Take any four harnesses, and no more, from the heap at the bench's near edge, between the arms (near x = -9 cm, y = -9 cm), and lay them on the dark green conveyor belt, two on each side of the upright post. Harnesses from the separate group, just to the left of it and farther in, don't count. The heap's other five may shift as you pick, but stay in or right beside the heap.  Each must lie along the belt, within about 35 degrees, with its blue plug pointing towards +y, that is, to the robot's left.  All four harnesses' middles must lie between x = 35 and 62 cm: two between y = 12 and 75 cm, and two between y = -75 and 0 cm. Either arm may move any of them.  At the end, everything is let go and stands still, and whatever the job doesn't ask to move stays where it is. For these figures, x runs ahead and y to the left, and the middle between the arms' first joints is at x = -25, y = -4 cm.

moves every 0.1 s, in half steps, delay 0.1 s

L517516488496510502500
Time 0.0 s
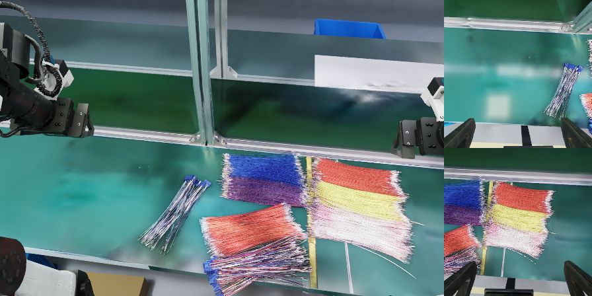C548 R595610346502589545600501494094 L419610361505589546600498492094

L536530477494518505500
L553542467493528509491
L559538460495534513491
L555532463499534514490
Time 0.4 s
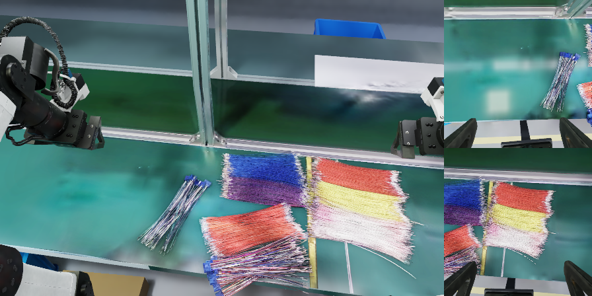C548 R595610346502589545600501494094 L426616357509592538598498483088

L551534465499534514494
L551536465497534514492
L551538467497534512494
L551538467497534512492
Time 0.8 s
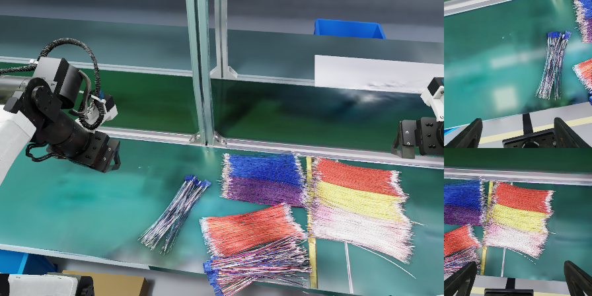C548 R595610346502589545600501494094 L436624350511594532593501464077

L549540465497534512494
L549540465499534512492
L549540465499532512494
L551540467499532512492
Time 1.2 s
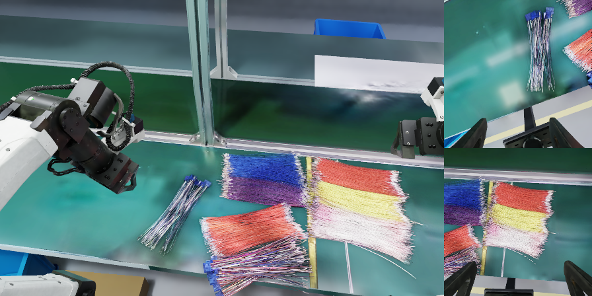C548 R595610346502589545600501494094 L445632343512596524584503447067

L551538469497530510495
L549540469497528510492
L549544469495526511494
L551548469493526511492
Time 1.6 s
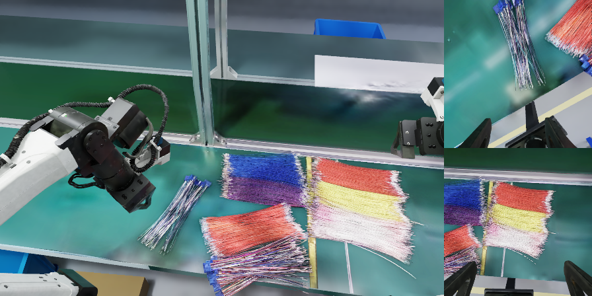C548 R595610346502589545600501494094 L455639337511598519572505430057

L551552469493526511495
L553552469493526511492
L553550469493528511494
L553550469493528511492
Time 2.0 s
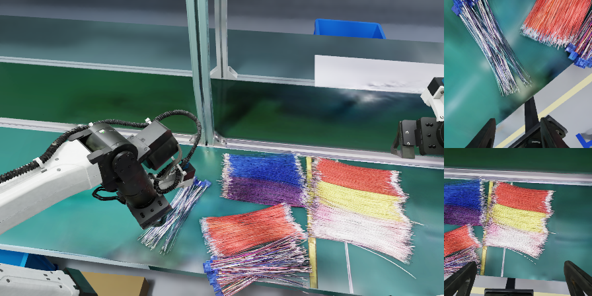C548 R595610346502589545600501494094 L464647330509599512558505418048

L553552469491528511494
L553552467491528511492
L553552465491528511495
L553552461491526511494
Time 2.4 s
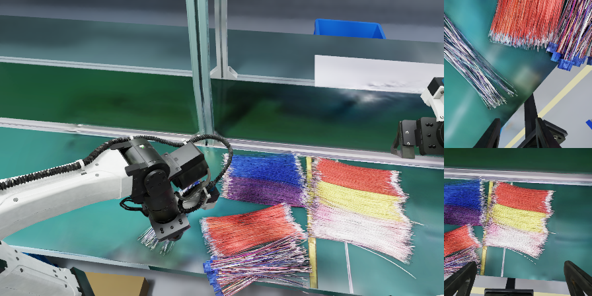C548 R595610346502589545600501494094 L473655325505600506543503410038

L549550461493524509500
L531538471495516507500
L526532474494512505500
L522530474494508505500
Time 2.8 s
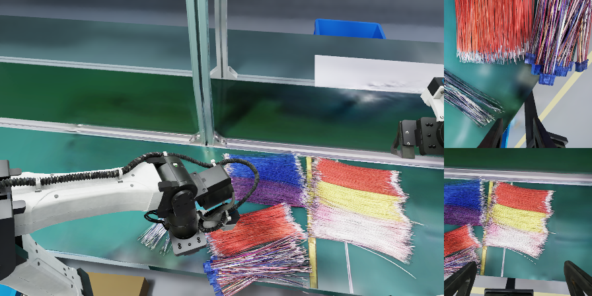C548 R595610346502589545600501494094 L481662320502600503531502405034

L521532472495508507500
L518530472495508507500
L508520479494504505500
L504518482494502505500
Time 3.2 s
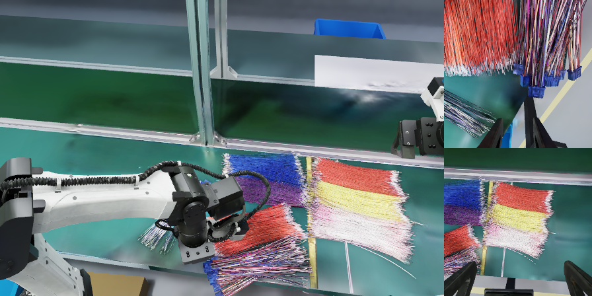C548 R595610346502589545600501494094 L485665318501600502525502403034

L502518482494502505500
L504520478493502507500
L504520478493502507500
L504520478493502507500
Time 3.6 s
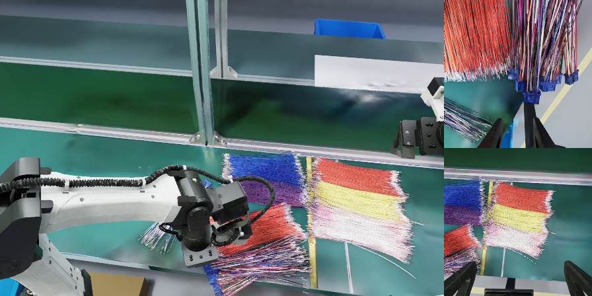C548 R595610346502589545600501494094 L486667316500600502524502403034

L504518478494502505500
L502512480494500505500
L499510484494500505500
L493508487494500505500
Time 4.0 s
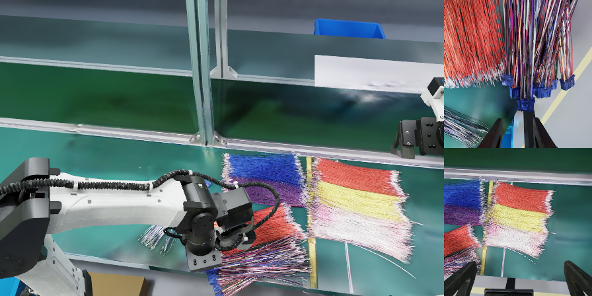C548 R595610346502589545600501494094 L488668315500600502523502403034

L493508489494500505500
L493508489494500505500
L491508487494500505500
L491508489494500505500
L491506491494500505500
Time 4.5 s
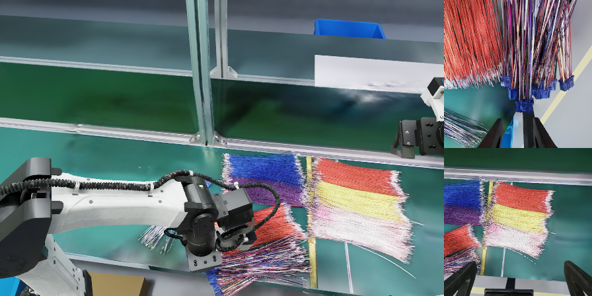C548 R595610346502589545600501494094 L488669314500600501523501403034

L493502493
L495500494
L494500497
L494500499
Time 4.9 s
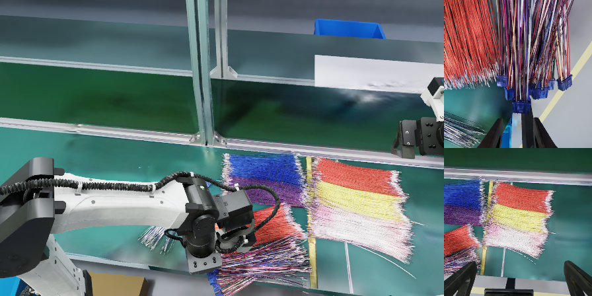C548 R595610346502589545600501494094 L488670314500600500523500403034

L494498499
L494500499
L496500498
hold
hold
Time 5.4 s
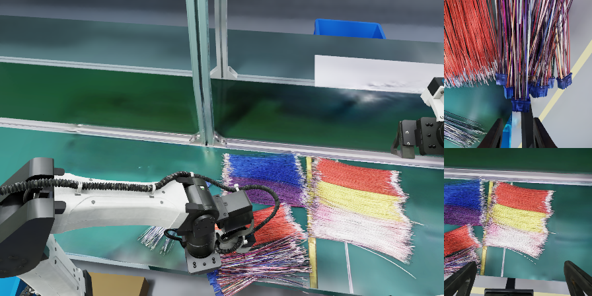C548 R595610346502589545600501494094 L488670313499600499523500403034

hold
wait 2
L500504496502498500500
L499510492502496500500
L499520492502494500500
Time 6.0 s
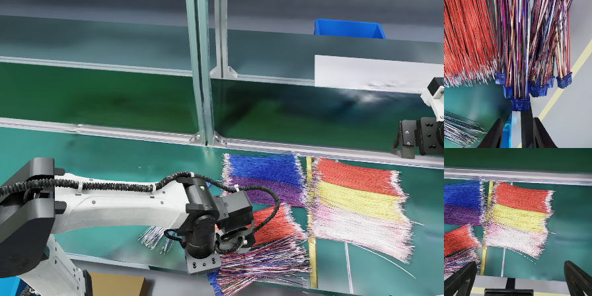C548 R595610346502589545600501494094 L487670313498600499523499403034

L502524496502492498500
L508528501502492496500
L517526506503496494500
L521522508503498492500
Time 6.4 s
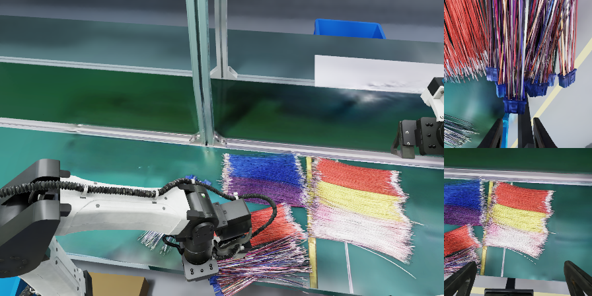C548 R595610346502589545600501494094 L485673311494600498526499403034

L523520508505498491500
L523520508505498491500
L521518508503500492500
L519516508503500492500
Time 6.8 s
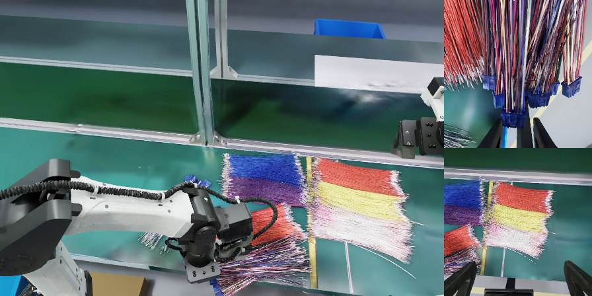C548 R595610346502589545600501494094 L486676311495600498527499404034

L517514508503500492500
L517512508503500492500
L515510509503500492500
L515508509503500492500
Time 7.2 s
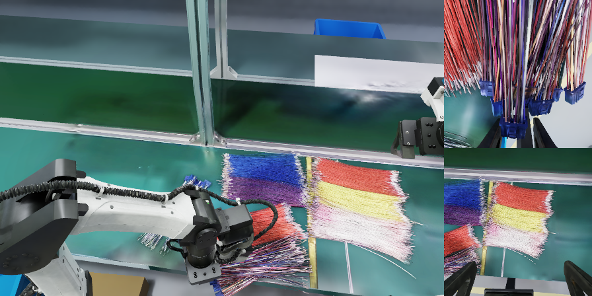C548 R595610346502589545600501494094 L486678311495600498527499404034

L515506507503500494500
L515504507503500494500
L515504507503500494500
L513502507503500494500
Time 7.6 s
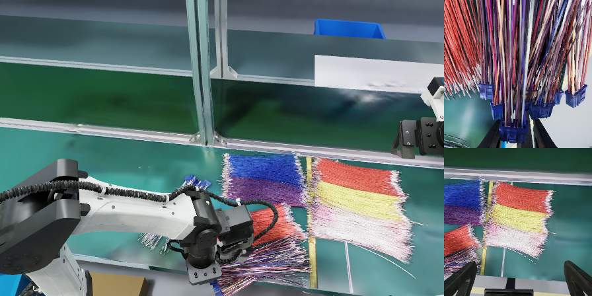C548 R595610346502589545600501494094 L487678311496600498527499404034

L509502505
L504500504
L502500504
hold
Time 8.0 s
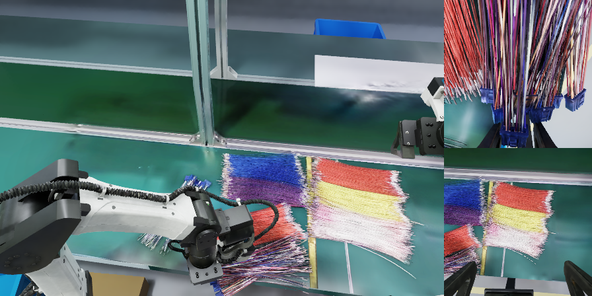C548 R595610346502589545600501494094 L488679312497600499527500404034

L500500502502500500467
L500500502502500500467
L500498502500500500485
L500498502500500500485
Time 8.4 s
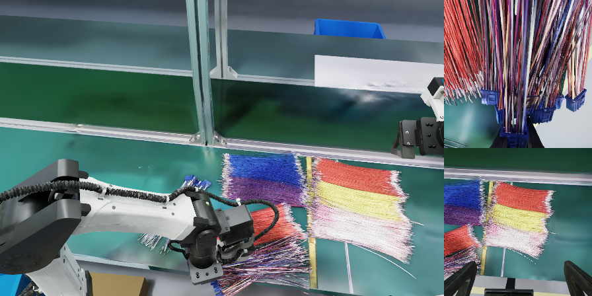C548 R595610346502589545600501494094 L488679312498600499527500404017

L500498500500500500485
L500486502
L500474502
L500446502
L500420502
L500396502
L494386499
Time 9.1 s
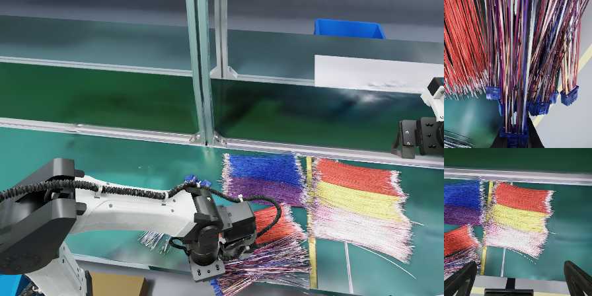C548 R595610346502589545600501494094 L489674312499600499527500404017

L484416496
L477448492499500506490
L473474490497500508490
L479478494499500506490
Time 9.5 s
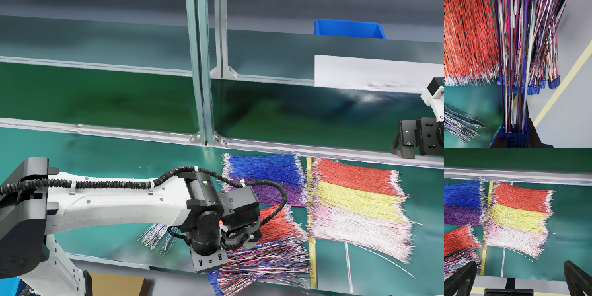C548 R595610346502589545600501494094 L490665313500600500527500404017

L486478495
L490478497
L494478497
L498482498
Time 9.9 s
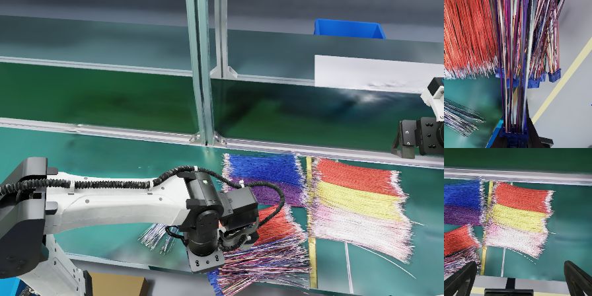C548 R595610346502589545600501494094 L488664312497600499527500404017

L500488500
hold
hold
hold
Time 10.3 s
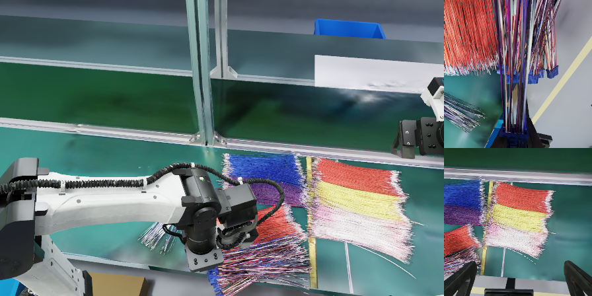C548 R595610346502589545600501494094 L488662312498600499527500404017

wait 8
L482502520502502500490
L463500538504504500490
L443500554506508501490
L428502563508510503490
L423506561509516505490
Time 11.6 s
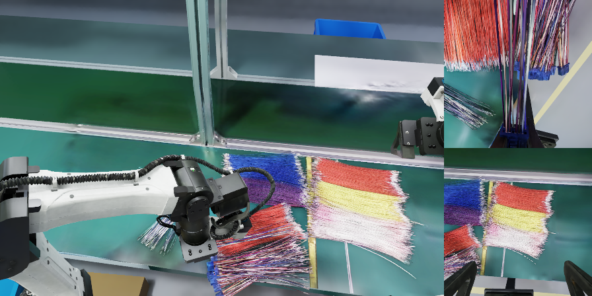C548 R595610346502589545600501494094 L484660317499600501528501404016

L423508559509518505490
L423508559509520505490
L425508559511520505490
L427508561510522503490
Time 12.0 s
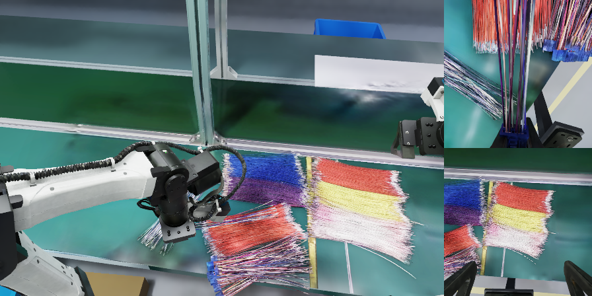C548 R595610346502589545600501494094 L473660328498600504526504403016

L429508561510522503490
L432508565510522503490
L434508562510522503490
L434510562510524503490
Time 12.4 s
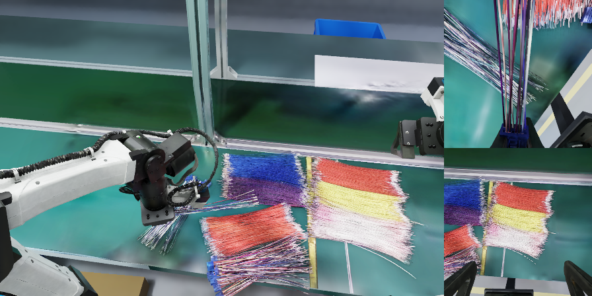C548 R595610346502589545600501494094 L462659337497600507522508403016

L434510562510524503490
L435508562512524503490
L435508562512522503490
L438508564512522503490
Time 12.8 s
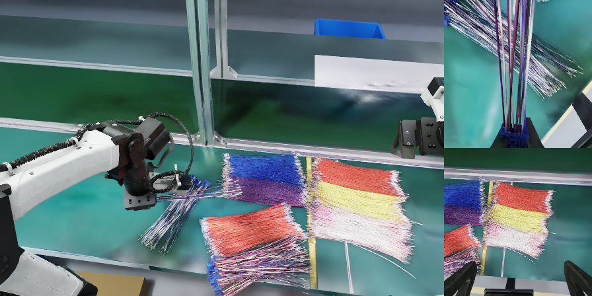C548 R595610346502589545600501494094 L451659347497599511517512402016

L436508566510522503490
L438508570510522503490
L441508574510522503490
L443504580512522501490
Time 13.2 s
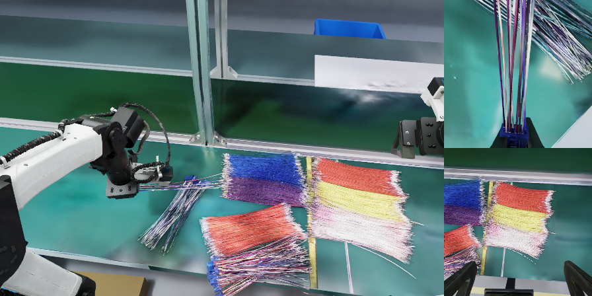C548 R595610346502589545600501494094 L440659356496599515512515402016

L443502580512522501490
R477512492498488496500 L445502579512522499490
R454524484495476494500 L449504579512522497490
R432536476493464493492 L451506581512522497490
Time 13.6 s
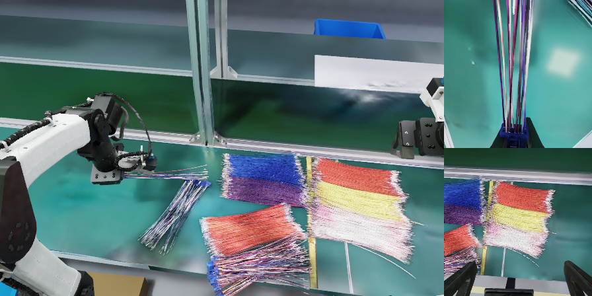C548 R594611346501590543600501496094 L429659366495598519507520402016

R427532473497458488492 L451506583514522497490
R429528472499458486491 L454508585514522497490
R431528474501458484495 L454506585514520497490
R433530474499458484493 L456508588514520497490
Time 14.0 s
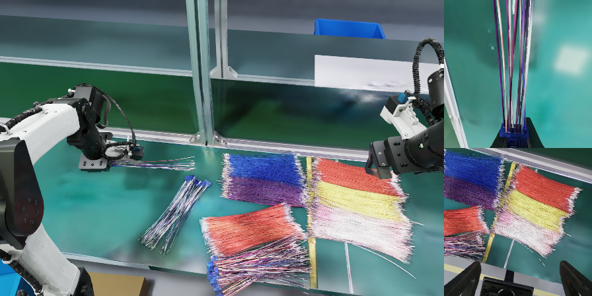C548 R581618342494593537598499518084 L419659377496597523502524403016

R435532474499458484495 L456508590516518497490
R435532476499458486493 L458512590516518497490
R435534476501458486495 L460512592516518497490
R435532476501460486493 L465514596516516497490
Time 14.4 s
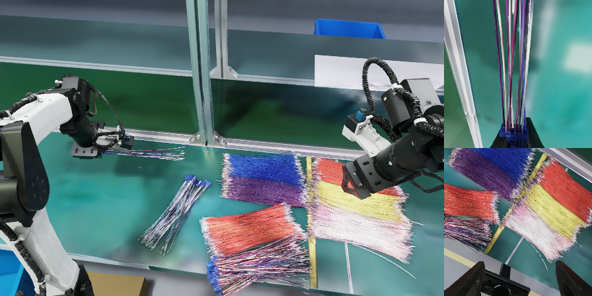C548 R568625337491594531591495541075 L411659389497596529497529404016

R435532476501460486495 L467514597518516496490
R436532478501460486493 L473516597518514496490
R438534478499460488500 L475518599518514496490
R436538480497460488493 L479518602518512496490
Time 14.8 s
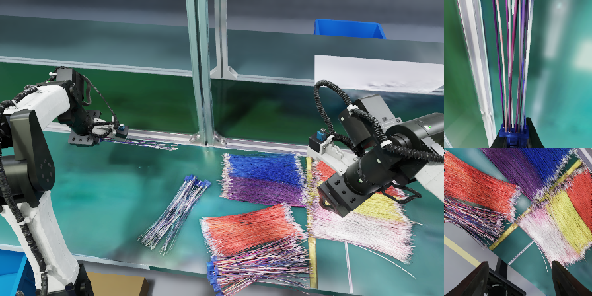C548 R555631333489596526578492562067 L406660403498594535493534406016

R436542482497460486500 L484520604518512496490
R432548482495460484494 L490522603520512496490
R432548482495460484500 L495524601520510496490
R434546482495460486493 L500526602520510496490
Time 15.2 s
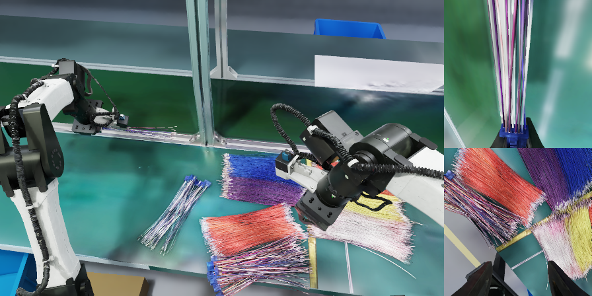C548 R543637328488597520562491578059 L404661417499591541490541409016

R434546482495458486495 L504526604520508496490
R434546480495458486493 L506528606520508496490
R432548478495456486495 L512528603520508496490
R432546478495456486493 L528532602518510496490
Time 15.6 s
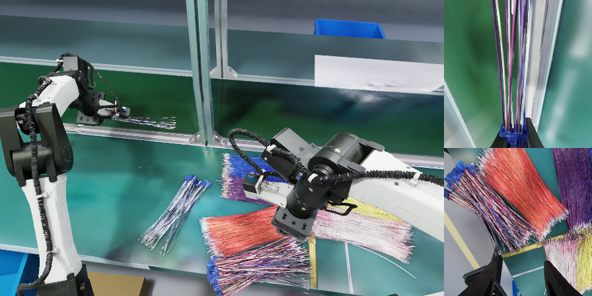C548 R531644325490599514543492590050 L402663432499587548489548413016

R430542480495456488495 L539534599518510494490
R428540481495456488493 L558538585514508495490
R422532483497454492495 L571544570509506493490
R418528484497454494493 L583548549505504493490
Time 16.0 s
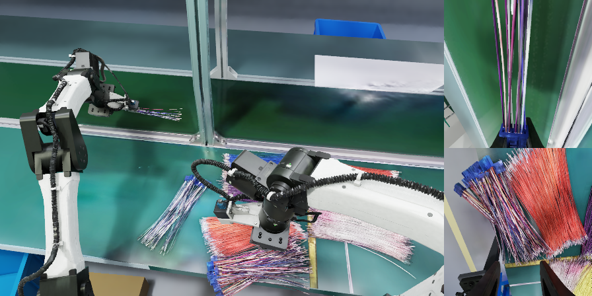C548 R520653320496600507522494597042 L407665446500583556486556418016

R418528482495454494495 L588548534503502494490
R420532477493456495495 L586550520
R425534475493460495500 L576546521
R448522481496470496500 L548546520502494498490
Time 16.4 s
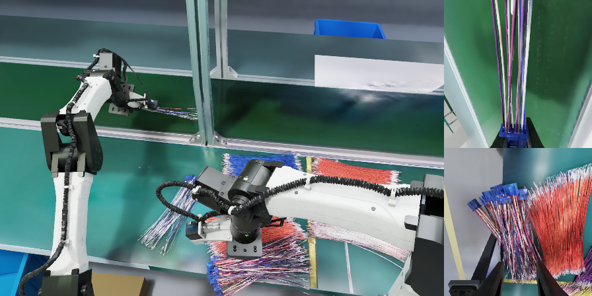C548 R509658318498600504502496600035 L420667450504582557484557419016

R456518480494476497500 L536554519502494500490
R462516479494478497500 L526556518502494500490
R462520477494480497500 L524552520502494500490
R468522475494482497500 L528550519
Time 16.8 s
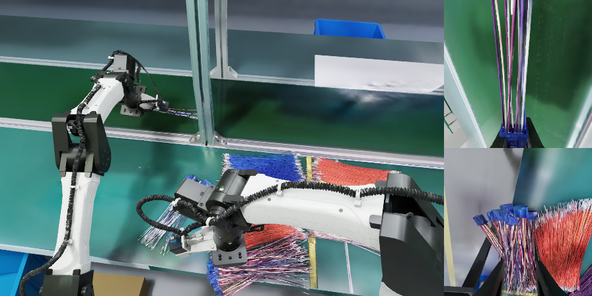C548 R501663315500600503488497599034 L429669450503582557484557419016

R476512482494486499500 L522548518
R479508486494488499500 L516544519
R479506488496490500500 L508536519506496499490
R480508484496490498500 L506534522508496499490
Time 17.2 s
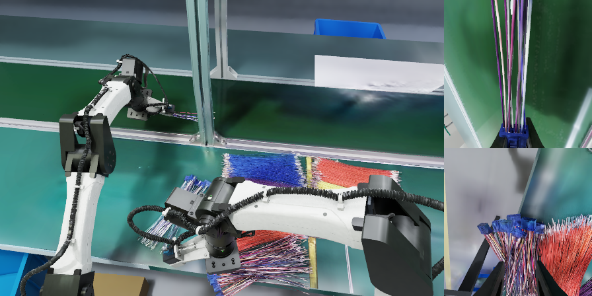C548 R498666313501600502483498599034 L433673450503583555485555418016

R482512482494490499500 L508538521506498499490
R482512484494490499500 L512546519
R481510486494492499500 L511552515
R483506488496492498500 L510548517
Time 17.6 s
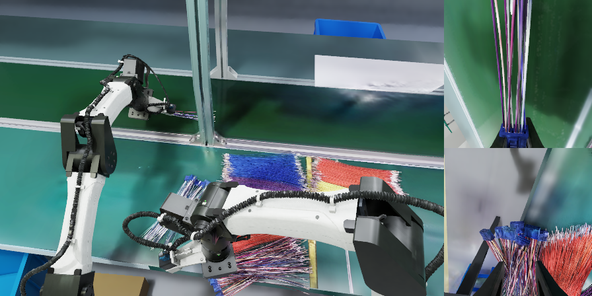C548 R496667312501600502481499598034 L434674451502583556485556418016

R487504489496492498500 L508538517
R491502491496494498500 L504530518506498497490
R493500493496496498500 L504526518506498497490
R493500493496496498500 L502528518506498499490
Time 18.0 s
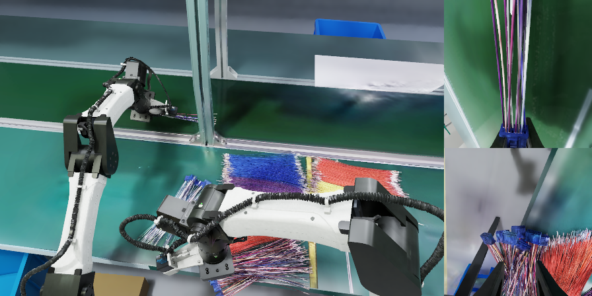C548 R494668311501600502479499598034 L435676451503583556485555418016

R493500493496496498500 L501528516
R497502490496496498500 L501528514
R503502492496496496500 L503522508
R505500493 L502514502
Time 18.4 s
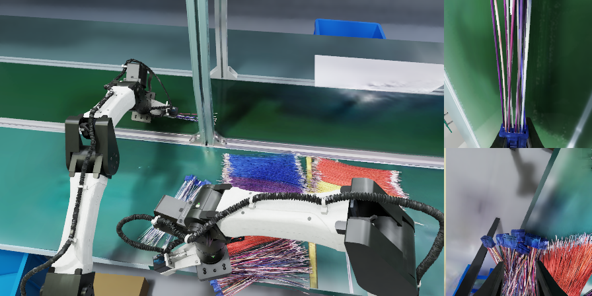C548 R493668311500600501478499598034 L435678453503582558486558419016

R508500495 L502510498
R508500497 L500510496
R508500497 L499508494
R504500500 L499506494
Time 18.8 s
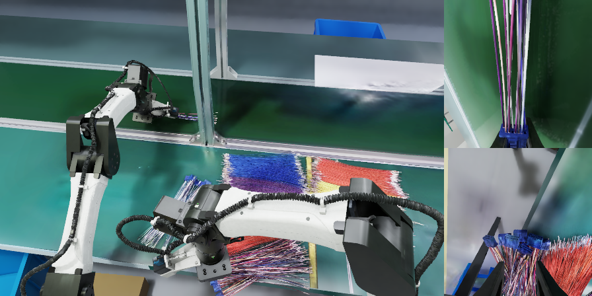C548 R493668310501600500477500597034 L435678454503581559487559420016

L499506494
L500504496
L500504496
L500504496
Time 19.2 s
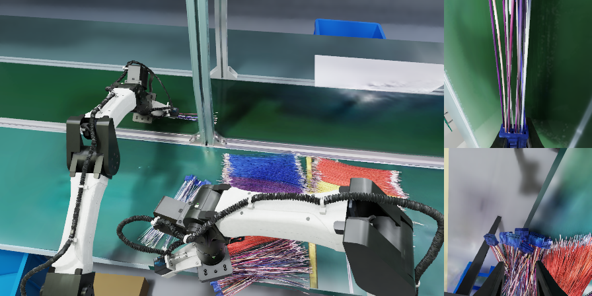C548 R494668310502600500477501597034 L435679454503581559487558420016

L500504496
L500504496
L500504496
L500502496
L500502496
L500502496
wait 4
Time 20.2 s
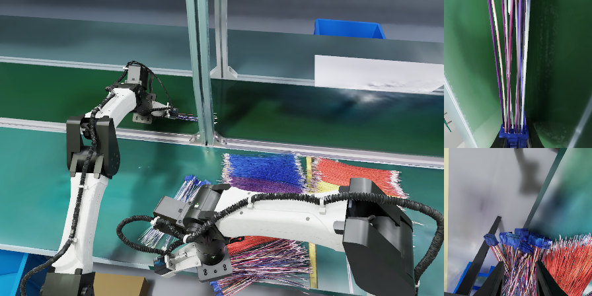C548 R494668310502600500477501597034 L435679453503581558487558420016

hold
hold
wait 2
R499510494 L498498502500500500516
R499522486500504500500 L498498502500500500516
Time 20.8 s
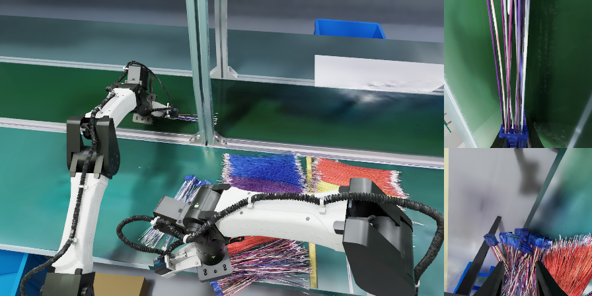C548 R494668310502600500477501597034 L435679453503582558486557419017

R499536484 L500498502502500500513
R499550484500508500500
R503556490500508500500 L499484494
R501554494500508500500 L499464488
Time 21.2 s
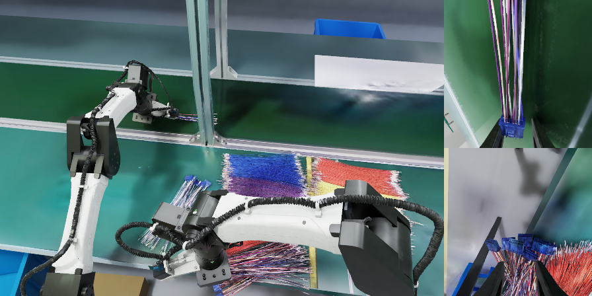C548 R493671308502600500477501597034 L435679453502581558485558420030

R500544496 L498446478
R500538496 L497426470
R502532496 L496412454
R504530496 L497396448506498495500
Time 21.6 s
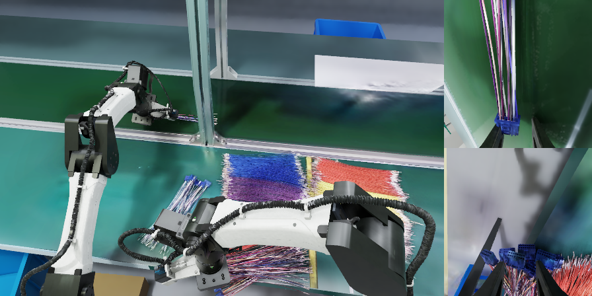C548 R493676308502600500478501598034 L435679450502583555485555418030

R504524496 L499396464510498495500
R505522493 L498390478516498497500
R507520493 L498396482518498496500
R509520493 L498406474516498497500
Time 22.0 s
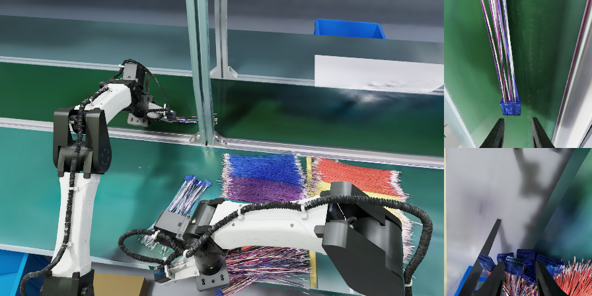C548 R492677309501600500478500598034 L434674442502586551485551415030

R509520493 L499402486520498496500
R509520493 L500398498524498496500
R509518493 L500400504526498496500
R509518493 L501404506526498496500
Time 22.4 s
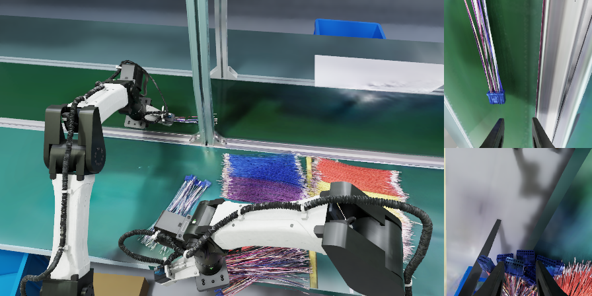C548 R492678309501600500479500598034 L434672436502587549485548414030

R509514493 L501406506524498496500
R508510495 L501406506524498496500
R508508495 L501406506524498496500
R510506495 L501408506524498496500
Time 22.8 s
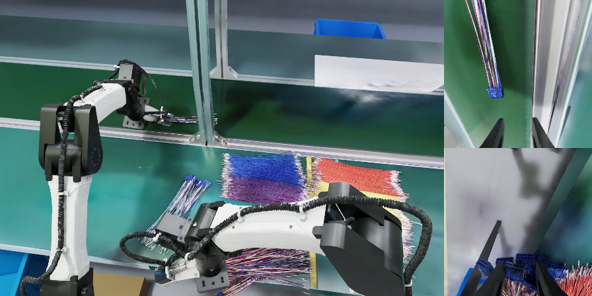C548 R492679308500600500480500598034 L434671434502587549485548414030

R510506497 L501410512524498496500
R508506497 L501416514524498496500
R508504497 L501420516524498496500
R508504495 L501420516524498496500
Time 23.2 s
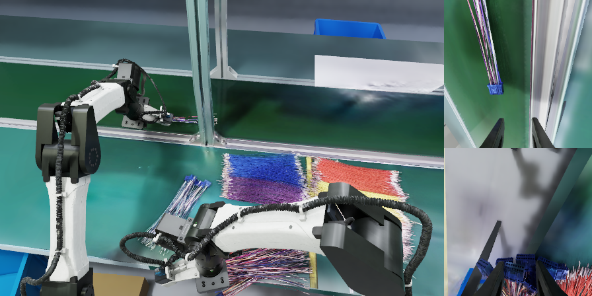C548 R492679308500600500480500598034 L434669432502587549485549414030

R508504497 L502418518524498496500
R508504497 L502416520524498496500
R508504497 L502420518522498496500
R508504497 L501440514518498496500
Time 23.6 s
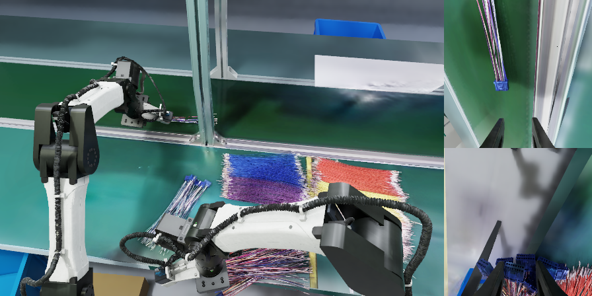C548 R492679308500600500480500598034 L434665433502585553485552416030

R510504497 L501468508510498497500
R510504497 L500496502
R508504497 L500514498
R508504497 L500516496
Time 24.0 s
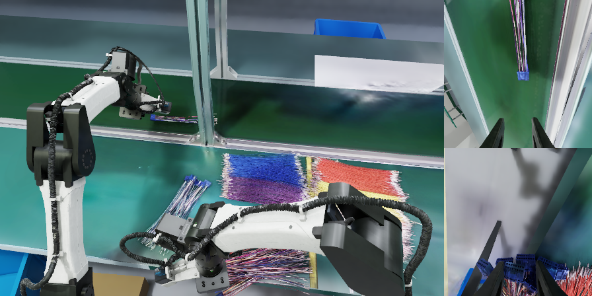C548 R492679308500600500480500598034 L434657435502581559485559420030

R510506497 L498512498
R510504497 L500512498
R508504497 L500512498
R508504497 L500512498
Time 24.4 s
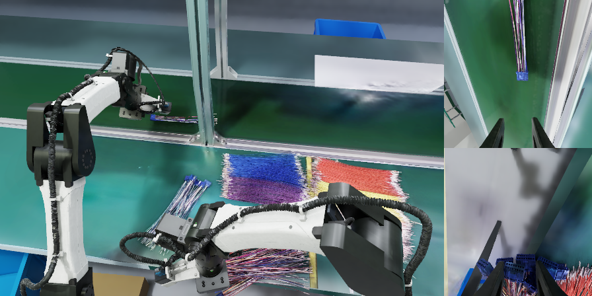C548 R492679308500600500481500598034 L434658435502581559486559420030

R508504497 L498512498
R508504497 L500512498
R510504497 L500510498
R510504497 L498510498
R510504497 L500510498
R508504497 L500510498
R510504497 L500510498
R510504497 L500510498
R510504497 L500510498
R512500495500502496500 L500510498
R514496495500504496500 L500508498
R516498495500506496500 L500506498
R520498494498506496500
R520502494
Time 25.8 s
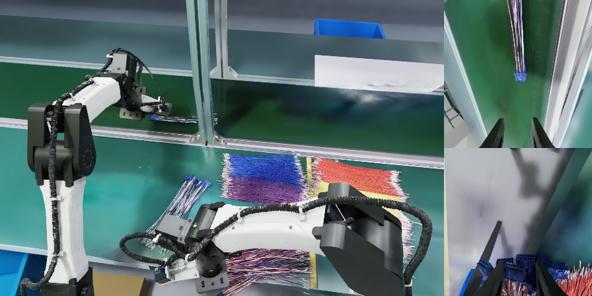C548 R492679308500600501482500598034 L434659435502581558486558420030

R520504494
R520506494
R520506494497502494500
R520506494497502494500
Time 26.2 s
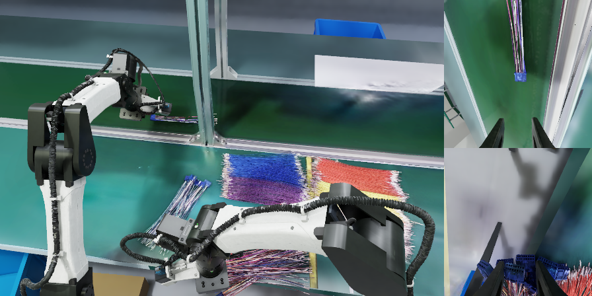C548 R492679308499600501483499599034 L434659435502581558486558420030

R520506494497502494500
R520506494497502494500
R520506494497500494500
R520506494497500492500
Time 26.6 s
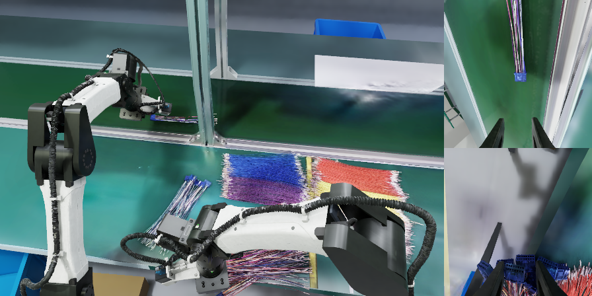C548 R492679308499600501484499599034 L434659435502581558486558420030

R520506494497500492500
R520506494497500492500
R520506494497500492500
R516494495497500492500
R512482497497500492500
R518480494497500492500
R522478494497500492500
R522482494497500494500
R522484494497500494500
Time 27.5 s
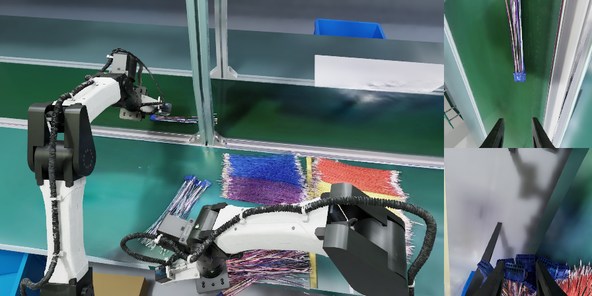C548 R492679308499600501484499599034 L434659435502581558486558419030

R522490494497500494500
R522496494497500494500
R520498494497500494500
R520500494497500494500
R520502494497500494500
R520504494497500494500
R520506494497500494500
R520506494497500492500
R520504494497500492500
R520504494497500492500
R520504494497500492500
R520504494497500492500
R520504494497500492500
R520504494497500492500
R520504494497500492500
R512484497497500492500
R504464500497500492500
R510454497497500492500
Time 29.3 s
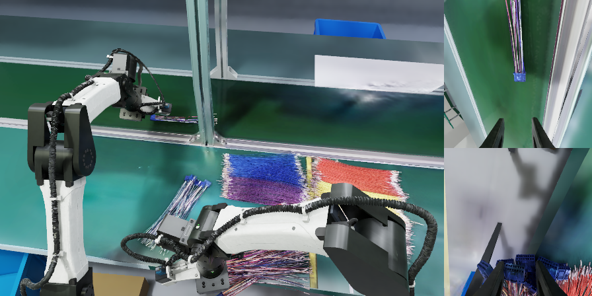C548 R492679308499600501484499599034 L434659435502581558486558419030

R514448497
R512454499500500498495
R506454499500500502495
R498454502
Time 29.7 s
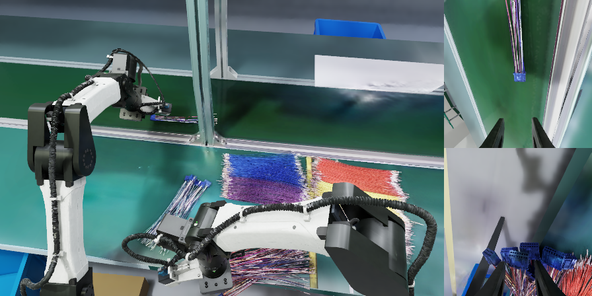C548 R495678307505600499484502599031 L434659435502581558486558419030

R494454505503500508500
R492454505503500508500
R492456505503500508500
R490454505503500508500
R490454505503500510500
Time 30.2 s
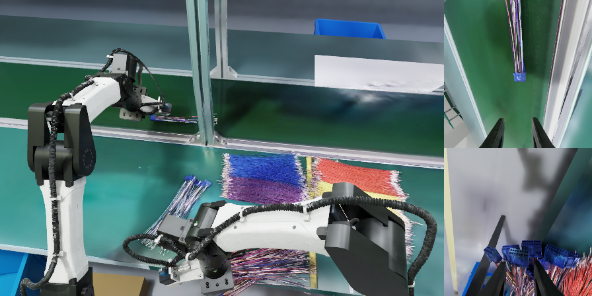C548 R496678307506600498484503599030 L434659435502581558486558419030

R488458505503500510500
R488466505503500510500
R492484505
hold
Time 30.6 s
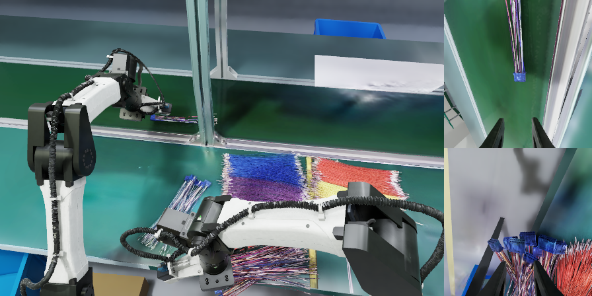C548 R495672307502600500484500599030 L434659435502581558486558419030

R500504500
R500504500
R500504500
R500504500
R498504500
R498504500
R500504500
R500504500
R500504500
R500504500
R500504500
hold
R500504500
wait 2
R502508498
R504514496
R504520496500502498500
R506526495
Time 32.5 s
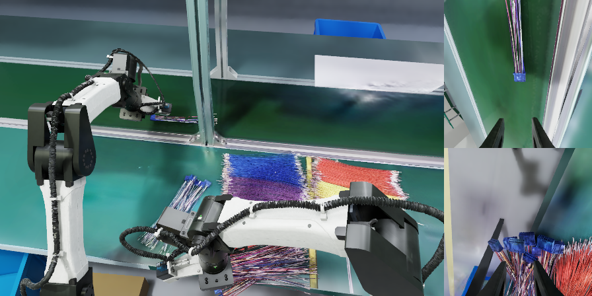C548 R495672307501600500484500599030 L434659435502581558486558419030

R506532495
R508536495
R508536495
R506538495
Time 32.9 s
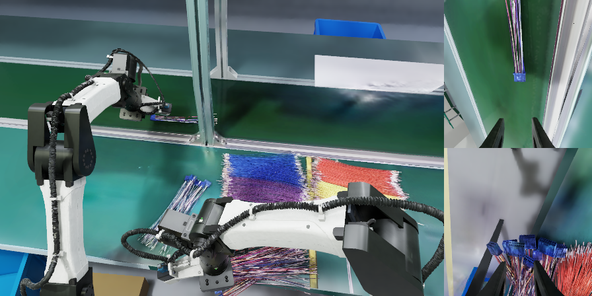C548 R495674307500600500484500599030 L434659435502581558486558419030

R506538495
R506536495
R508534495
R506532495
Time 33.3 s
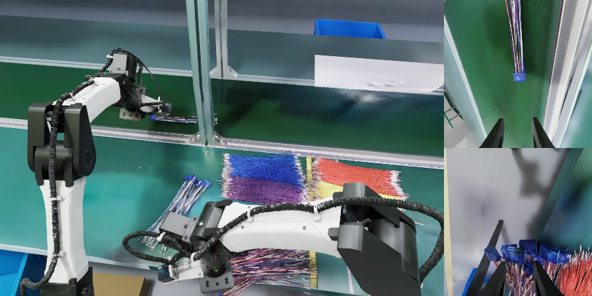C548 R494676307500600500484500599030 L434659435502581558486558419030

R508532495
R510530495
R509528493
R509524493
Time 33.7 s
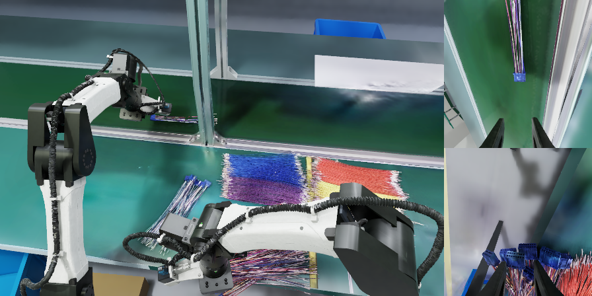C548 R494677307500600500484500599030 L434659435502581558486558419030

R510524495
R509524493497502494500
R511524493497502494500
R510520495
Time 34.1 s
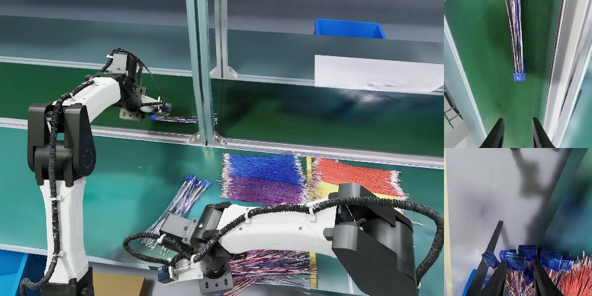C548 R494678307500600500484500599030 L434659435502581558486558419030

R508512495
R508508497
R508506497
R508504497
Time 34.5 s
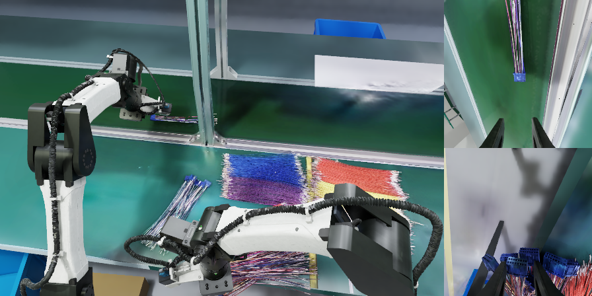C548 R495680307500600500485500599030 L434659435502581558486558419030

R506504497
R506504497
R506504497
R506502497
R506502497
R506502497
R506502497
R506502497
R506502497
R506502497
R506502497
R506502497
R506502497
R506502497
R506502497500500498471
R506502499500500498471
R504502498498500498486
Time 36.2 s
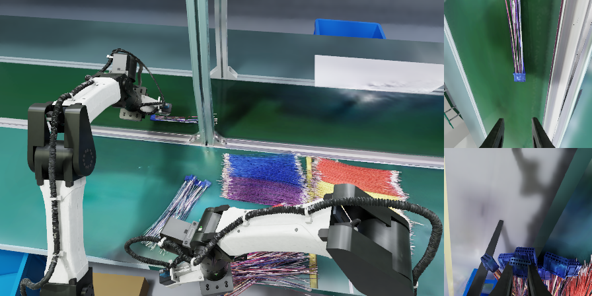C548 R495680307501600500485500599015 L434659435502581558486558419030

R498496502500500500486
R496494504500502502486
R496482504
R496470504
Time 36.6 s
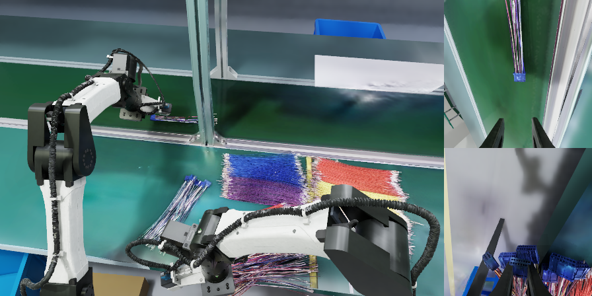C548 R496681306503600499484501599015 L434659435502581558486558419030

R494442505
R487414507503500506490
R475388510505500512490
R469374513506500518490
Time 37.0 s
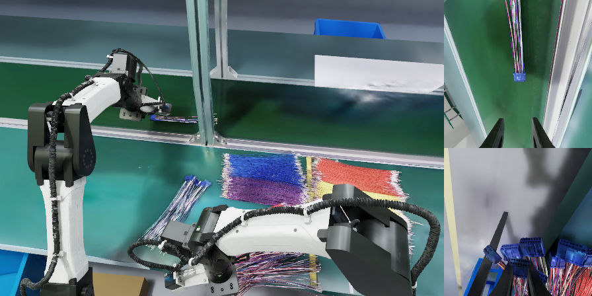C548 R499678305510599497485505599015 L434659435502581558486558419030

R473394513506500518490
R477416512508500519490
R477436510508500519490
R473444511508500519490
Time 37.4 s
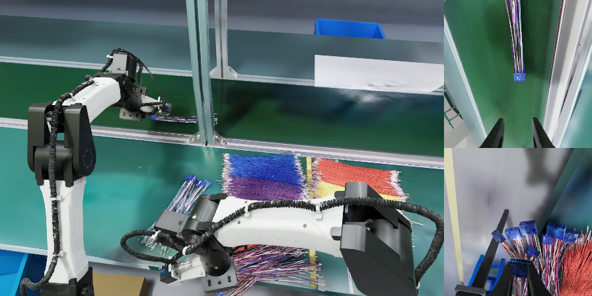C548 R499670305511599496485505599015 L434659435502581558486558419030

R469446513508500521490
R467446515508500523490
R469450515508500523490
R477464510506500518490
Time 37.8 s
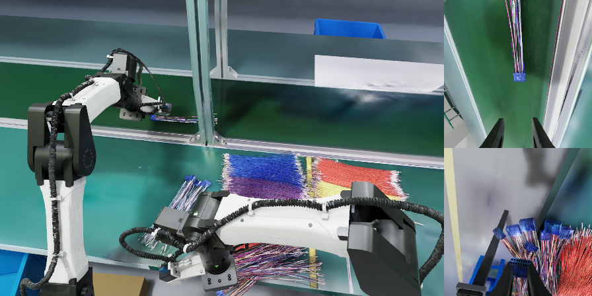C548 R498667305508600497485504599015 L434659435502581558486558419030

R482484506503500510490
R488500503
R492506503
R494508503
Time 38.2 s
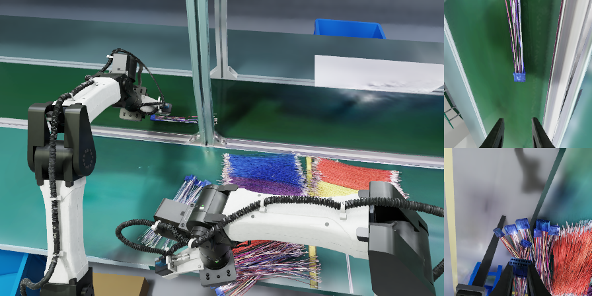C548 R496662306502600499484501599015 L434659435502581558486558419030

R494508503
R496508502
R498508500
R500506500
R502506500
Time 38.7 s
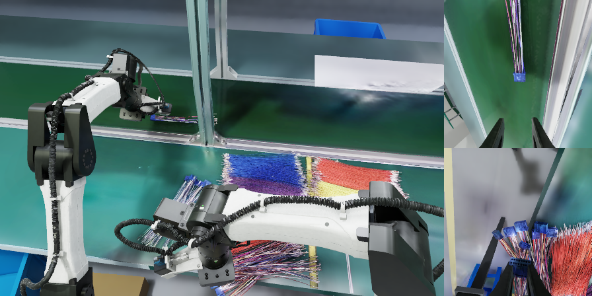C548 R495662306501600500484500599015 L434659435502581558486558419030

R502506500
R502506500
R502506500
R502506500
R502506500
R502506500
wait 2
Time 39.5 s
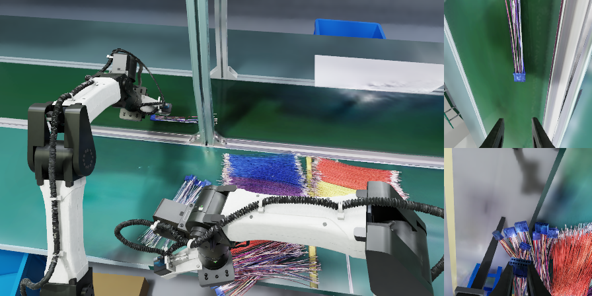C548 R495663306502600500484501599015 L434659435502581558486558419030

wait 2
R512498525504500500490
R525496550508502499490
R537494573512502499490
R544492584516500499490
R548490584518496498490
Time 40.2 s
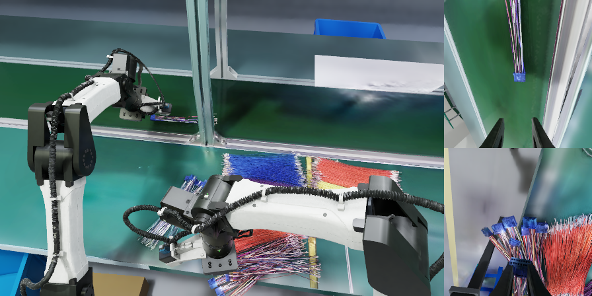C548 R497663313501600500488500599015 L434659435502581558486558419030

R550486584520494498490
R550480586522494498490 L502496474496500500500
R550476586524494498490 L505492447492498499500
R550474588524494500490 L507482421490498499500
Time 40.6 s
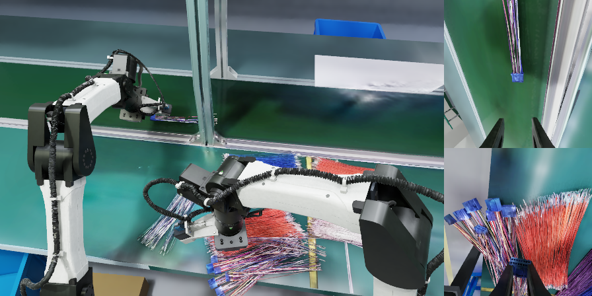C548 R504664326503600505490495599015 L434661433502583556486555418030

R550472588524494500490 L510450413494496499500
R550470588524494500490 L514424414500496498500
R548470588526494500490 L514424414500494498500
R546468588526494500490 L512442411496492498500
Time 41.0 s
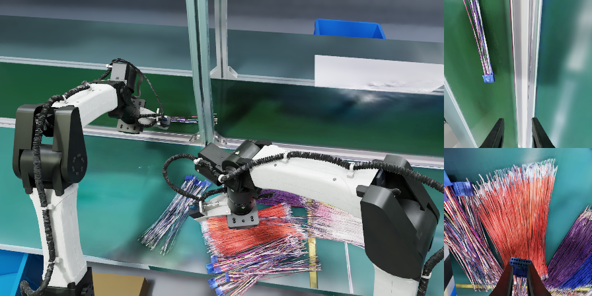C548 R511664339504599511491489599015 L435661419502587549486549414030

R543468590526496500490 L509460405492492499500
R541468593528496499490 L511468403488490499500
R539468595528496499490 L513466402488490501500
R535470599528494499490 L515464404490490501500
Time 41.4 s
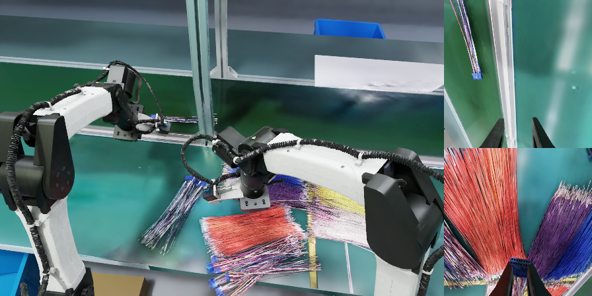C548 R518663351504598518491483598015 L437657406502590544487544411030

R532470604528496497490 L517468400490490499500
R530476606528496497490 L517472398488488499500
R532484604528496495490 L519476398488488499500
R534490601526496494490 L523480399486486499500
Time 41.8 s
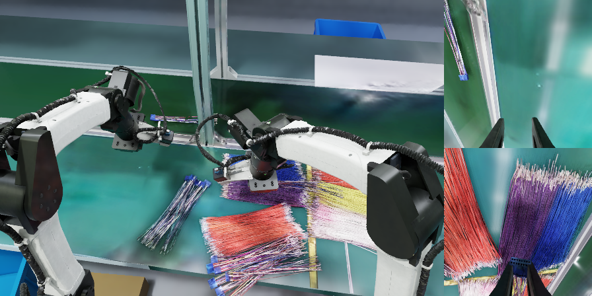C548 R523661364503596527492474596015 L440654392501592539489539408031

R534490603526496494490 L525484399486486499500
R530486608528498495490 L525486401486484499500
R530486608528498495490 L525490399486484501500
R530486608529498493490 L527492401486482501500
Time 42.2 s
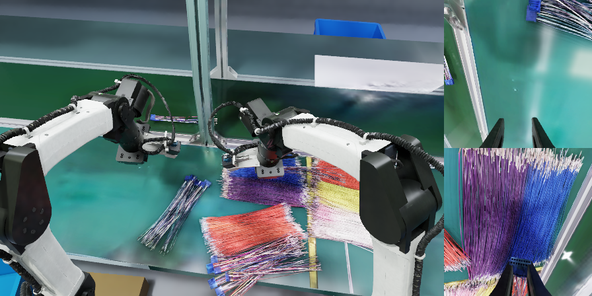C548 R529662378504594533492467594015 L446653378501595533492533406031

R528488610529498493490 L529492403486482501500
R528488610529498493490 L531496405486482499500
R528488610529498493490 L531498407486480499500
R528488610529500493490 L534502408486478499500
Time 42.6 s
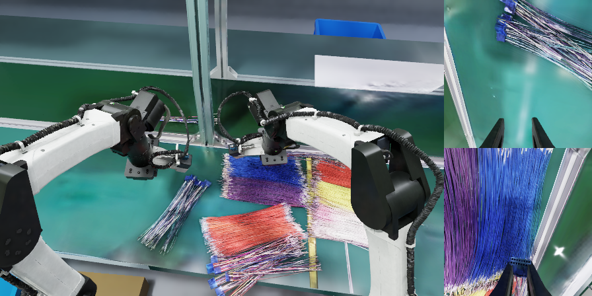C548 R533664391505591541492459591015 L454654365500597526496526403031

R528488610529500493490 L536502410486478501500
R527490612531500493490 L536504412486478501500
R528490612531500493490 L536506414486478501500
R528490612531500493490 L535506418486476499500
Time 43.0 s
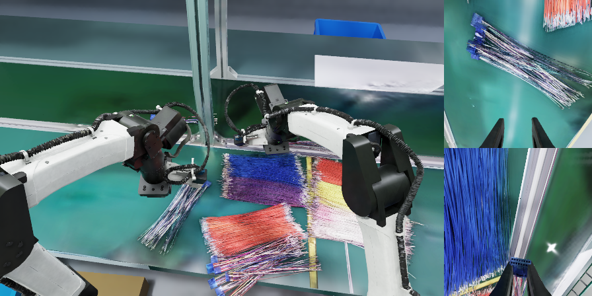C548 R537666405506587549491452587015 L463656353499598519500519402031

R528488612531502493490 L537506418488476499500
R528486612531502493490 L539508418486476499500
R528486612531502493490 L539510418486476501500
R528488610531502493490 L541514418484476499500
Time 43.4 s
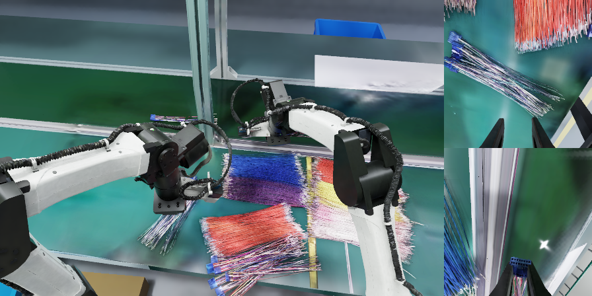C548 R541669419507582557491444582015 L471657342499599515506515401031

R530490608531502493490 L541520418480476500500
R529498600528502493490 L543528418480478502500
R525502592526504494490 L539532422480478504500
R518494569522502494490 L525522441484482503500
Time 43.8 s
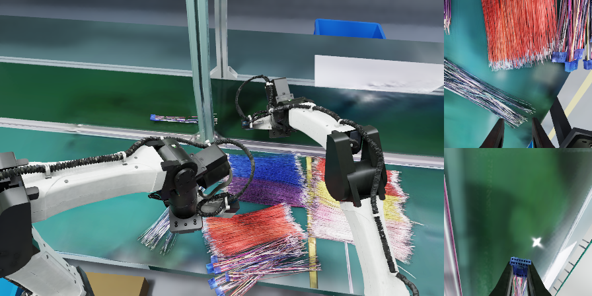C548 R544673433508577564490437577015 L480660331499600509512509401031

R513496555518502494490 L520522452486482501500
R512494547516502495490 L518520458488484501500
R510494547518504496490 L522524458490488501500
R514500539514504497490 L523524462490490499500
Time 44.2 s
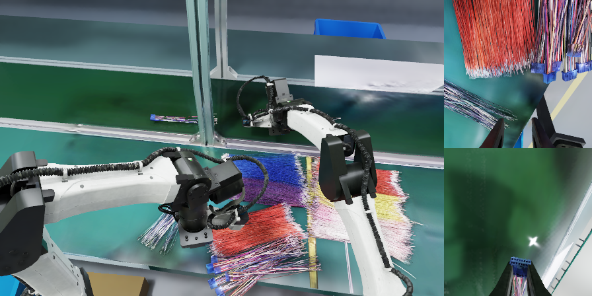C548 R545675439508574566490434575015 L484663325498600505517505402031

R515496531512504495490 L516516474494492499500
R513492531514504497490 L512514481494492499500
R513494529512504497490 L512512483496494498500
R513500529510504497490 L512516481496494498500
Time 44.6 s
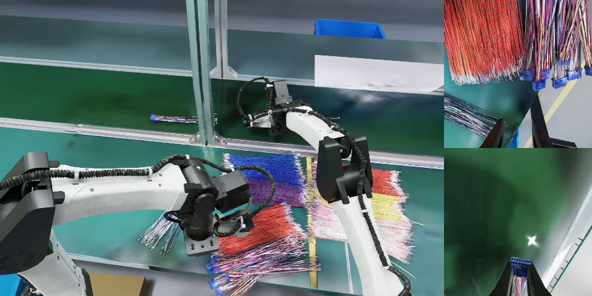C548 R546678442509573567489433574015 L487665321498600502520503402031

R513502529510504497490 L512516479496496498500
R512508525508502497490 L512516479494496501500
R512512521506502497490 L512516481494496501500
R512510517 L510512483496496498500
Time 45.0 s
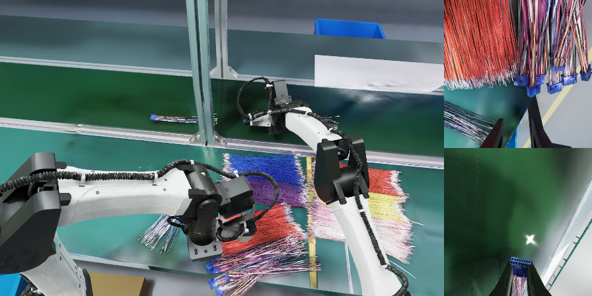C548 R546678444510571569489431572015 L488668319498600501520502402031

R511508513 L509506487
R509506511 L505504489
R511504511 L501502492
R511504511 L501502490
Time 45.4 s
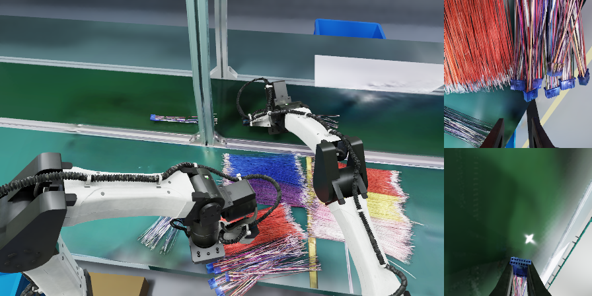C548 R546679445510571570488431572015 L489669319498600501521501402031

R509504511 L499500492
R509502511 L501500494
R509502509
R507502505
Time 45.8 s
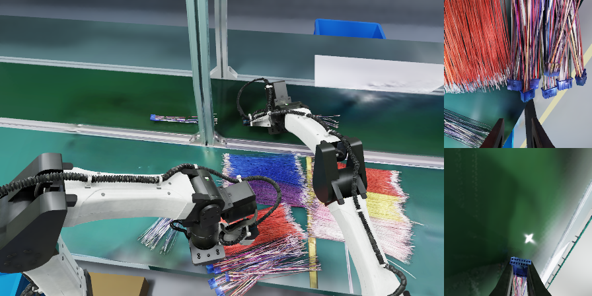C548 R547679446511571570488431571015 L489669318498600500522500402031

R507500505
R502502502
hold
hold
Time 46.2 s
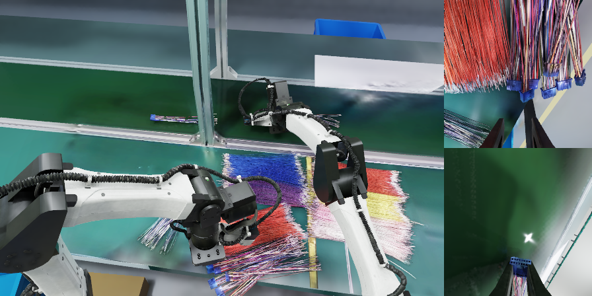C548 R548679447511570571489430571015 L490669317498600500522500402031

hold
hold
R498502498
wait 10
R498498500500500500518 L497512490
R498496502500500500518 L494524480500498500500
R498496504500500500514 L494536480
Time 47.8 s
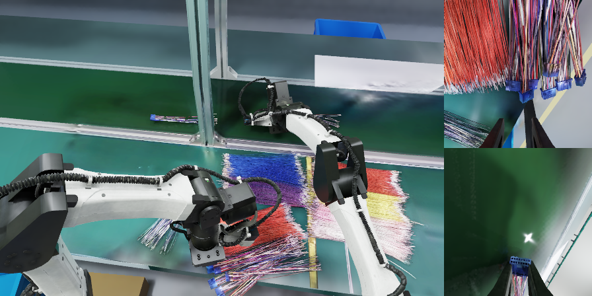C548 R548679447511569571489429570024 L489670317498600499522500402031

L501538488
R497480492 L510534499502494496500
R498462482 L514532503502496496500
R497444470 L516530504
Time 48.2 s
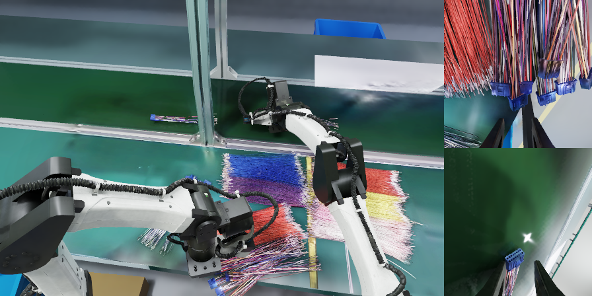C548 R547678448511568572490429569031 L487675314497600499522500402031

R498428460 L512532503
R501412448 L506532501
R503398445 L504528502
R501396464506498501500 L502520502
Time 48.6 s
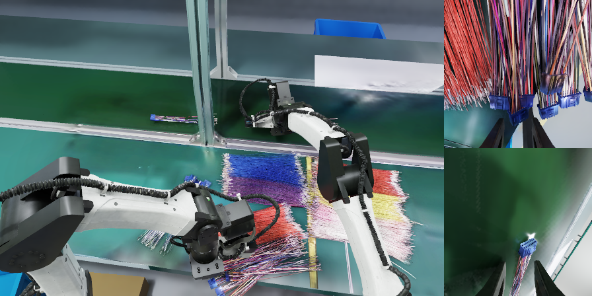C548 R549679441512573567489434574031 L489679314499600500522500402031

R498386474514498503500 L502516502
R496386478516498504500 L500516500
R497394472514498503500 L498516500
R495392486518498504500 L498516500
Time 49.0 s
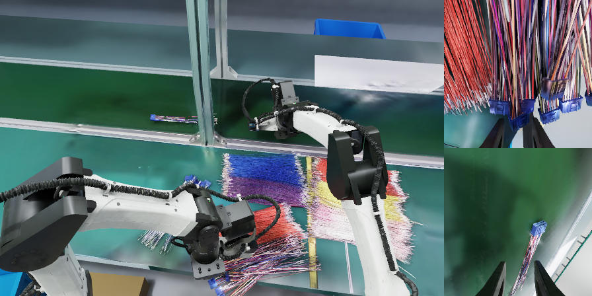C548 R551675434513575564489437577031 L490679315500600500522500402031

R493392493520498504500 L496516498
R493398493518498504500 L498512498
R493402493518498504500 L498506500
R491404493518498504500
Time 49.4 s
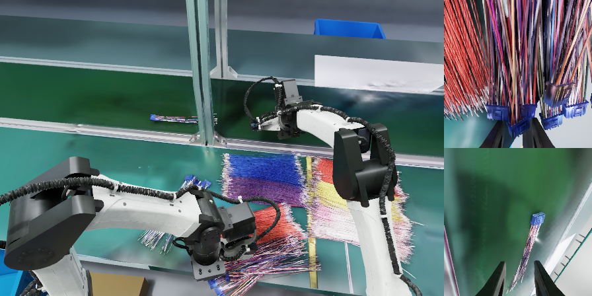C548 R552672431513575565489436576031 L490681314498600500523500403031

R491404493518498504500
R491404493518498504500
R493404495518498504500
R492408501516498504500
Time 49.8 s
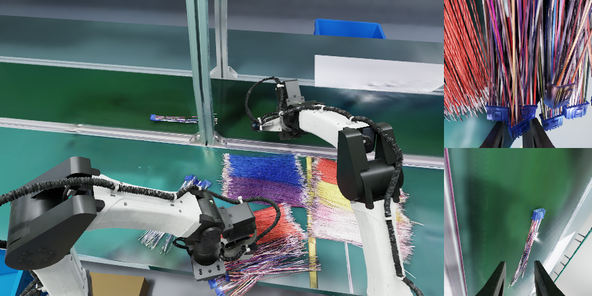C548 R552670429513575565489436576031 L490681314498600500523500403031

R490412505516498504500
R488416505516498504500
R488416505516498504500
R488416505516498504500
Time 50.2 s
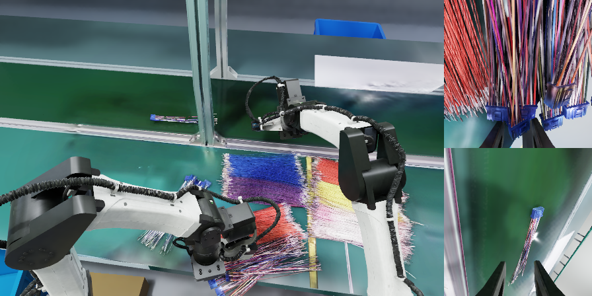C548 R552669428513575565489436576031 L490681314498600500523500403031

R492422505516500502500
R494440505512500503500
R494468503506500501500
R494496501
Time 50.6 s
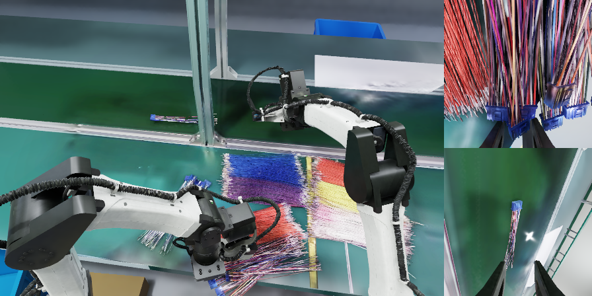C548 R552658429511570571490430571031 L490681314498600500523500403031

R494510501
R496510500
R500510500
R502508500
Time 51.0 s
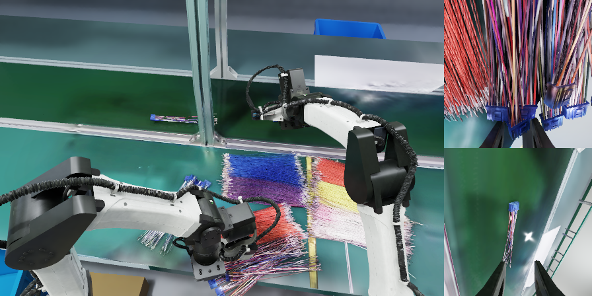C548 R551657429511570571490430570031 L490681314498600500523500403031

R502508502
R502508502
R502508502
R502508502
R502508502
R502508500
R502512500
R502514498
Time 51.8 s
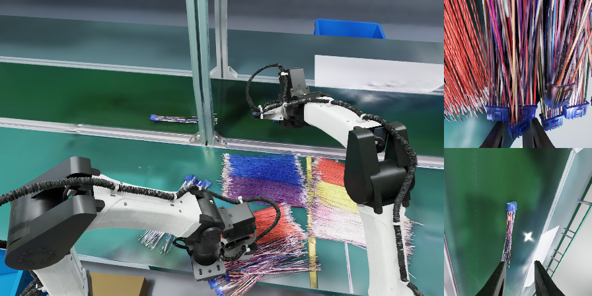C548 R551657429510569571490429570031 L490681314498600500523500403031

R504512498
R504512498
R502510500
R502508500
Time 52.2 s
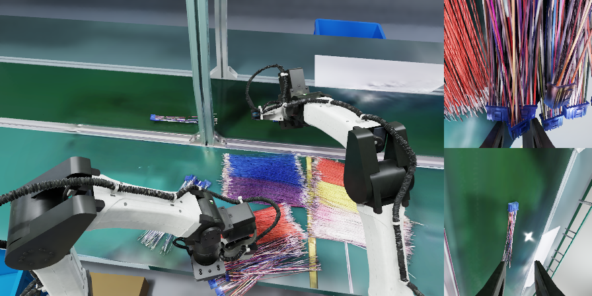C548 R551657429511570571490430570031 L490681314498600500523500403031

R502506500
hold
hold
hold
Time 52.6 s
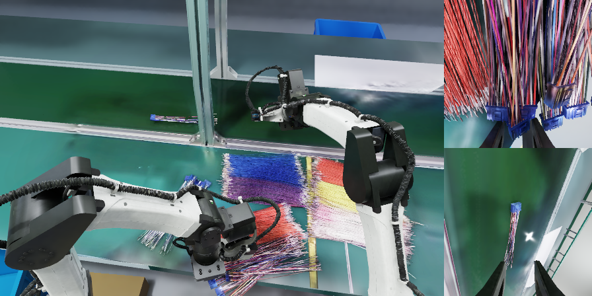C548 R551659429511570570490430571031 L490681314498600500523500403031

L500500500500500500470
L500500500500500500470
L500500498500500500480
L500500498500500500480
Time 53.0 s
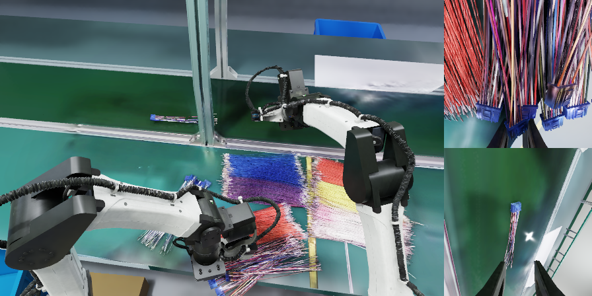C548 R551659429511570570490430571031 L490681314498600500523500403021

L500500500500500500480
L500488500
L500476500
L500448498
L500422500
L500400500
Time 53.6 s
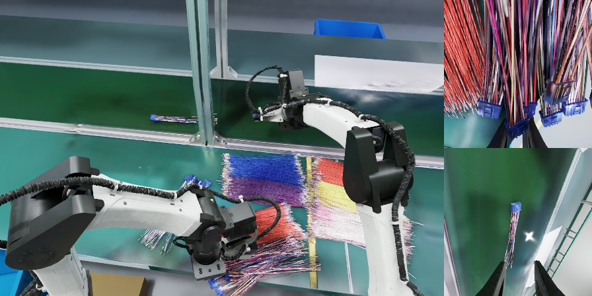C548 R551659429511570570490430571031 L490680315497600499523500403021

L498388498
L491410495
L485440493
L481466492
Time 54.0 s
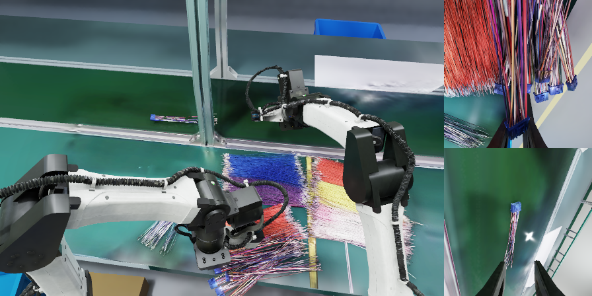C548 R551659429511570570490430571031 L492668315499600500523500403021

L485474493
L492474497
L494474497
L498476498
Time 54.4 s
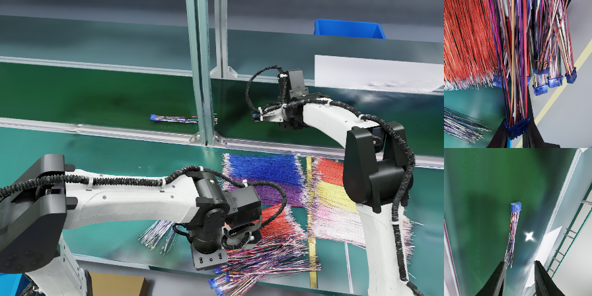C548 R551659429511570570490430571031 L490667315496600499523500403021

L502480500
L504488502
hold
hold
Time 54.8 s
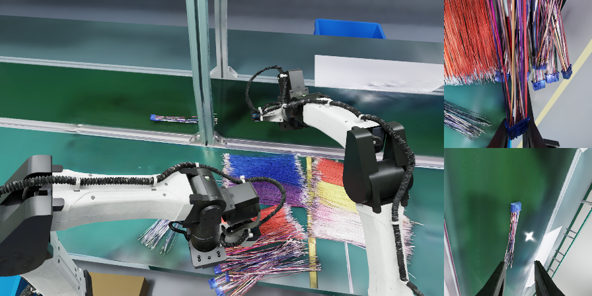C548 R551659429511570570490430571031 L490664315498600500523500403021

hold
L479500516502500500490
L459498534504502500490
L436498548508504501490
L419504556509506505490
L417508556511510507490
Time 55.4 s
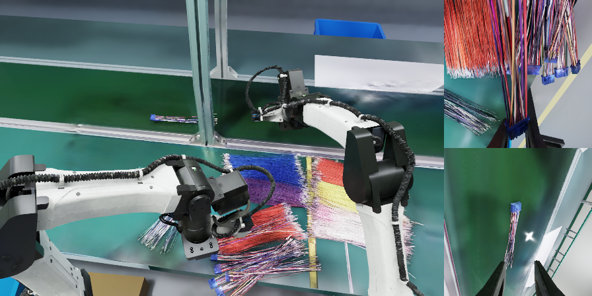C548 R551659429511570570490430571031 L485662319501600501525501403021

L417510558511514509490
L415510560513514511490
L417510562513516511490
L417510562513516511490
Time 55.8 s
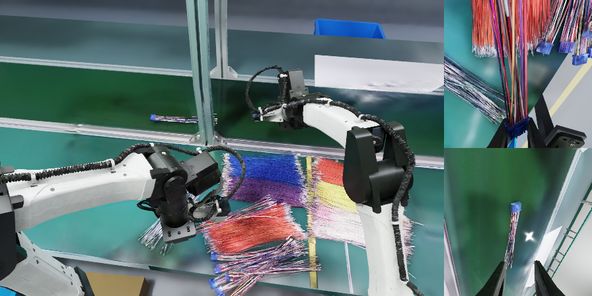C548 R551659429511570570490430571031 L474661328500600504525504403021

L417508562513516511490
L419508562513516509490
L421508562515518509490
L424510563515518509490
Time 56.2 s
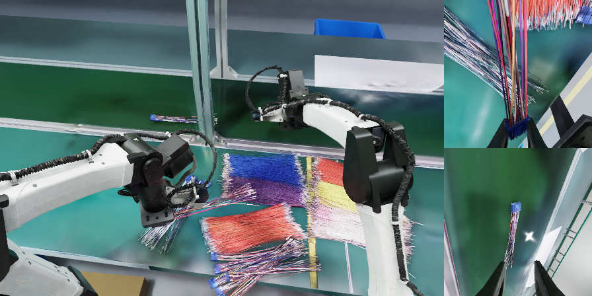C548 R551659429511570570490430571031 L461660337499600508524508403021

L426510565515518509490
L428508567515518509490
L428508567515518509490
L428508567517518506490
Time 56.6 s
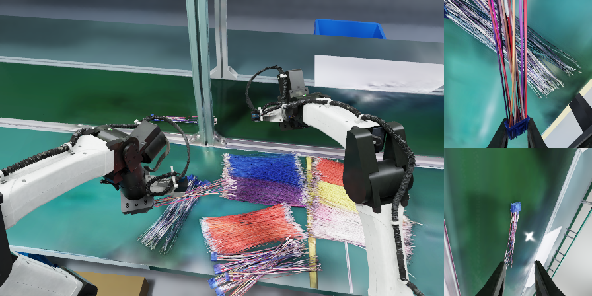C548 R551659429511570570490430571031 L449660345497599512521512403021

L426506571517516506490
R492500475496500500500 L428506573517516506490
R483500449490500501500 L431506575517518508490
R475502422486500501500 L435506578517518508490
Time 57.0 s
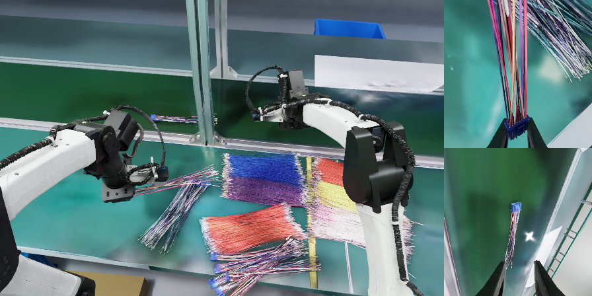C548 R551660428511571569490431572031 L437659354496598517519518403021

R467488407484498503500 L436506584517516506490
R467474401484498503500 L436504590517516506490
R471472402484500503500 L438502592518516504490
R477482400482502504500 L440504594518516504490
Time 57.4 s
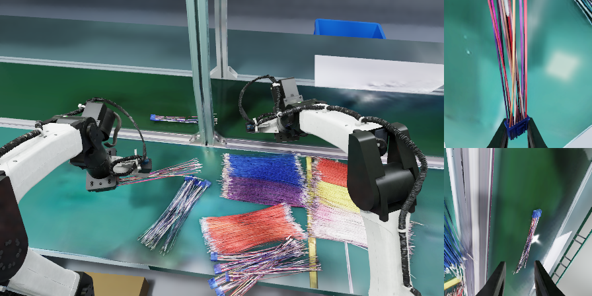C548 R546661417510576564490437577031 L426659363494597522516523404021

R478494394478502502500 L440506592518516502490
R478500390476502500500 L440508594518514502490
R478500390476502500500 L441508596520514502490
R480500389476502500500 L441508596520514504490
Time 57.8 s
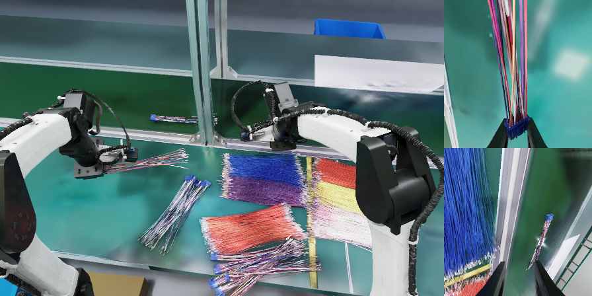C548 R541660405508580559491442581031 L417659372494596527514527405021

R484500389476504500500 L441508598520514504490
R485500387476504500500 L441510600522512504490
R485500387476504500500 L441512600522512504490
R485500385474502500500 L443514600522512504490
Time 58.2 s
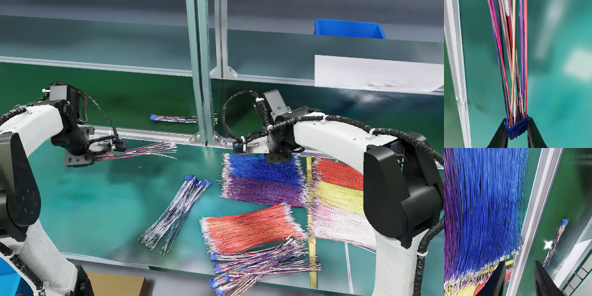C548 R535659390507586551492450586031 L407659385494594534511535407021

R483502385474502500500 L441514602522510504490
R485504383474502500500 L443514604522510504490
R485506381472502501500 L443516604522510504490
R485506379470502501500 L445518604524510504490
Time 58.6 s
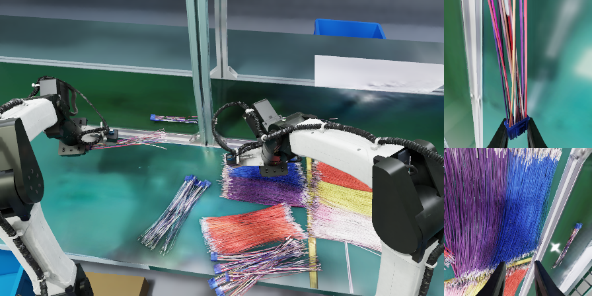C548 R531659377507589544492456590031 L399661397494591541508541409021

R485506379470502503500 L445520604525508506490
R487506377470502503500 L446522606525508506490
R488506375470502501500 L448522607525508506490
R488506377468502501500 L448522607527508506490
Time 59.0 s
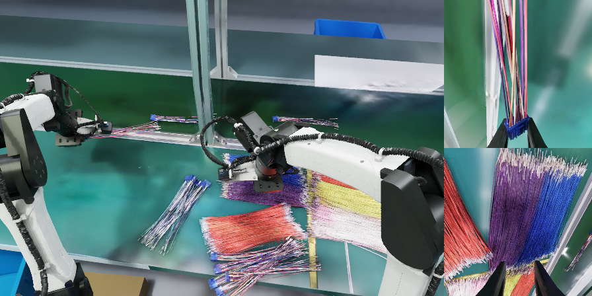C548 R526659363506593536493464593031 L391662410494587548506549413021

R488506377468502501500 L448524605527506506490
R492508376468502501500 L447524603526506504490
R494506374468502499500 L448526605527506506490
R494506374468502499500 L448526605527506506490
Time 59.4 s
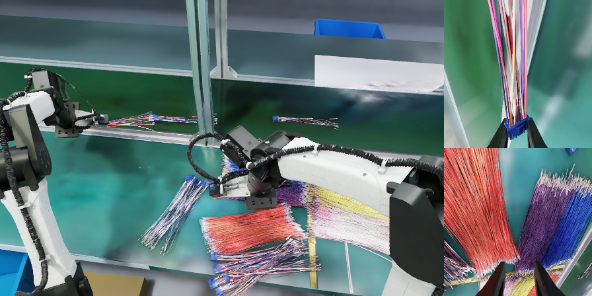C548 R520660350503596528493472596031 L385664423494583556505556418021

R494504376468504499500 L447528603527506506490
R496506376468504497500 L447530601525506506490
R498506376468504497500 L447532599525506506490
R497512378468504497500 L452540593522504504490
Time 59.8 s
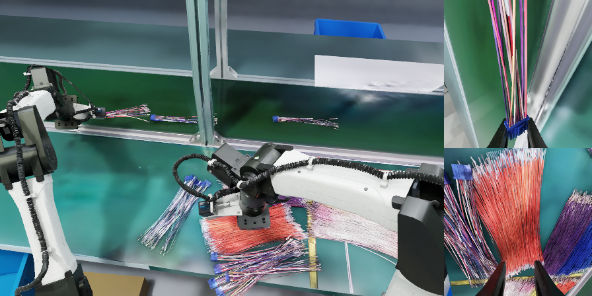C548 R514660336501598520493481598031 L379666437494577564503564423021

R497514386468504497500 L462546584520504504490
R506512411473504494500 L472544561514504503490
R505516423475504494500 L479548550512504503490
R508520431477504492500 L482546542510504503490
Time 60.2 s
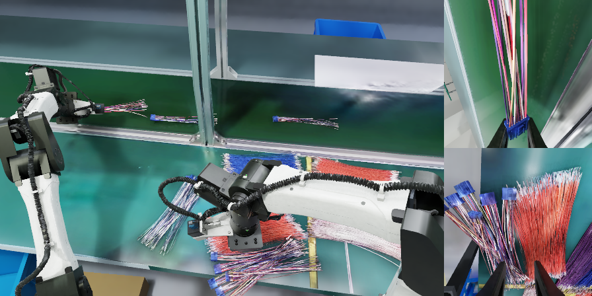C548 R509661324499599512493488599031 L374670447494572569502569427021

R506526433479502492500 L484548540508502503490
R508530437479502490500 L485552536508502503490
R513528451481502490500 L488548525506502501490
R512530459481502490500 L492550521
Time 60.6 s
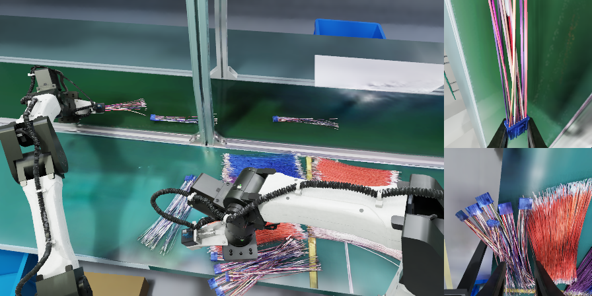C548 R506662319497600508494491599031 L373672452494571571501571429021

R513532463483500488500 L492544523
R510534461483500488500 L492544525506502501490
R508532461485498489500 L490546525
R507530463485498491500 L492552523
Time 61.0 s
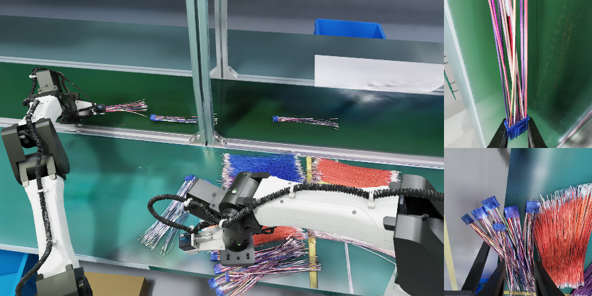C548 R505664316499600506495494600031 L372674453493570571501571430021

R507530465485500491500 L494554519
R509528469485500491500 L495554513
R515526470485500489500 L495548511
R518522472487498491500 L495542511
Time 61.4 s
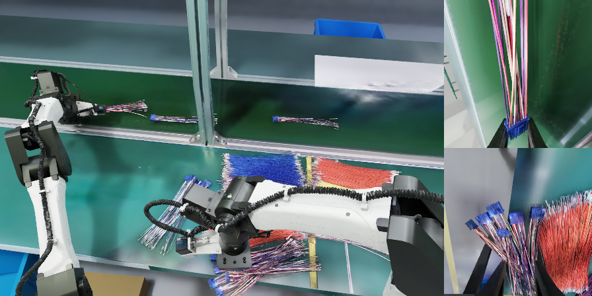C548 R504665315498600505495495600031 L372676455493569572501572431021

R518520472487498491500 L495540511
R518520472487498491500 L495540509
R519520472487498489500 L497544506
R520518476489498489500 L496542504
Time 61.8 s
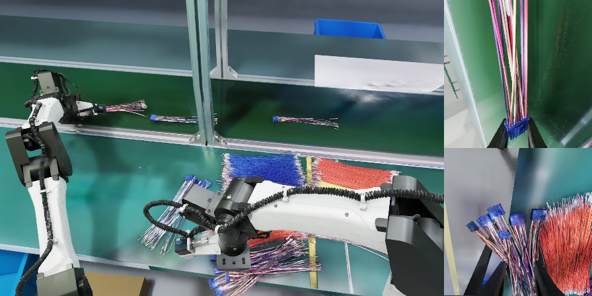C548 R503666314498600504495496600031 L372677455493569572501572431021

R518514482491498491500 L497522506
R517508488493500493500 L498516504
R513502493495500494500 L498516500
R508500497 L500516498
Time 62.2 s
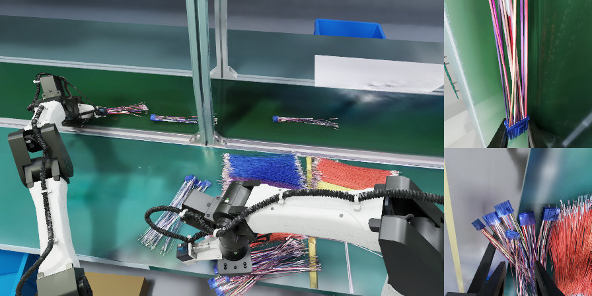C548 R505668312500600500494500600031 L372679456494568573501573432021

R506500499 L500516496
L501516494
L501514494
L501516494
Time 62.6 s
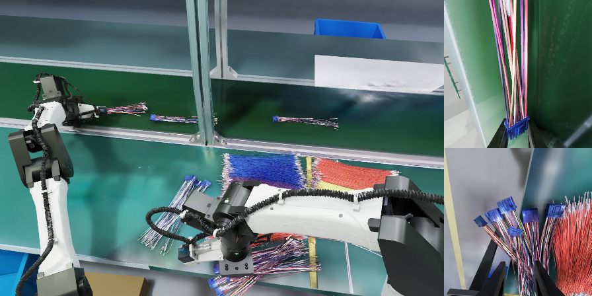C548 R506668312502600499494501600031 L372679457493567574500574433021

L501514494
L501514494
L501514494
R491510495 L502506496494500501514
R485520487 L500498498494500501512
R485534487 L500498496494500501510
R483542490 L499504490492500499500
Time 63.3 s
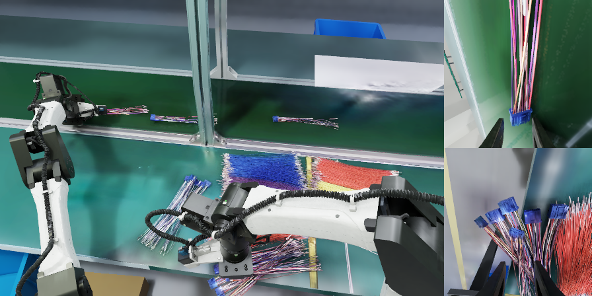C548 R505670311504600498494502600031 L371678458493566575500575434031

R484542498503502506500 L502486480492500499500
R482536504505502508500 L504464474494500499500
R480530504505502508500 L509444463494500501500
R480526506505502508500 L512426453494500501500
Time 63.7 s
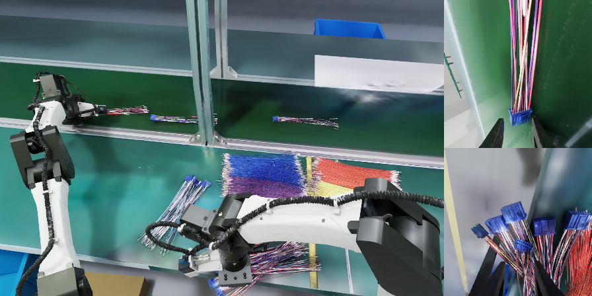C548 R506676309505600498494503600031 L372678457494567574500574433031

R482520506505502508500 L517410442
R484518503505502508500 L519392440
R486512503503500508500 L518378438506500503500
R486510503503500506500 L515362446513500507500
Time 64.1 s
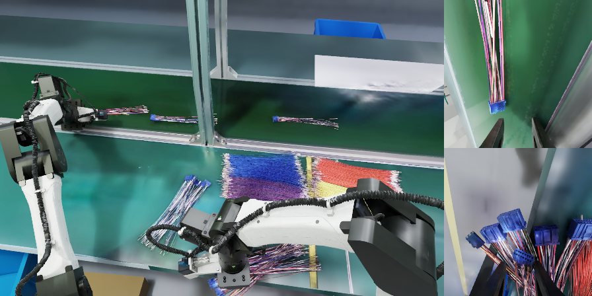C548 R505679309504600498494502600031 L376678447497575567503567426031

R486508503503500506500 L513348449513500509507
R488506503503500506500 L503358472517500510507
R488504503503500506500 L503352472515500511500
R488504503 L506354459507502509510
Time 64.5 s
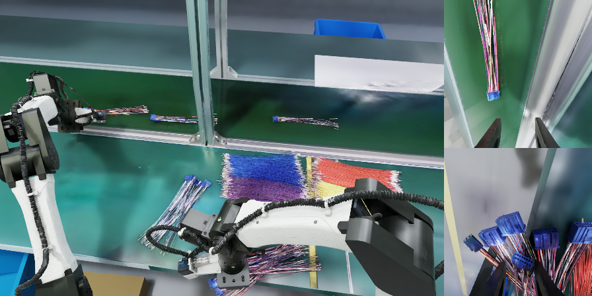C548 R505679309504600498494502600031 L379672438498577564503564423037

R490502503 L513360443499502508510
R494502501 L508368453503502510505
R496502500 L506372453501502510511
R496500500 L506382455499502510511
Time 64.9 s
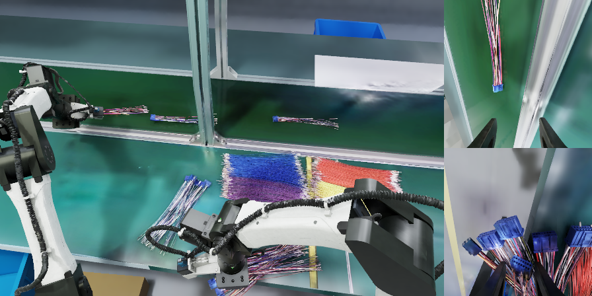C548 R504680309502600499494501600031 L381664432499580560502560420049

L506388453497500510506
L501382466503500512500
L500372474509500511509
L498368480513500513509
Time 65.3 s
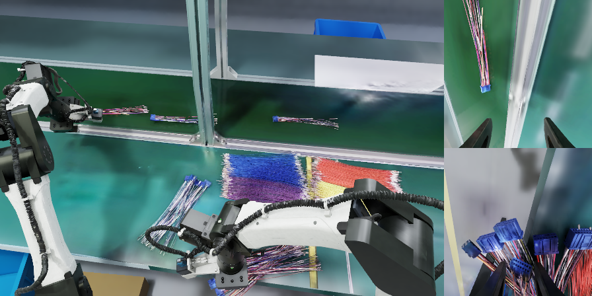C548 R503680310502600499494501600031 L382664426501586552502552414057

L498370482513500513505
L498374482513500513500
L497376484513500513500
L498378482513502513500
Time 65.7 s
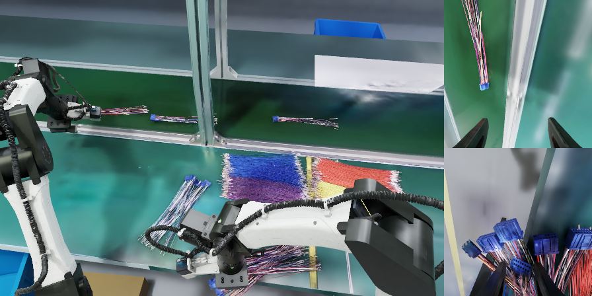C548 R503680310502600499494501600031 L383660423501588548502548412065

L499378484515502513500
L497382488517500512500
L495386492519500512500
L494388497519500512500
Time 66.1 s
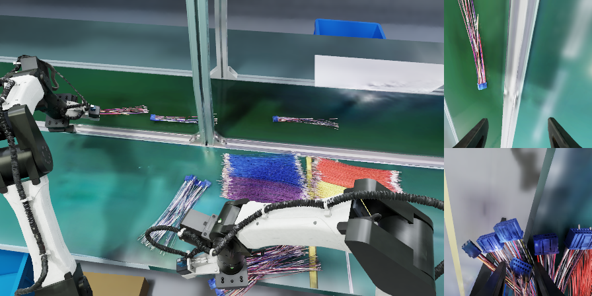C548 R503680310502600499494501600031 L384659421501589545501545411065

L494388499521500512500
L494388501521500514500
L494392501521500514500
L494398501519500512500
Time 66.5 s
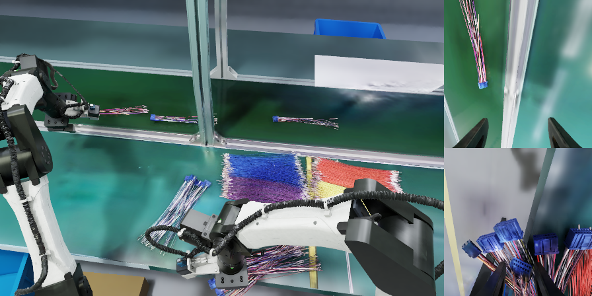C548 R503680310502600499494501600031 L383657421501589546501546411065

L494414501517500508500
L498444500513500505500
L500478498
hold
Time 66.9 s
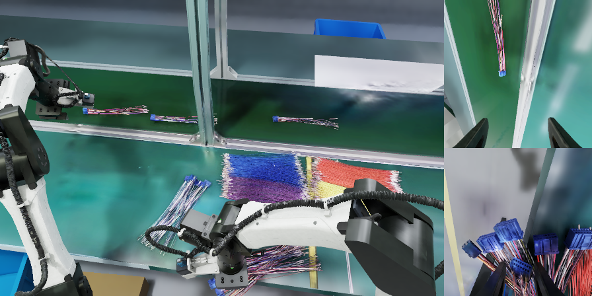C548 R503680310502600499494501600031 L383644421497584554498554416065

L502516500
L502516500
L500516500
L500516500
L500514500
L500512500
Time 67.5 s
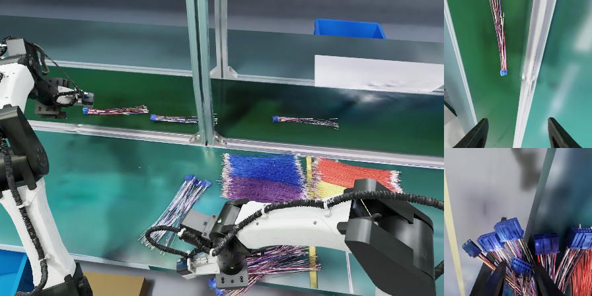C548 R504680309502600499494501600031 L383643421497584554498554416065

L500508502
L500506502
L500504504
L498502504
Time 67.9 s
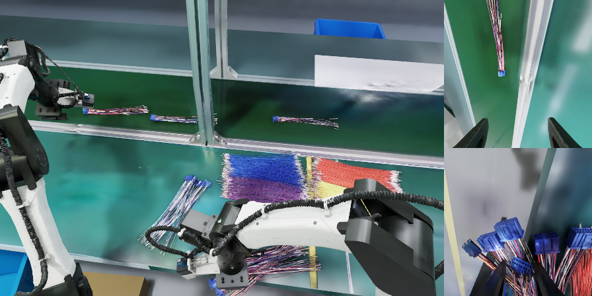C548 R504680309502600499494501600031 L383644421497585553499553415065

L498502504
L498502504
L500502504
L500502504
L500502504
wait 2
R498500500
R500502500
R500502500500500500469
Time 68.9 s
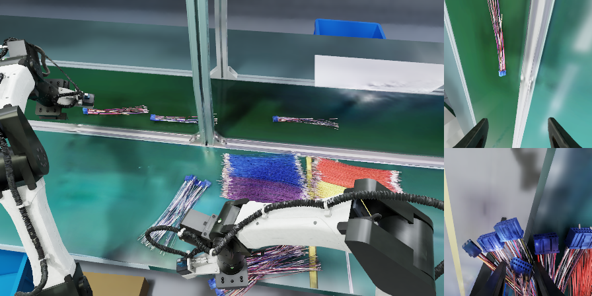C548 R504680310502600499494501600031 L383644421497584553498553415065

R500502500500500500469
R500502500500500500484
R500502500500500500484
R500502500500500500484
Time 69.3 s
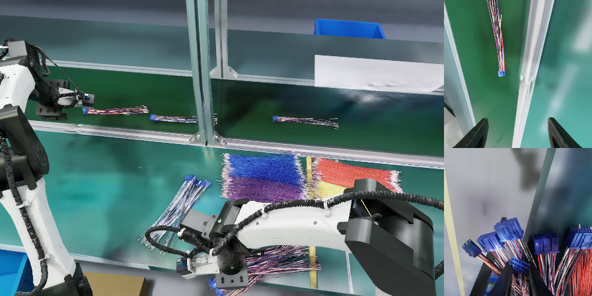C548 R504680310502600499494501600017 L383645421497585553499553415065

R500490500
R500478500
R500450500 L500496500
R500426500 L500496500
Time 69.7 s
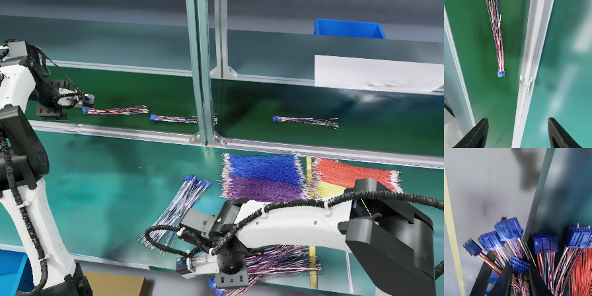C548 R503679310502600499494501600017 L383645421497585553499553415065

R504408500
R508396497
R514422495
R517452492
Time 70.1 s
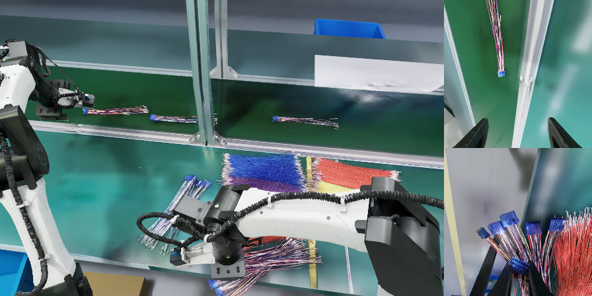C548 R501668311501600500494500600017 L383645421497585553499553415065

R519478492
R516484495
R510484497
R504486498
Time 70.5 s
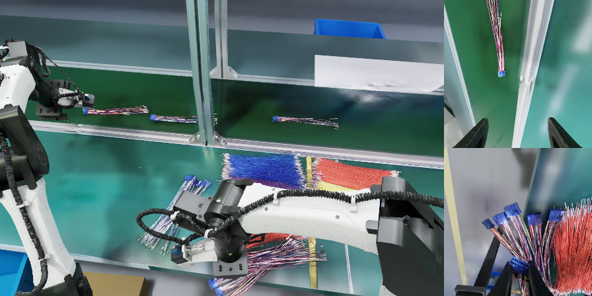C548 R503665310503600499494501600017 L383645421497585553499553415065

R502488500
R500494500
hold
hold
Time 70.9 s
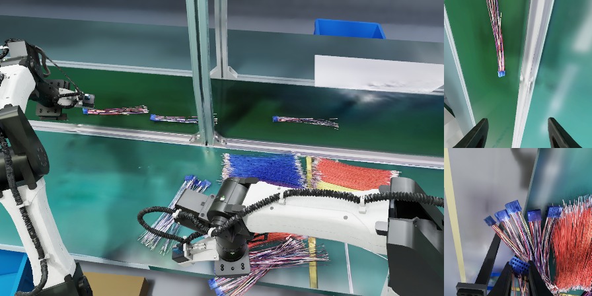C548 R503663310502600499494501600017 L383645421497585553499553415065

hold
R520500518504502500490
R540498538506502499490
R557498555508502499490
R571500568510502499490
R573504572512500497490
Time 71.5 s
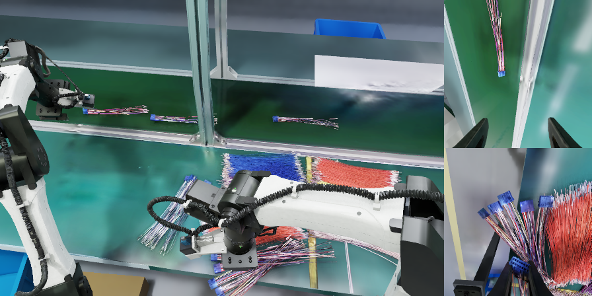C548 R508661314501600500497500600017 L383645421497585553499553415065

R571506570514498497490
R567506572516496499490
R565506574516496499490
R565506576516494499490
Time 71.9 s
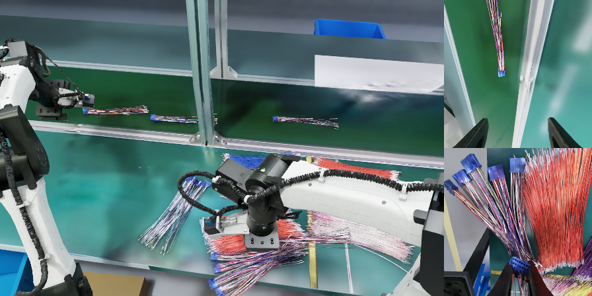C548 R520660323501600504501496600017 L383645421497585553499553415065

R565506576516494499490
R567506576516494497490
R567506574516494497490
R565506576516494497490
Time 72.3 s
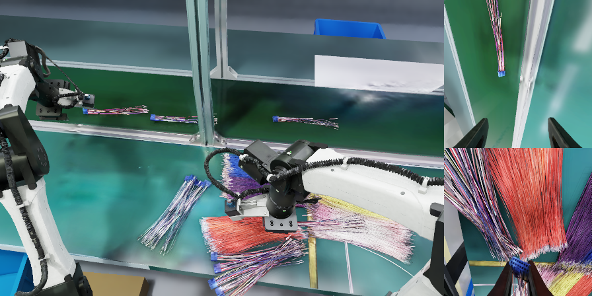C548 R530659334501600509503491600017 L383645421497585553499553415065

R567506574516494497490
R565506576516494497490
R567506576516494497490
R565508576516494497490
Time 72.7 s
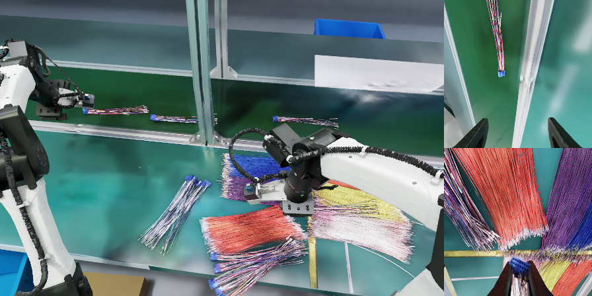C548 R540658344501599514505486599017 L383645421497585553499553415065

R566508578516494497490
R564508580518494496490
R562508583518494496490
R560510587518496494490
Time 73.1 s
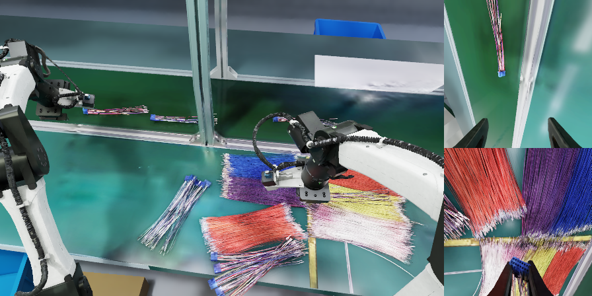C548 R550658352501598518506481598017 L383645421497585553499553415065

R559512591516496495490
R557514597516496495490
R560514601518496496490
R560512601518496496490
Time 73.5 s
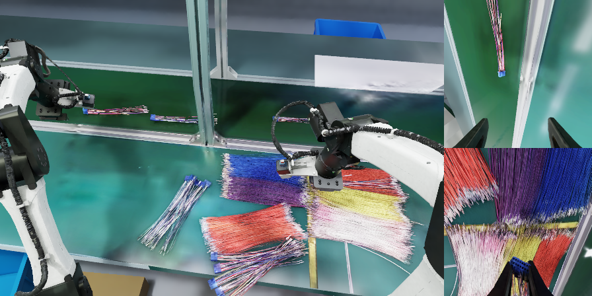C548 R561658363503597525507475597017 L383645421497585553499553415065

R558512601518496498490
R556514601518496498490
R556516601518496498490
R556518601518496498490
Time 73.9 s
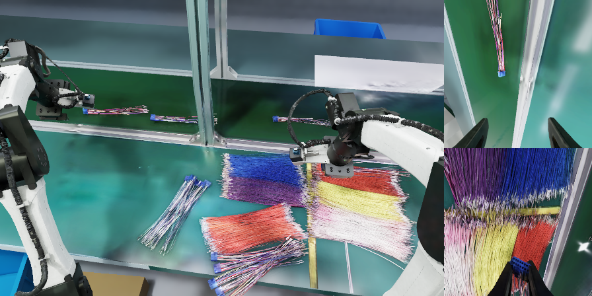C548 R571658374505595530508469595017 L383645421497585553499553415065

R554518603518496498490
R554518603520496500490
R554520603520496500490
R556522603520496500490
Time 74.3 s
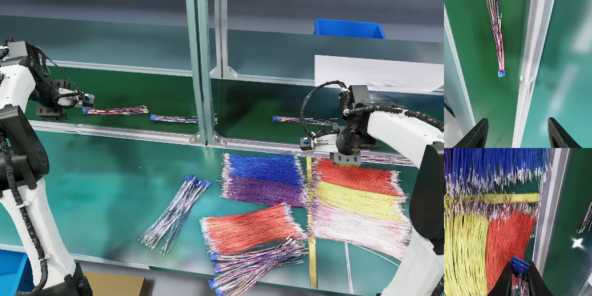C548 R580660386506593536509464593017 L383645421497585553498553415065

R556524605520496498490
R554524605520496498490
R554526605520496498490
R556526603520498498490
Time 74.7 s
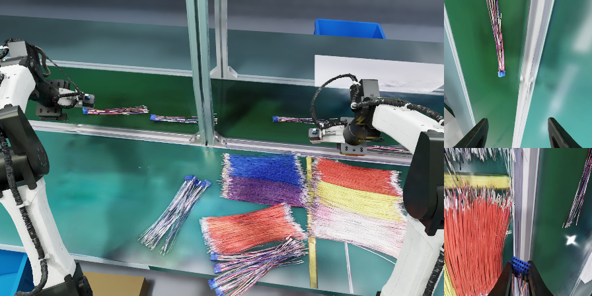C548 R588661398507591542510458590017 L383645421497585553498553415065

R558528603522498498490
R560528603522498498490
R560530603520498498490
R560530603520498498490
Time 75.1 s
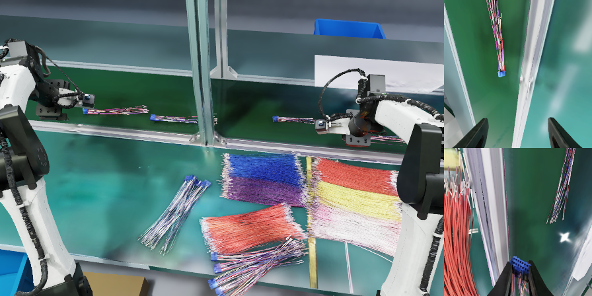C548 R595663410508587548510451587017 L383645421497585553498553415065

R560530601520498498490
R559534597520498498490
R559538597520498498490
R555546593518498498490
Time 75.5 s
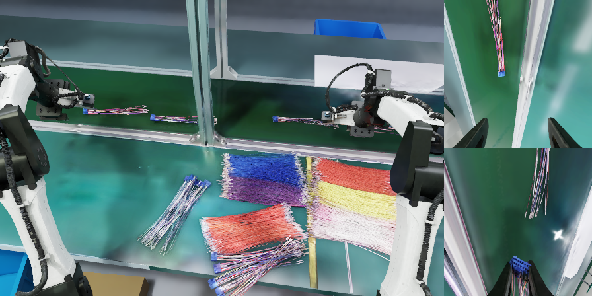C548 R603665423509583554511445583017 L383645421497585553498553415065

R548552584516498499490
R534550563512498499490
R527552550510498499490
R523550548508498499490
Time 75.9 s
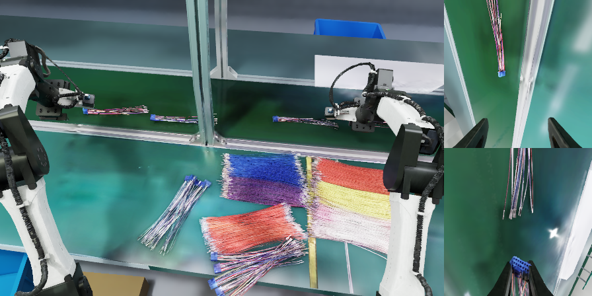C548 R609669432510581558512441580017 L383645421497585553498553415065

R523550548508498499490
R522552540506498499490
R521558526
R518558520
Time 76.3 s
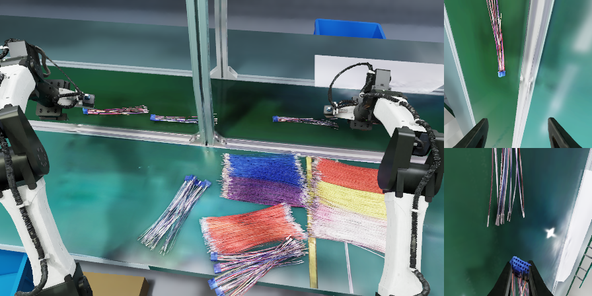C548 R609671437510579561511438578017 L383645421497585553498553415065

R518556520
R518556518
R518556518
R518558516
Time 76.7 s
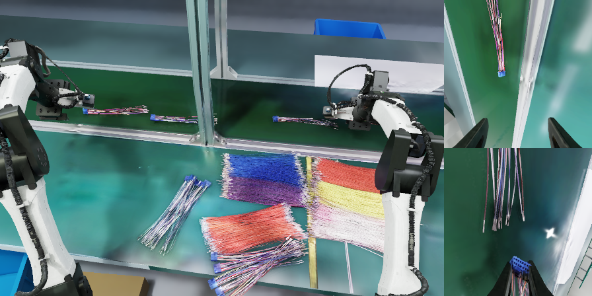C548 R610673439510578561511438578017 L383645421497585553498553415065

R515554515
R515550511
R515544509
R515542509
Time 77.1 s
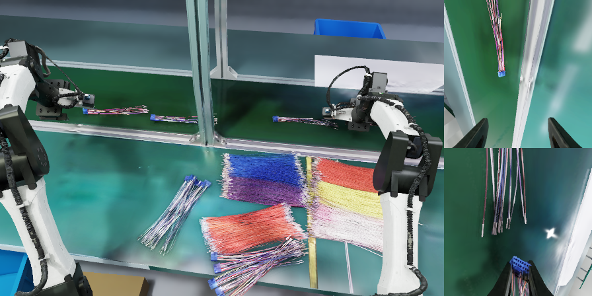C548 R610675440510579561511438578017 L383645421497585553498553415065

R515542509
R517542508
R515538509
R511522509
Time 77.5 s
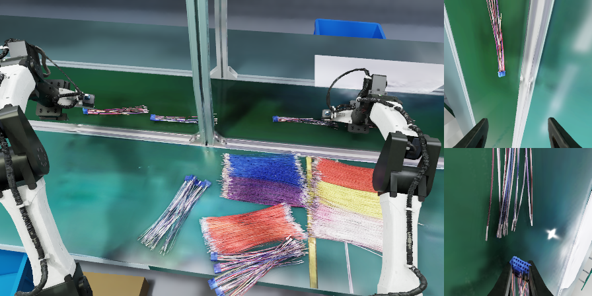C548 R611678440509580560511440579017 L383645421497585553498553415065

R507500511508498497490
R501498508
R498502504
R498506498
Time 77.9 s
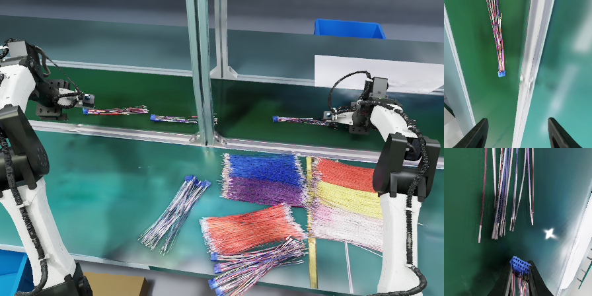C548 R612679442510578562510437577017 L383645421497585553498553415065

R495510494
R497510492
R497506494
R498500496
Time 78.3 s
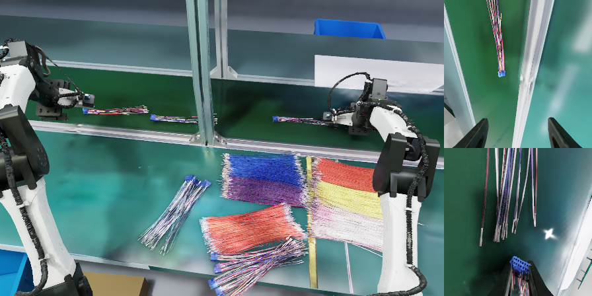C548 R612680442510578562510437577017 L383645421497585553498553415065

R497500494
R497500494
R497500492
R497500492
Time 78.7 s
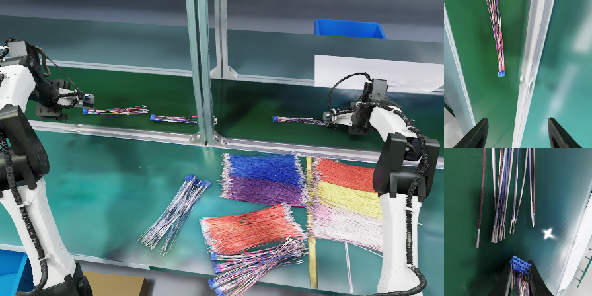C548 R612680442510577563510436576017 L383645421497585553498553415065

R498498496496500502515
R498496498494500503515
R498496498494500503513
R498504496494500501500
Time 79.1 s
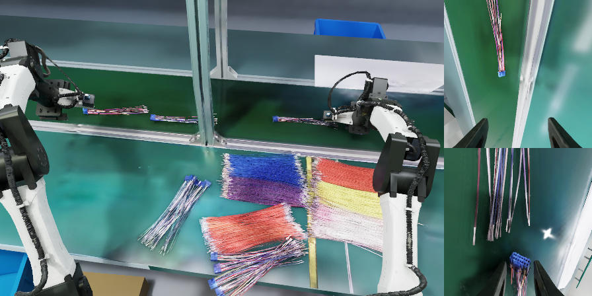C548 R612678442510577563510436576030 L383645421497585553498553415065

R497488494
R497466490
R496444480
R495422472
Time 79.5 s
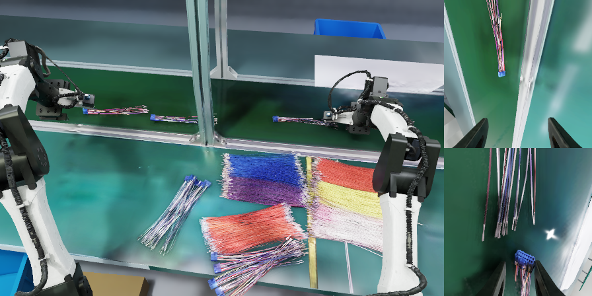C548 R612679440509579561510439578031 L383645421497585553498553415065

R492406457
R489394451508500499500
R489386449512500499500
R492378457516500497500
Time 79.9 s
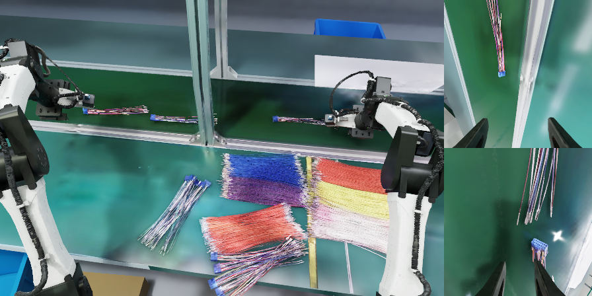C548 R610675430508584554511445583031 L383645421497585553498553415065

R492378463516500497507
R492384461512500497507
R492392455504500498513
R491400445496500498510
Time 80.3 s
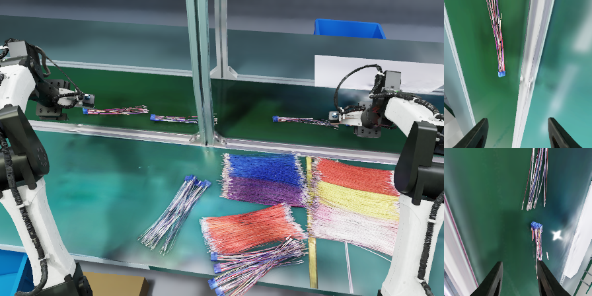C548 R608664421508583555511444582040 L383645421497585553498553415065

R488408435490498499515
R487414425484498499511
R487420425482498500514
R487420427482498500509
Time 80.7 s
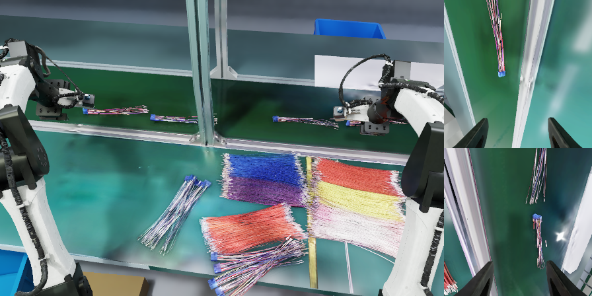C548 R606655413507587550511450586059 L383645421497585553498553415065

R493428450490500499505
R498432474
R501438490506500495500
R504440498508500495500
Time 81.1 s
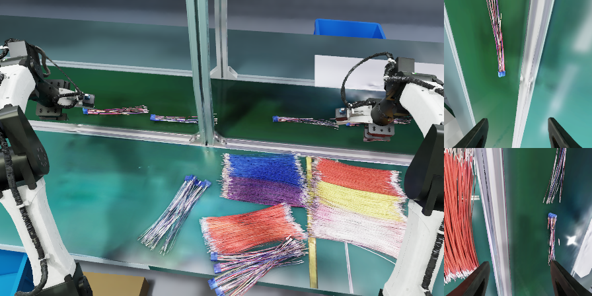C548 R604653405505591541511459591066 L383645421497585553498553415065

R504438502510500495500
R504438504512500495500
R504446504512502495500
R504462502508502497500
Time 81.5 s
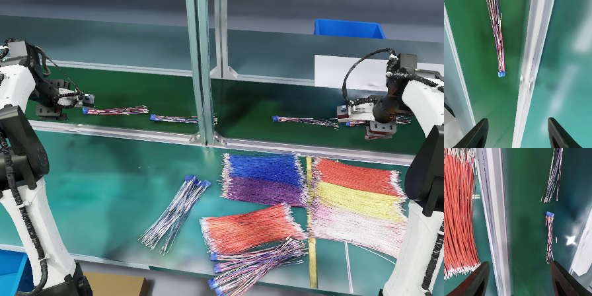C548 R604648405505591542511458590066 L383645421497585553498553415065

R504484502
hold
R502512500
R502510500
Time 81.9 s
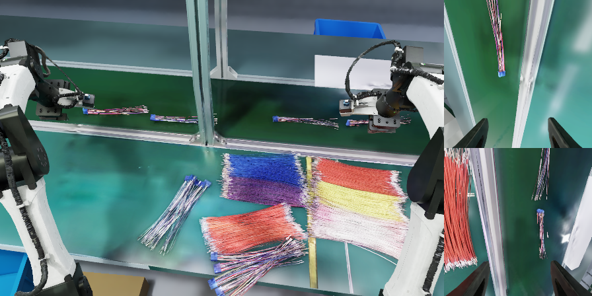C548 R604644405506589545510454588066 L383645421497585553498553415065

R502510500
R500510500
R500510500
R500510500
R500510500
R500510500
R500510500
R500508500
R500508500
R500508500
R500508500
R500508500
R500508500
R500508500
R500508500
R500508500
R500508500
R500508500
R500506500
R500506502
R500504502
R500504502
hold
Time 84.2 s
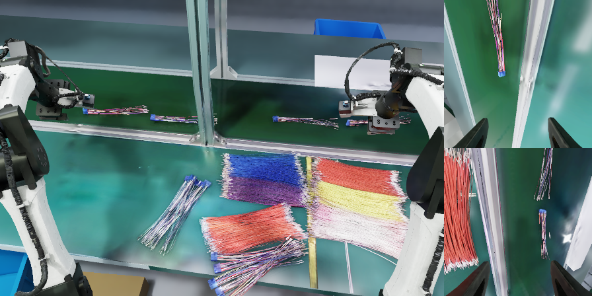C548 R604645405506589544511455589066 L383645421497585553498553415066

done
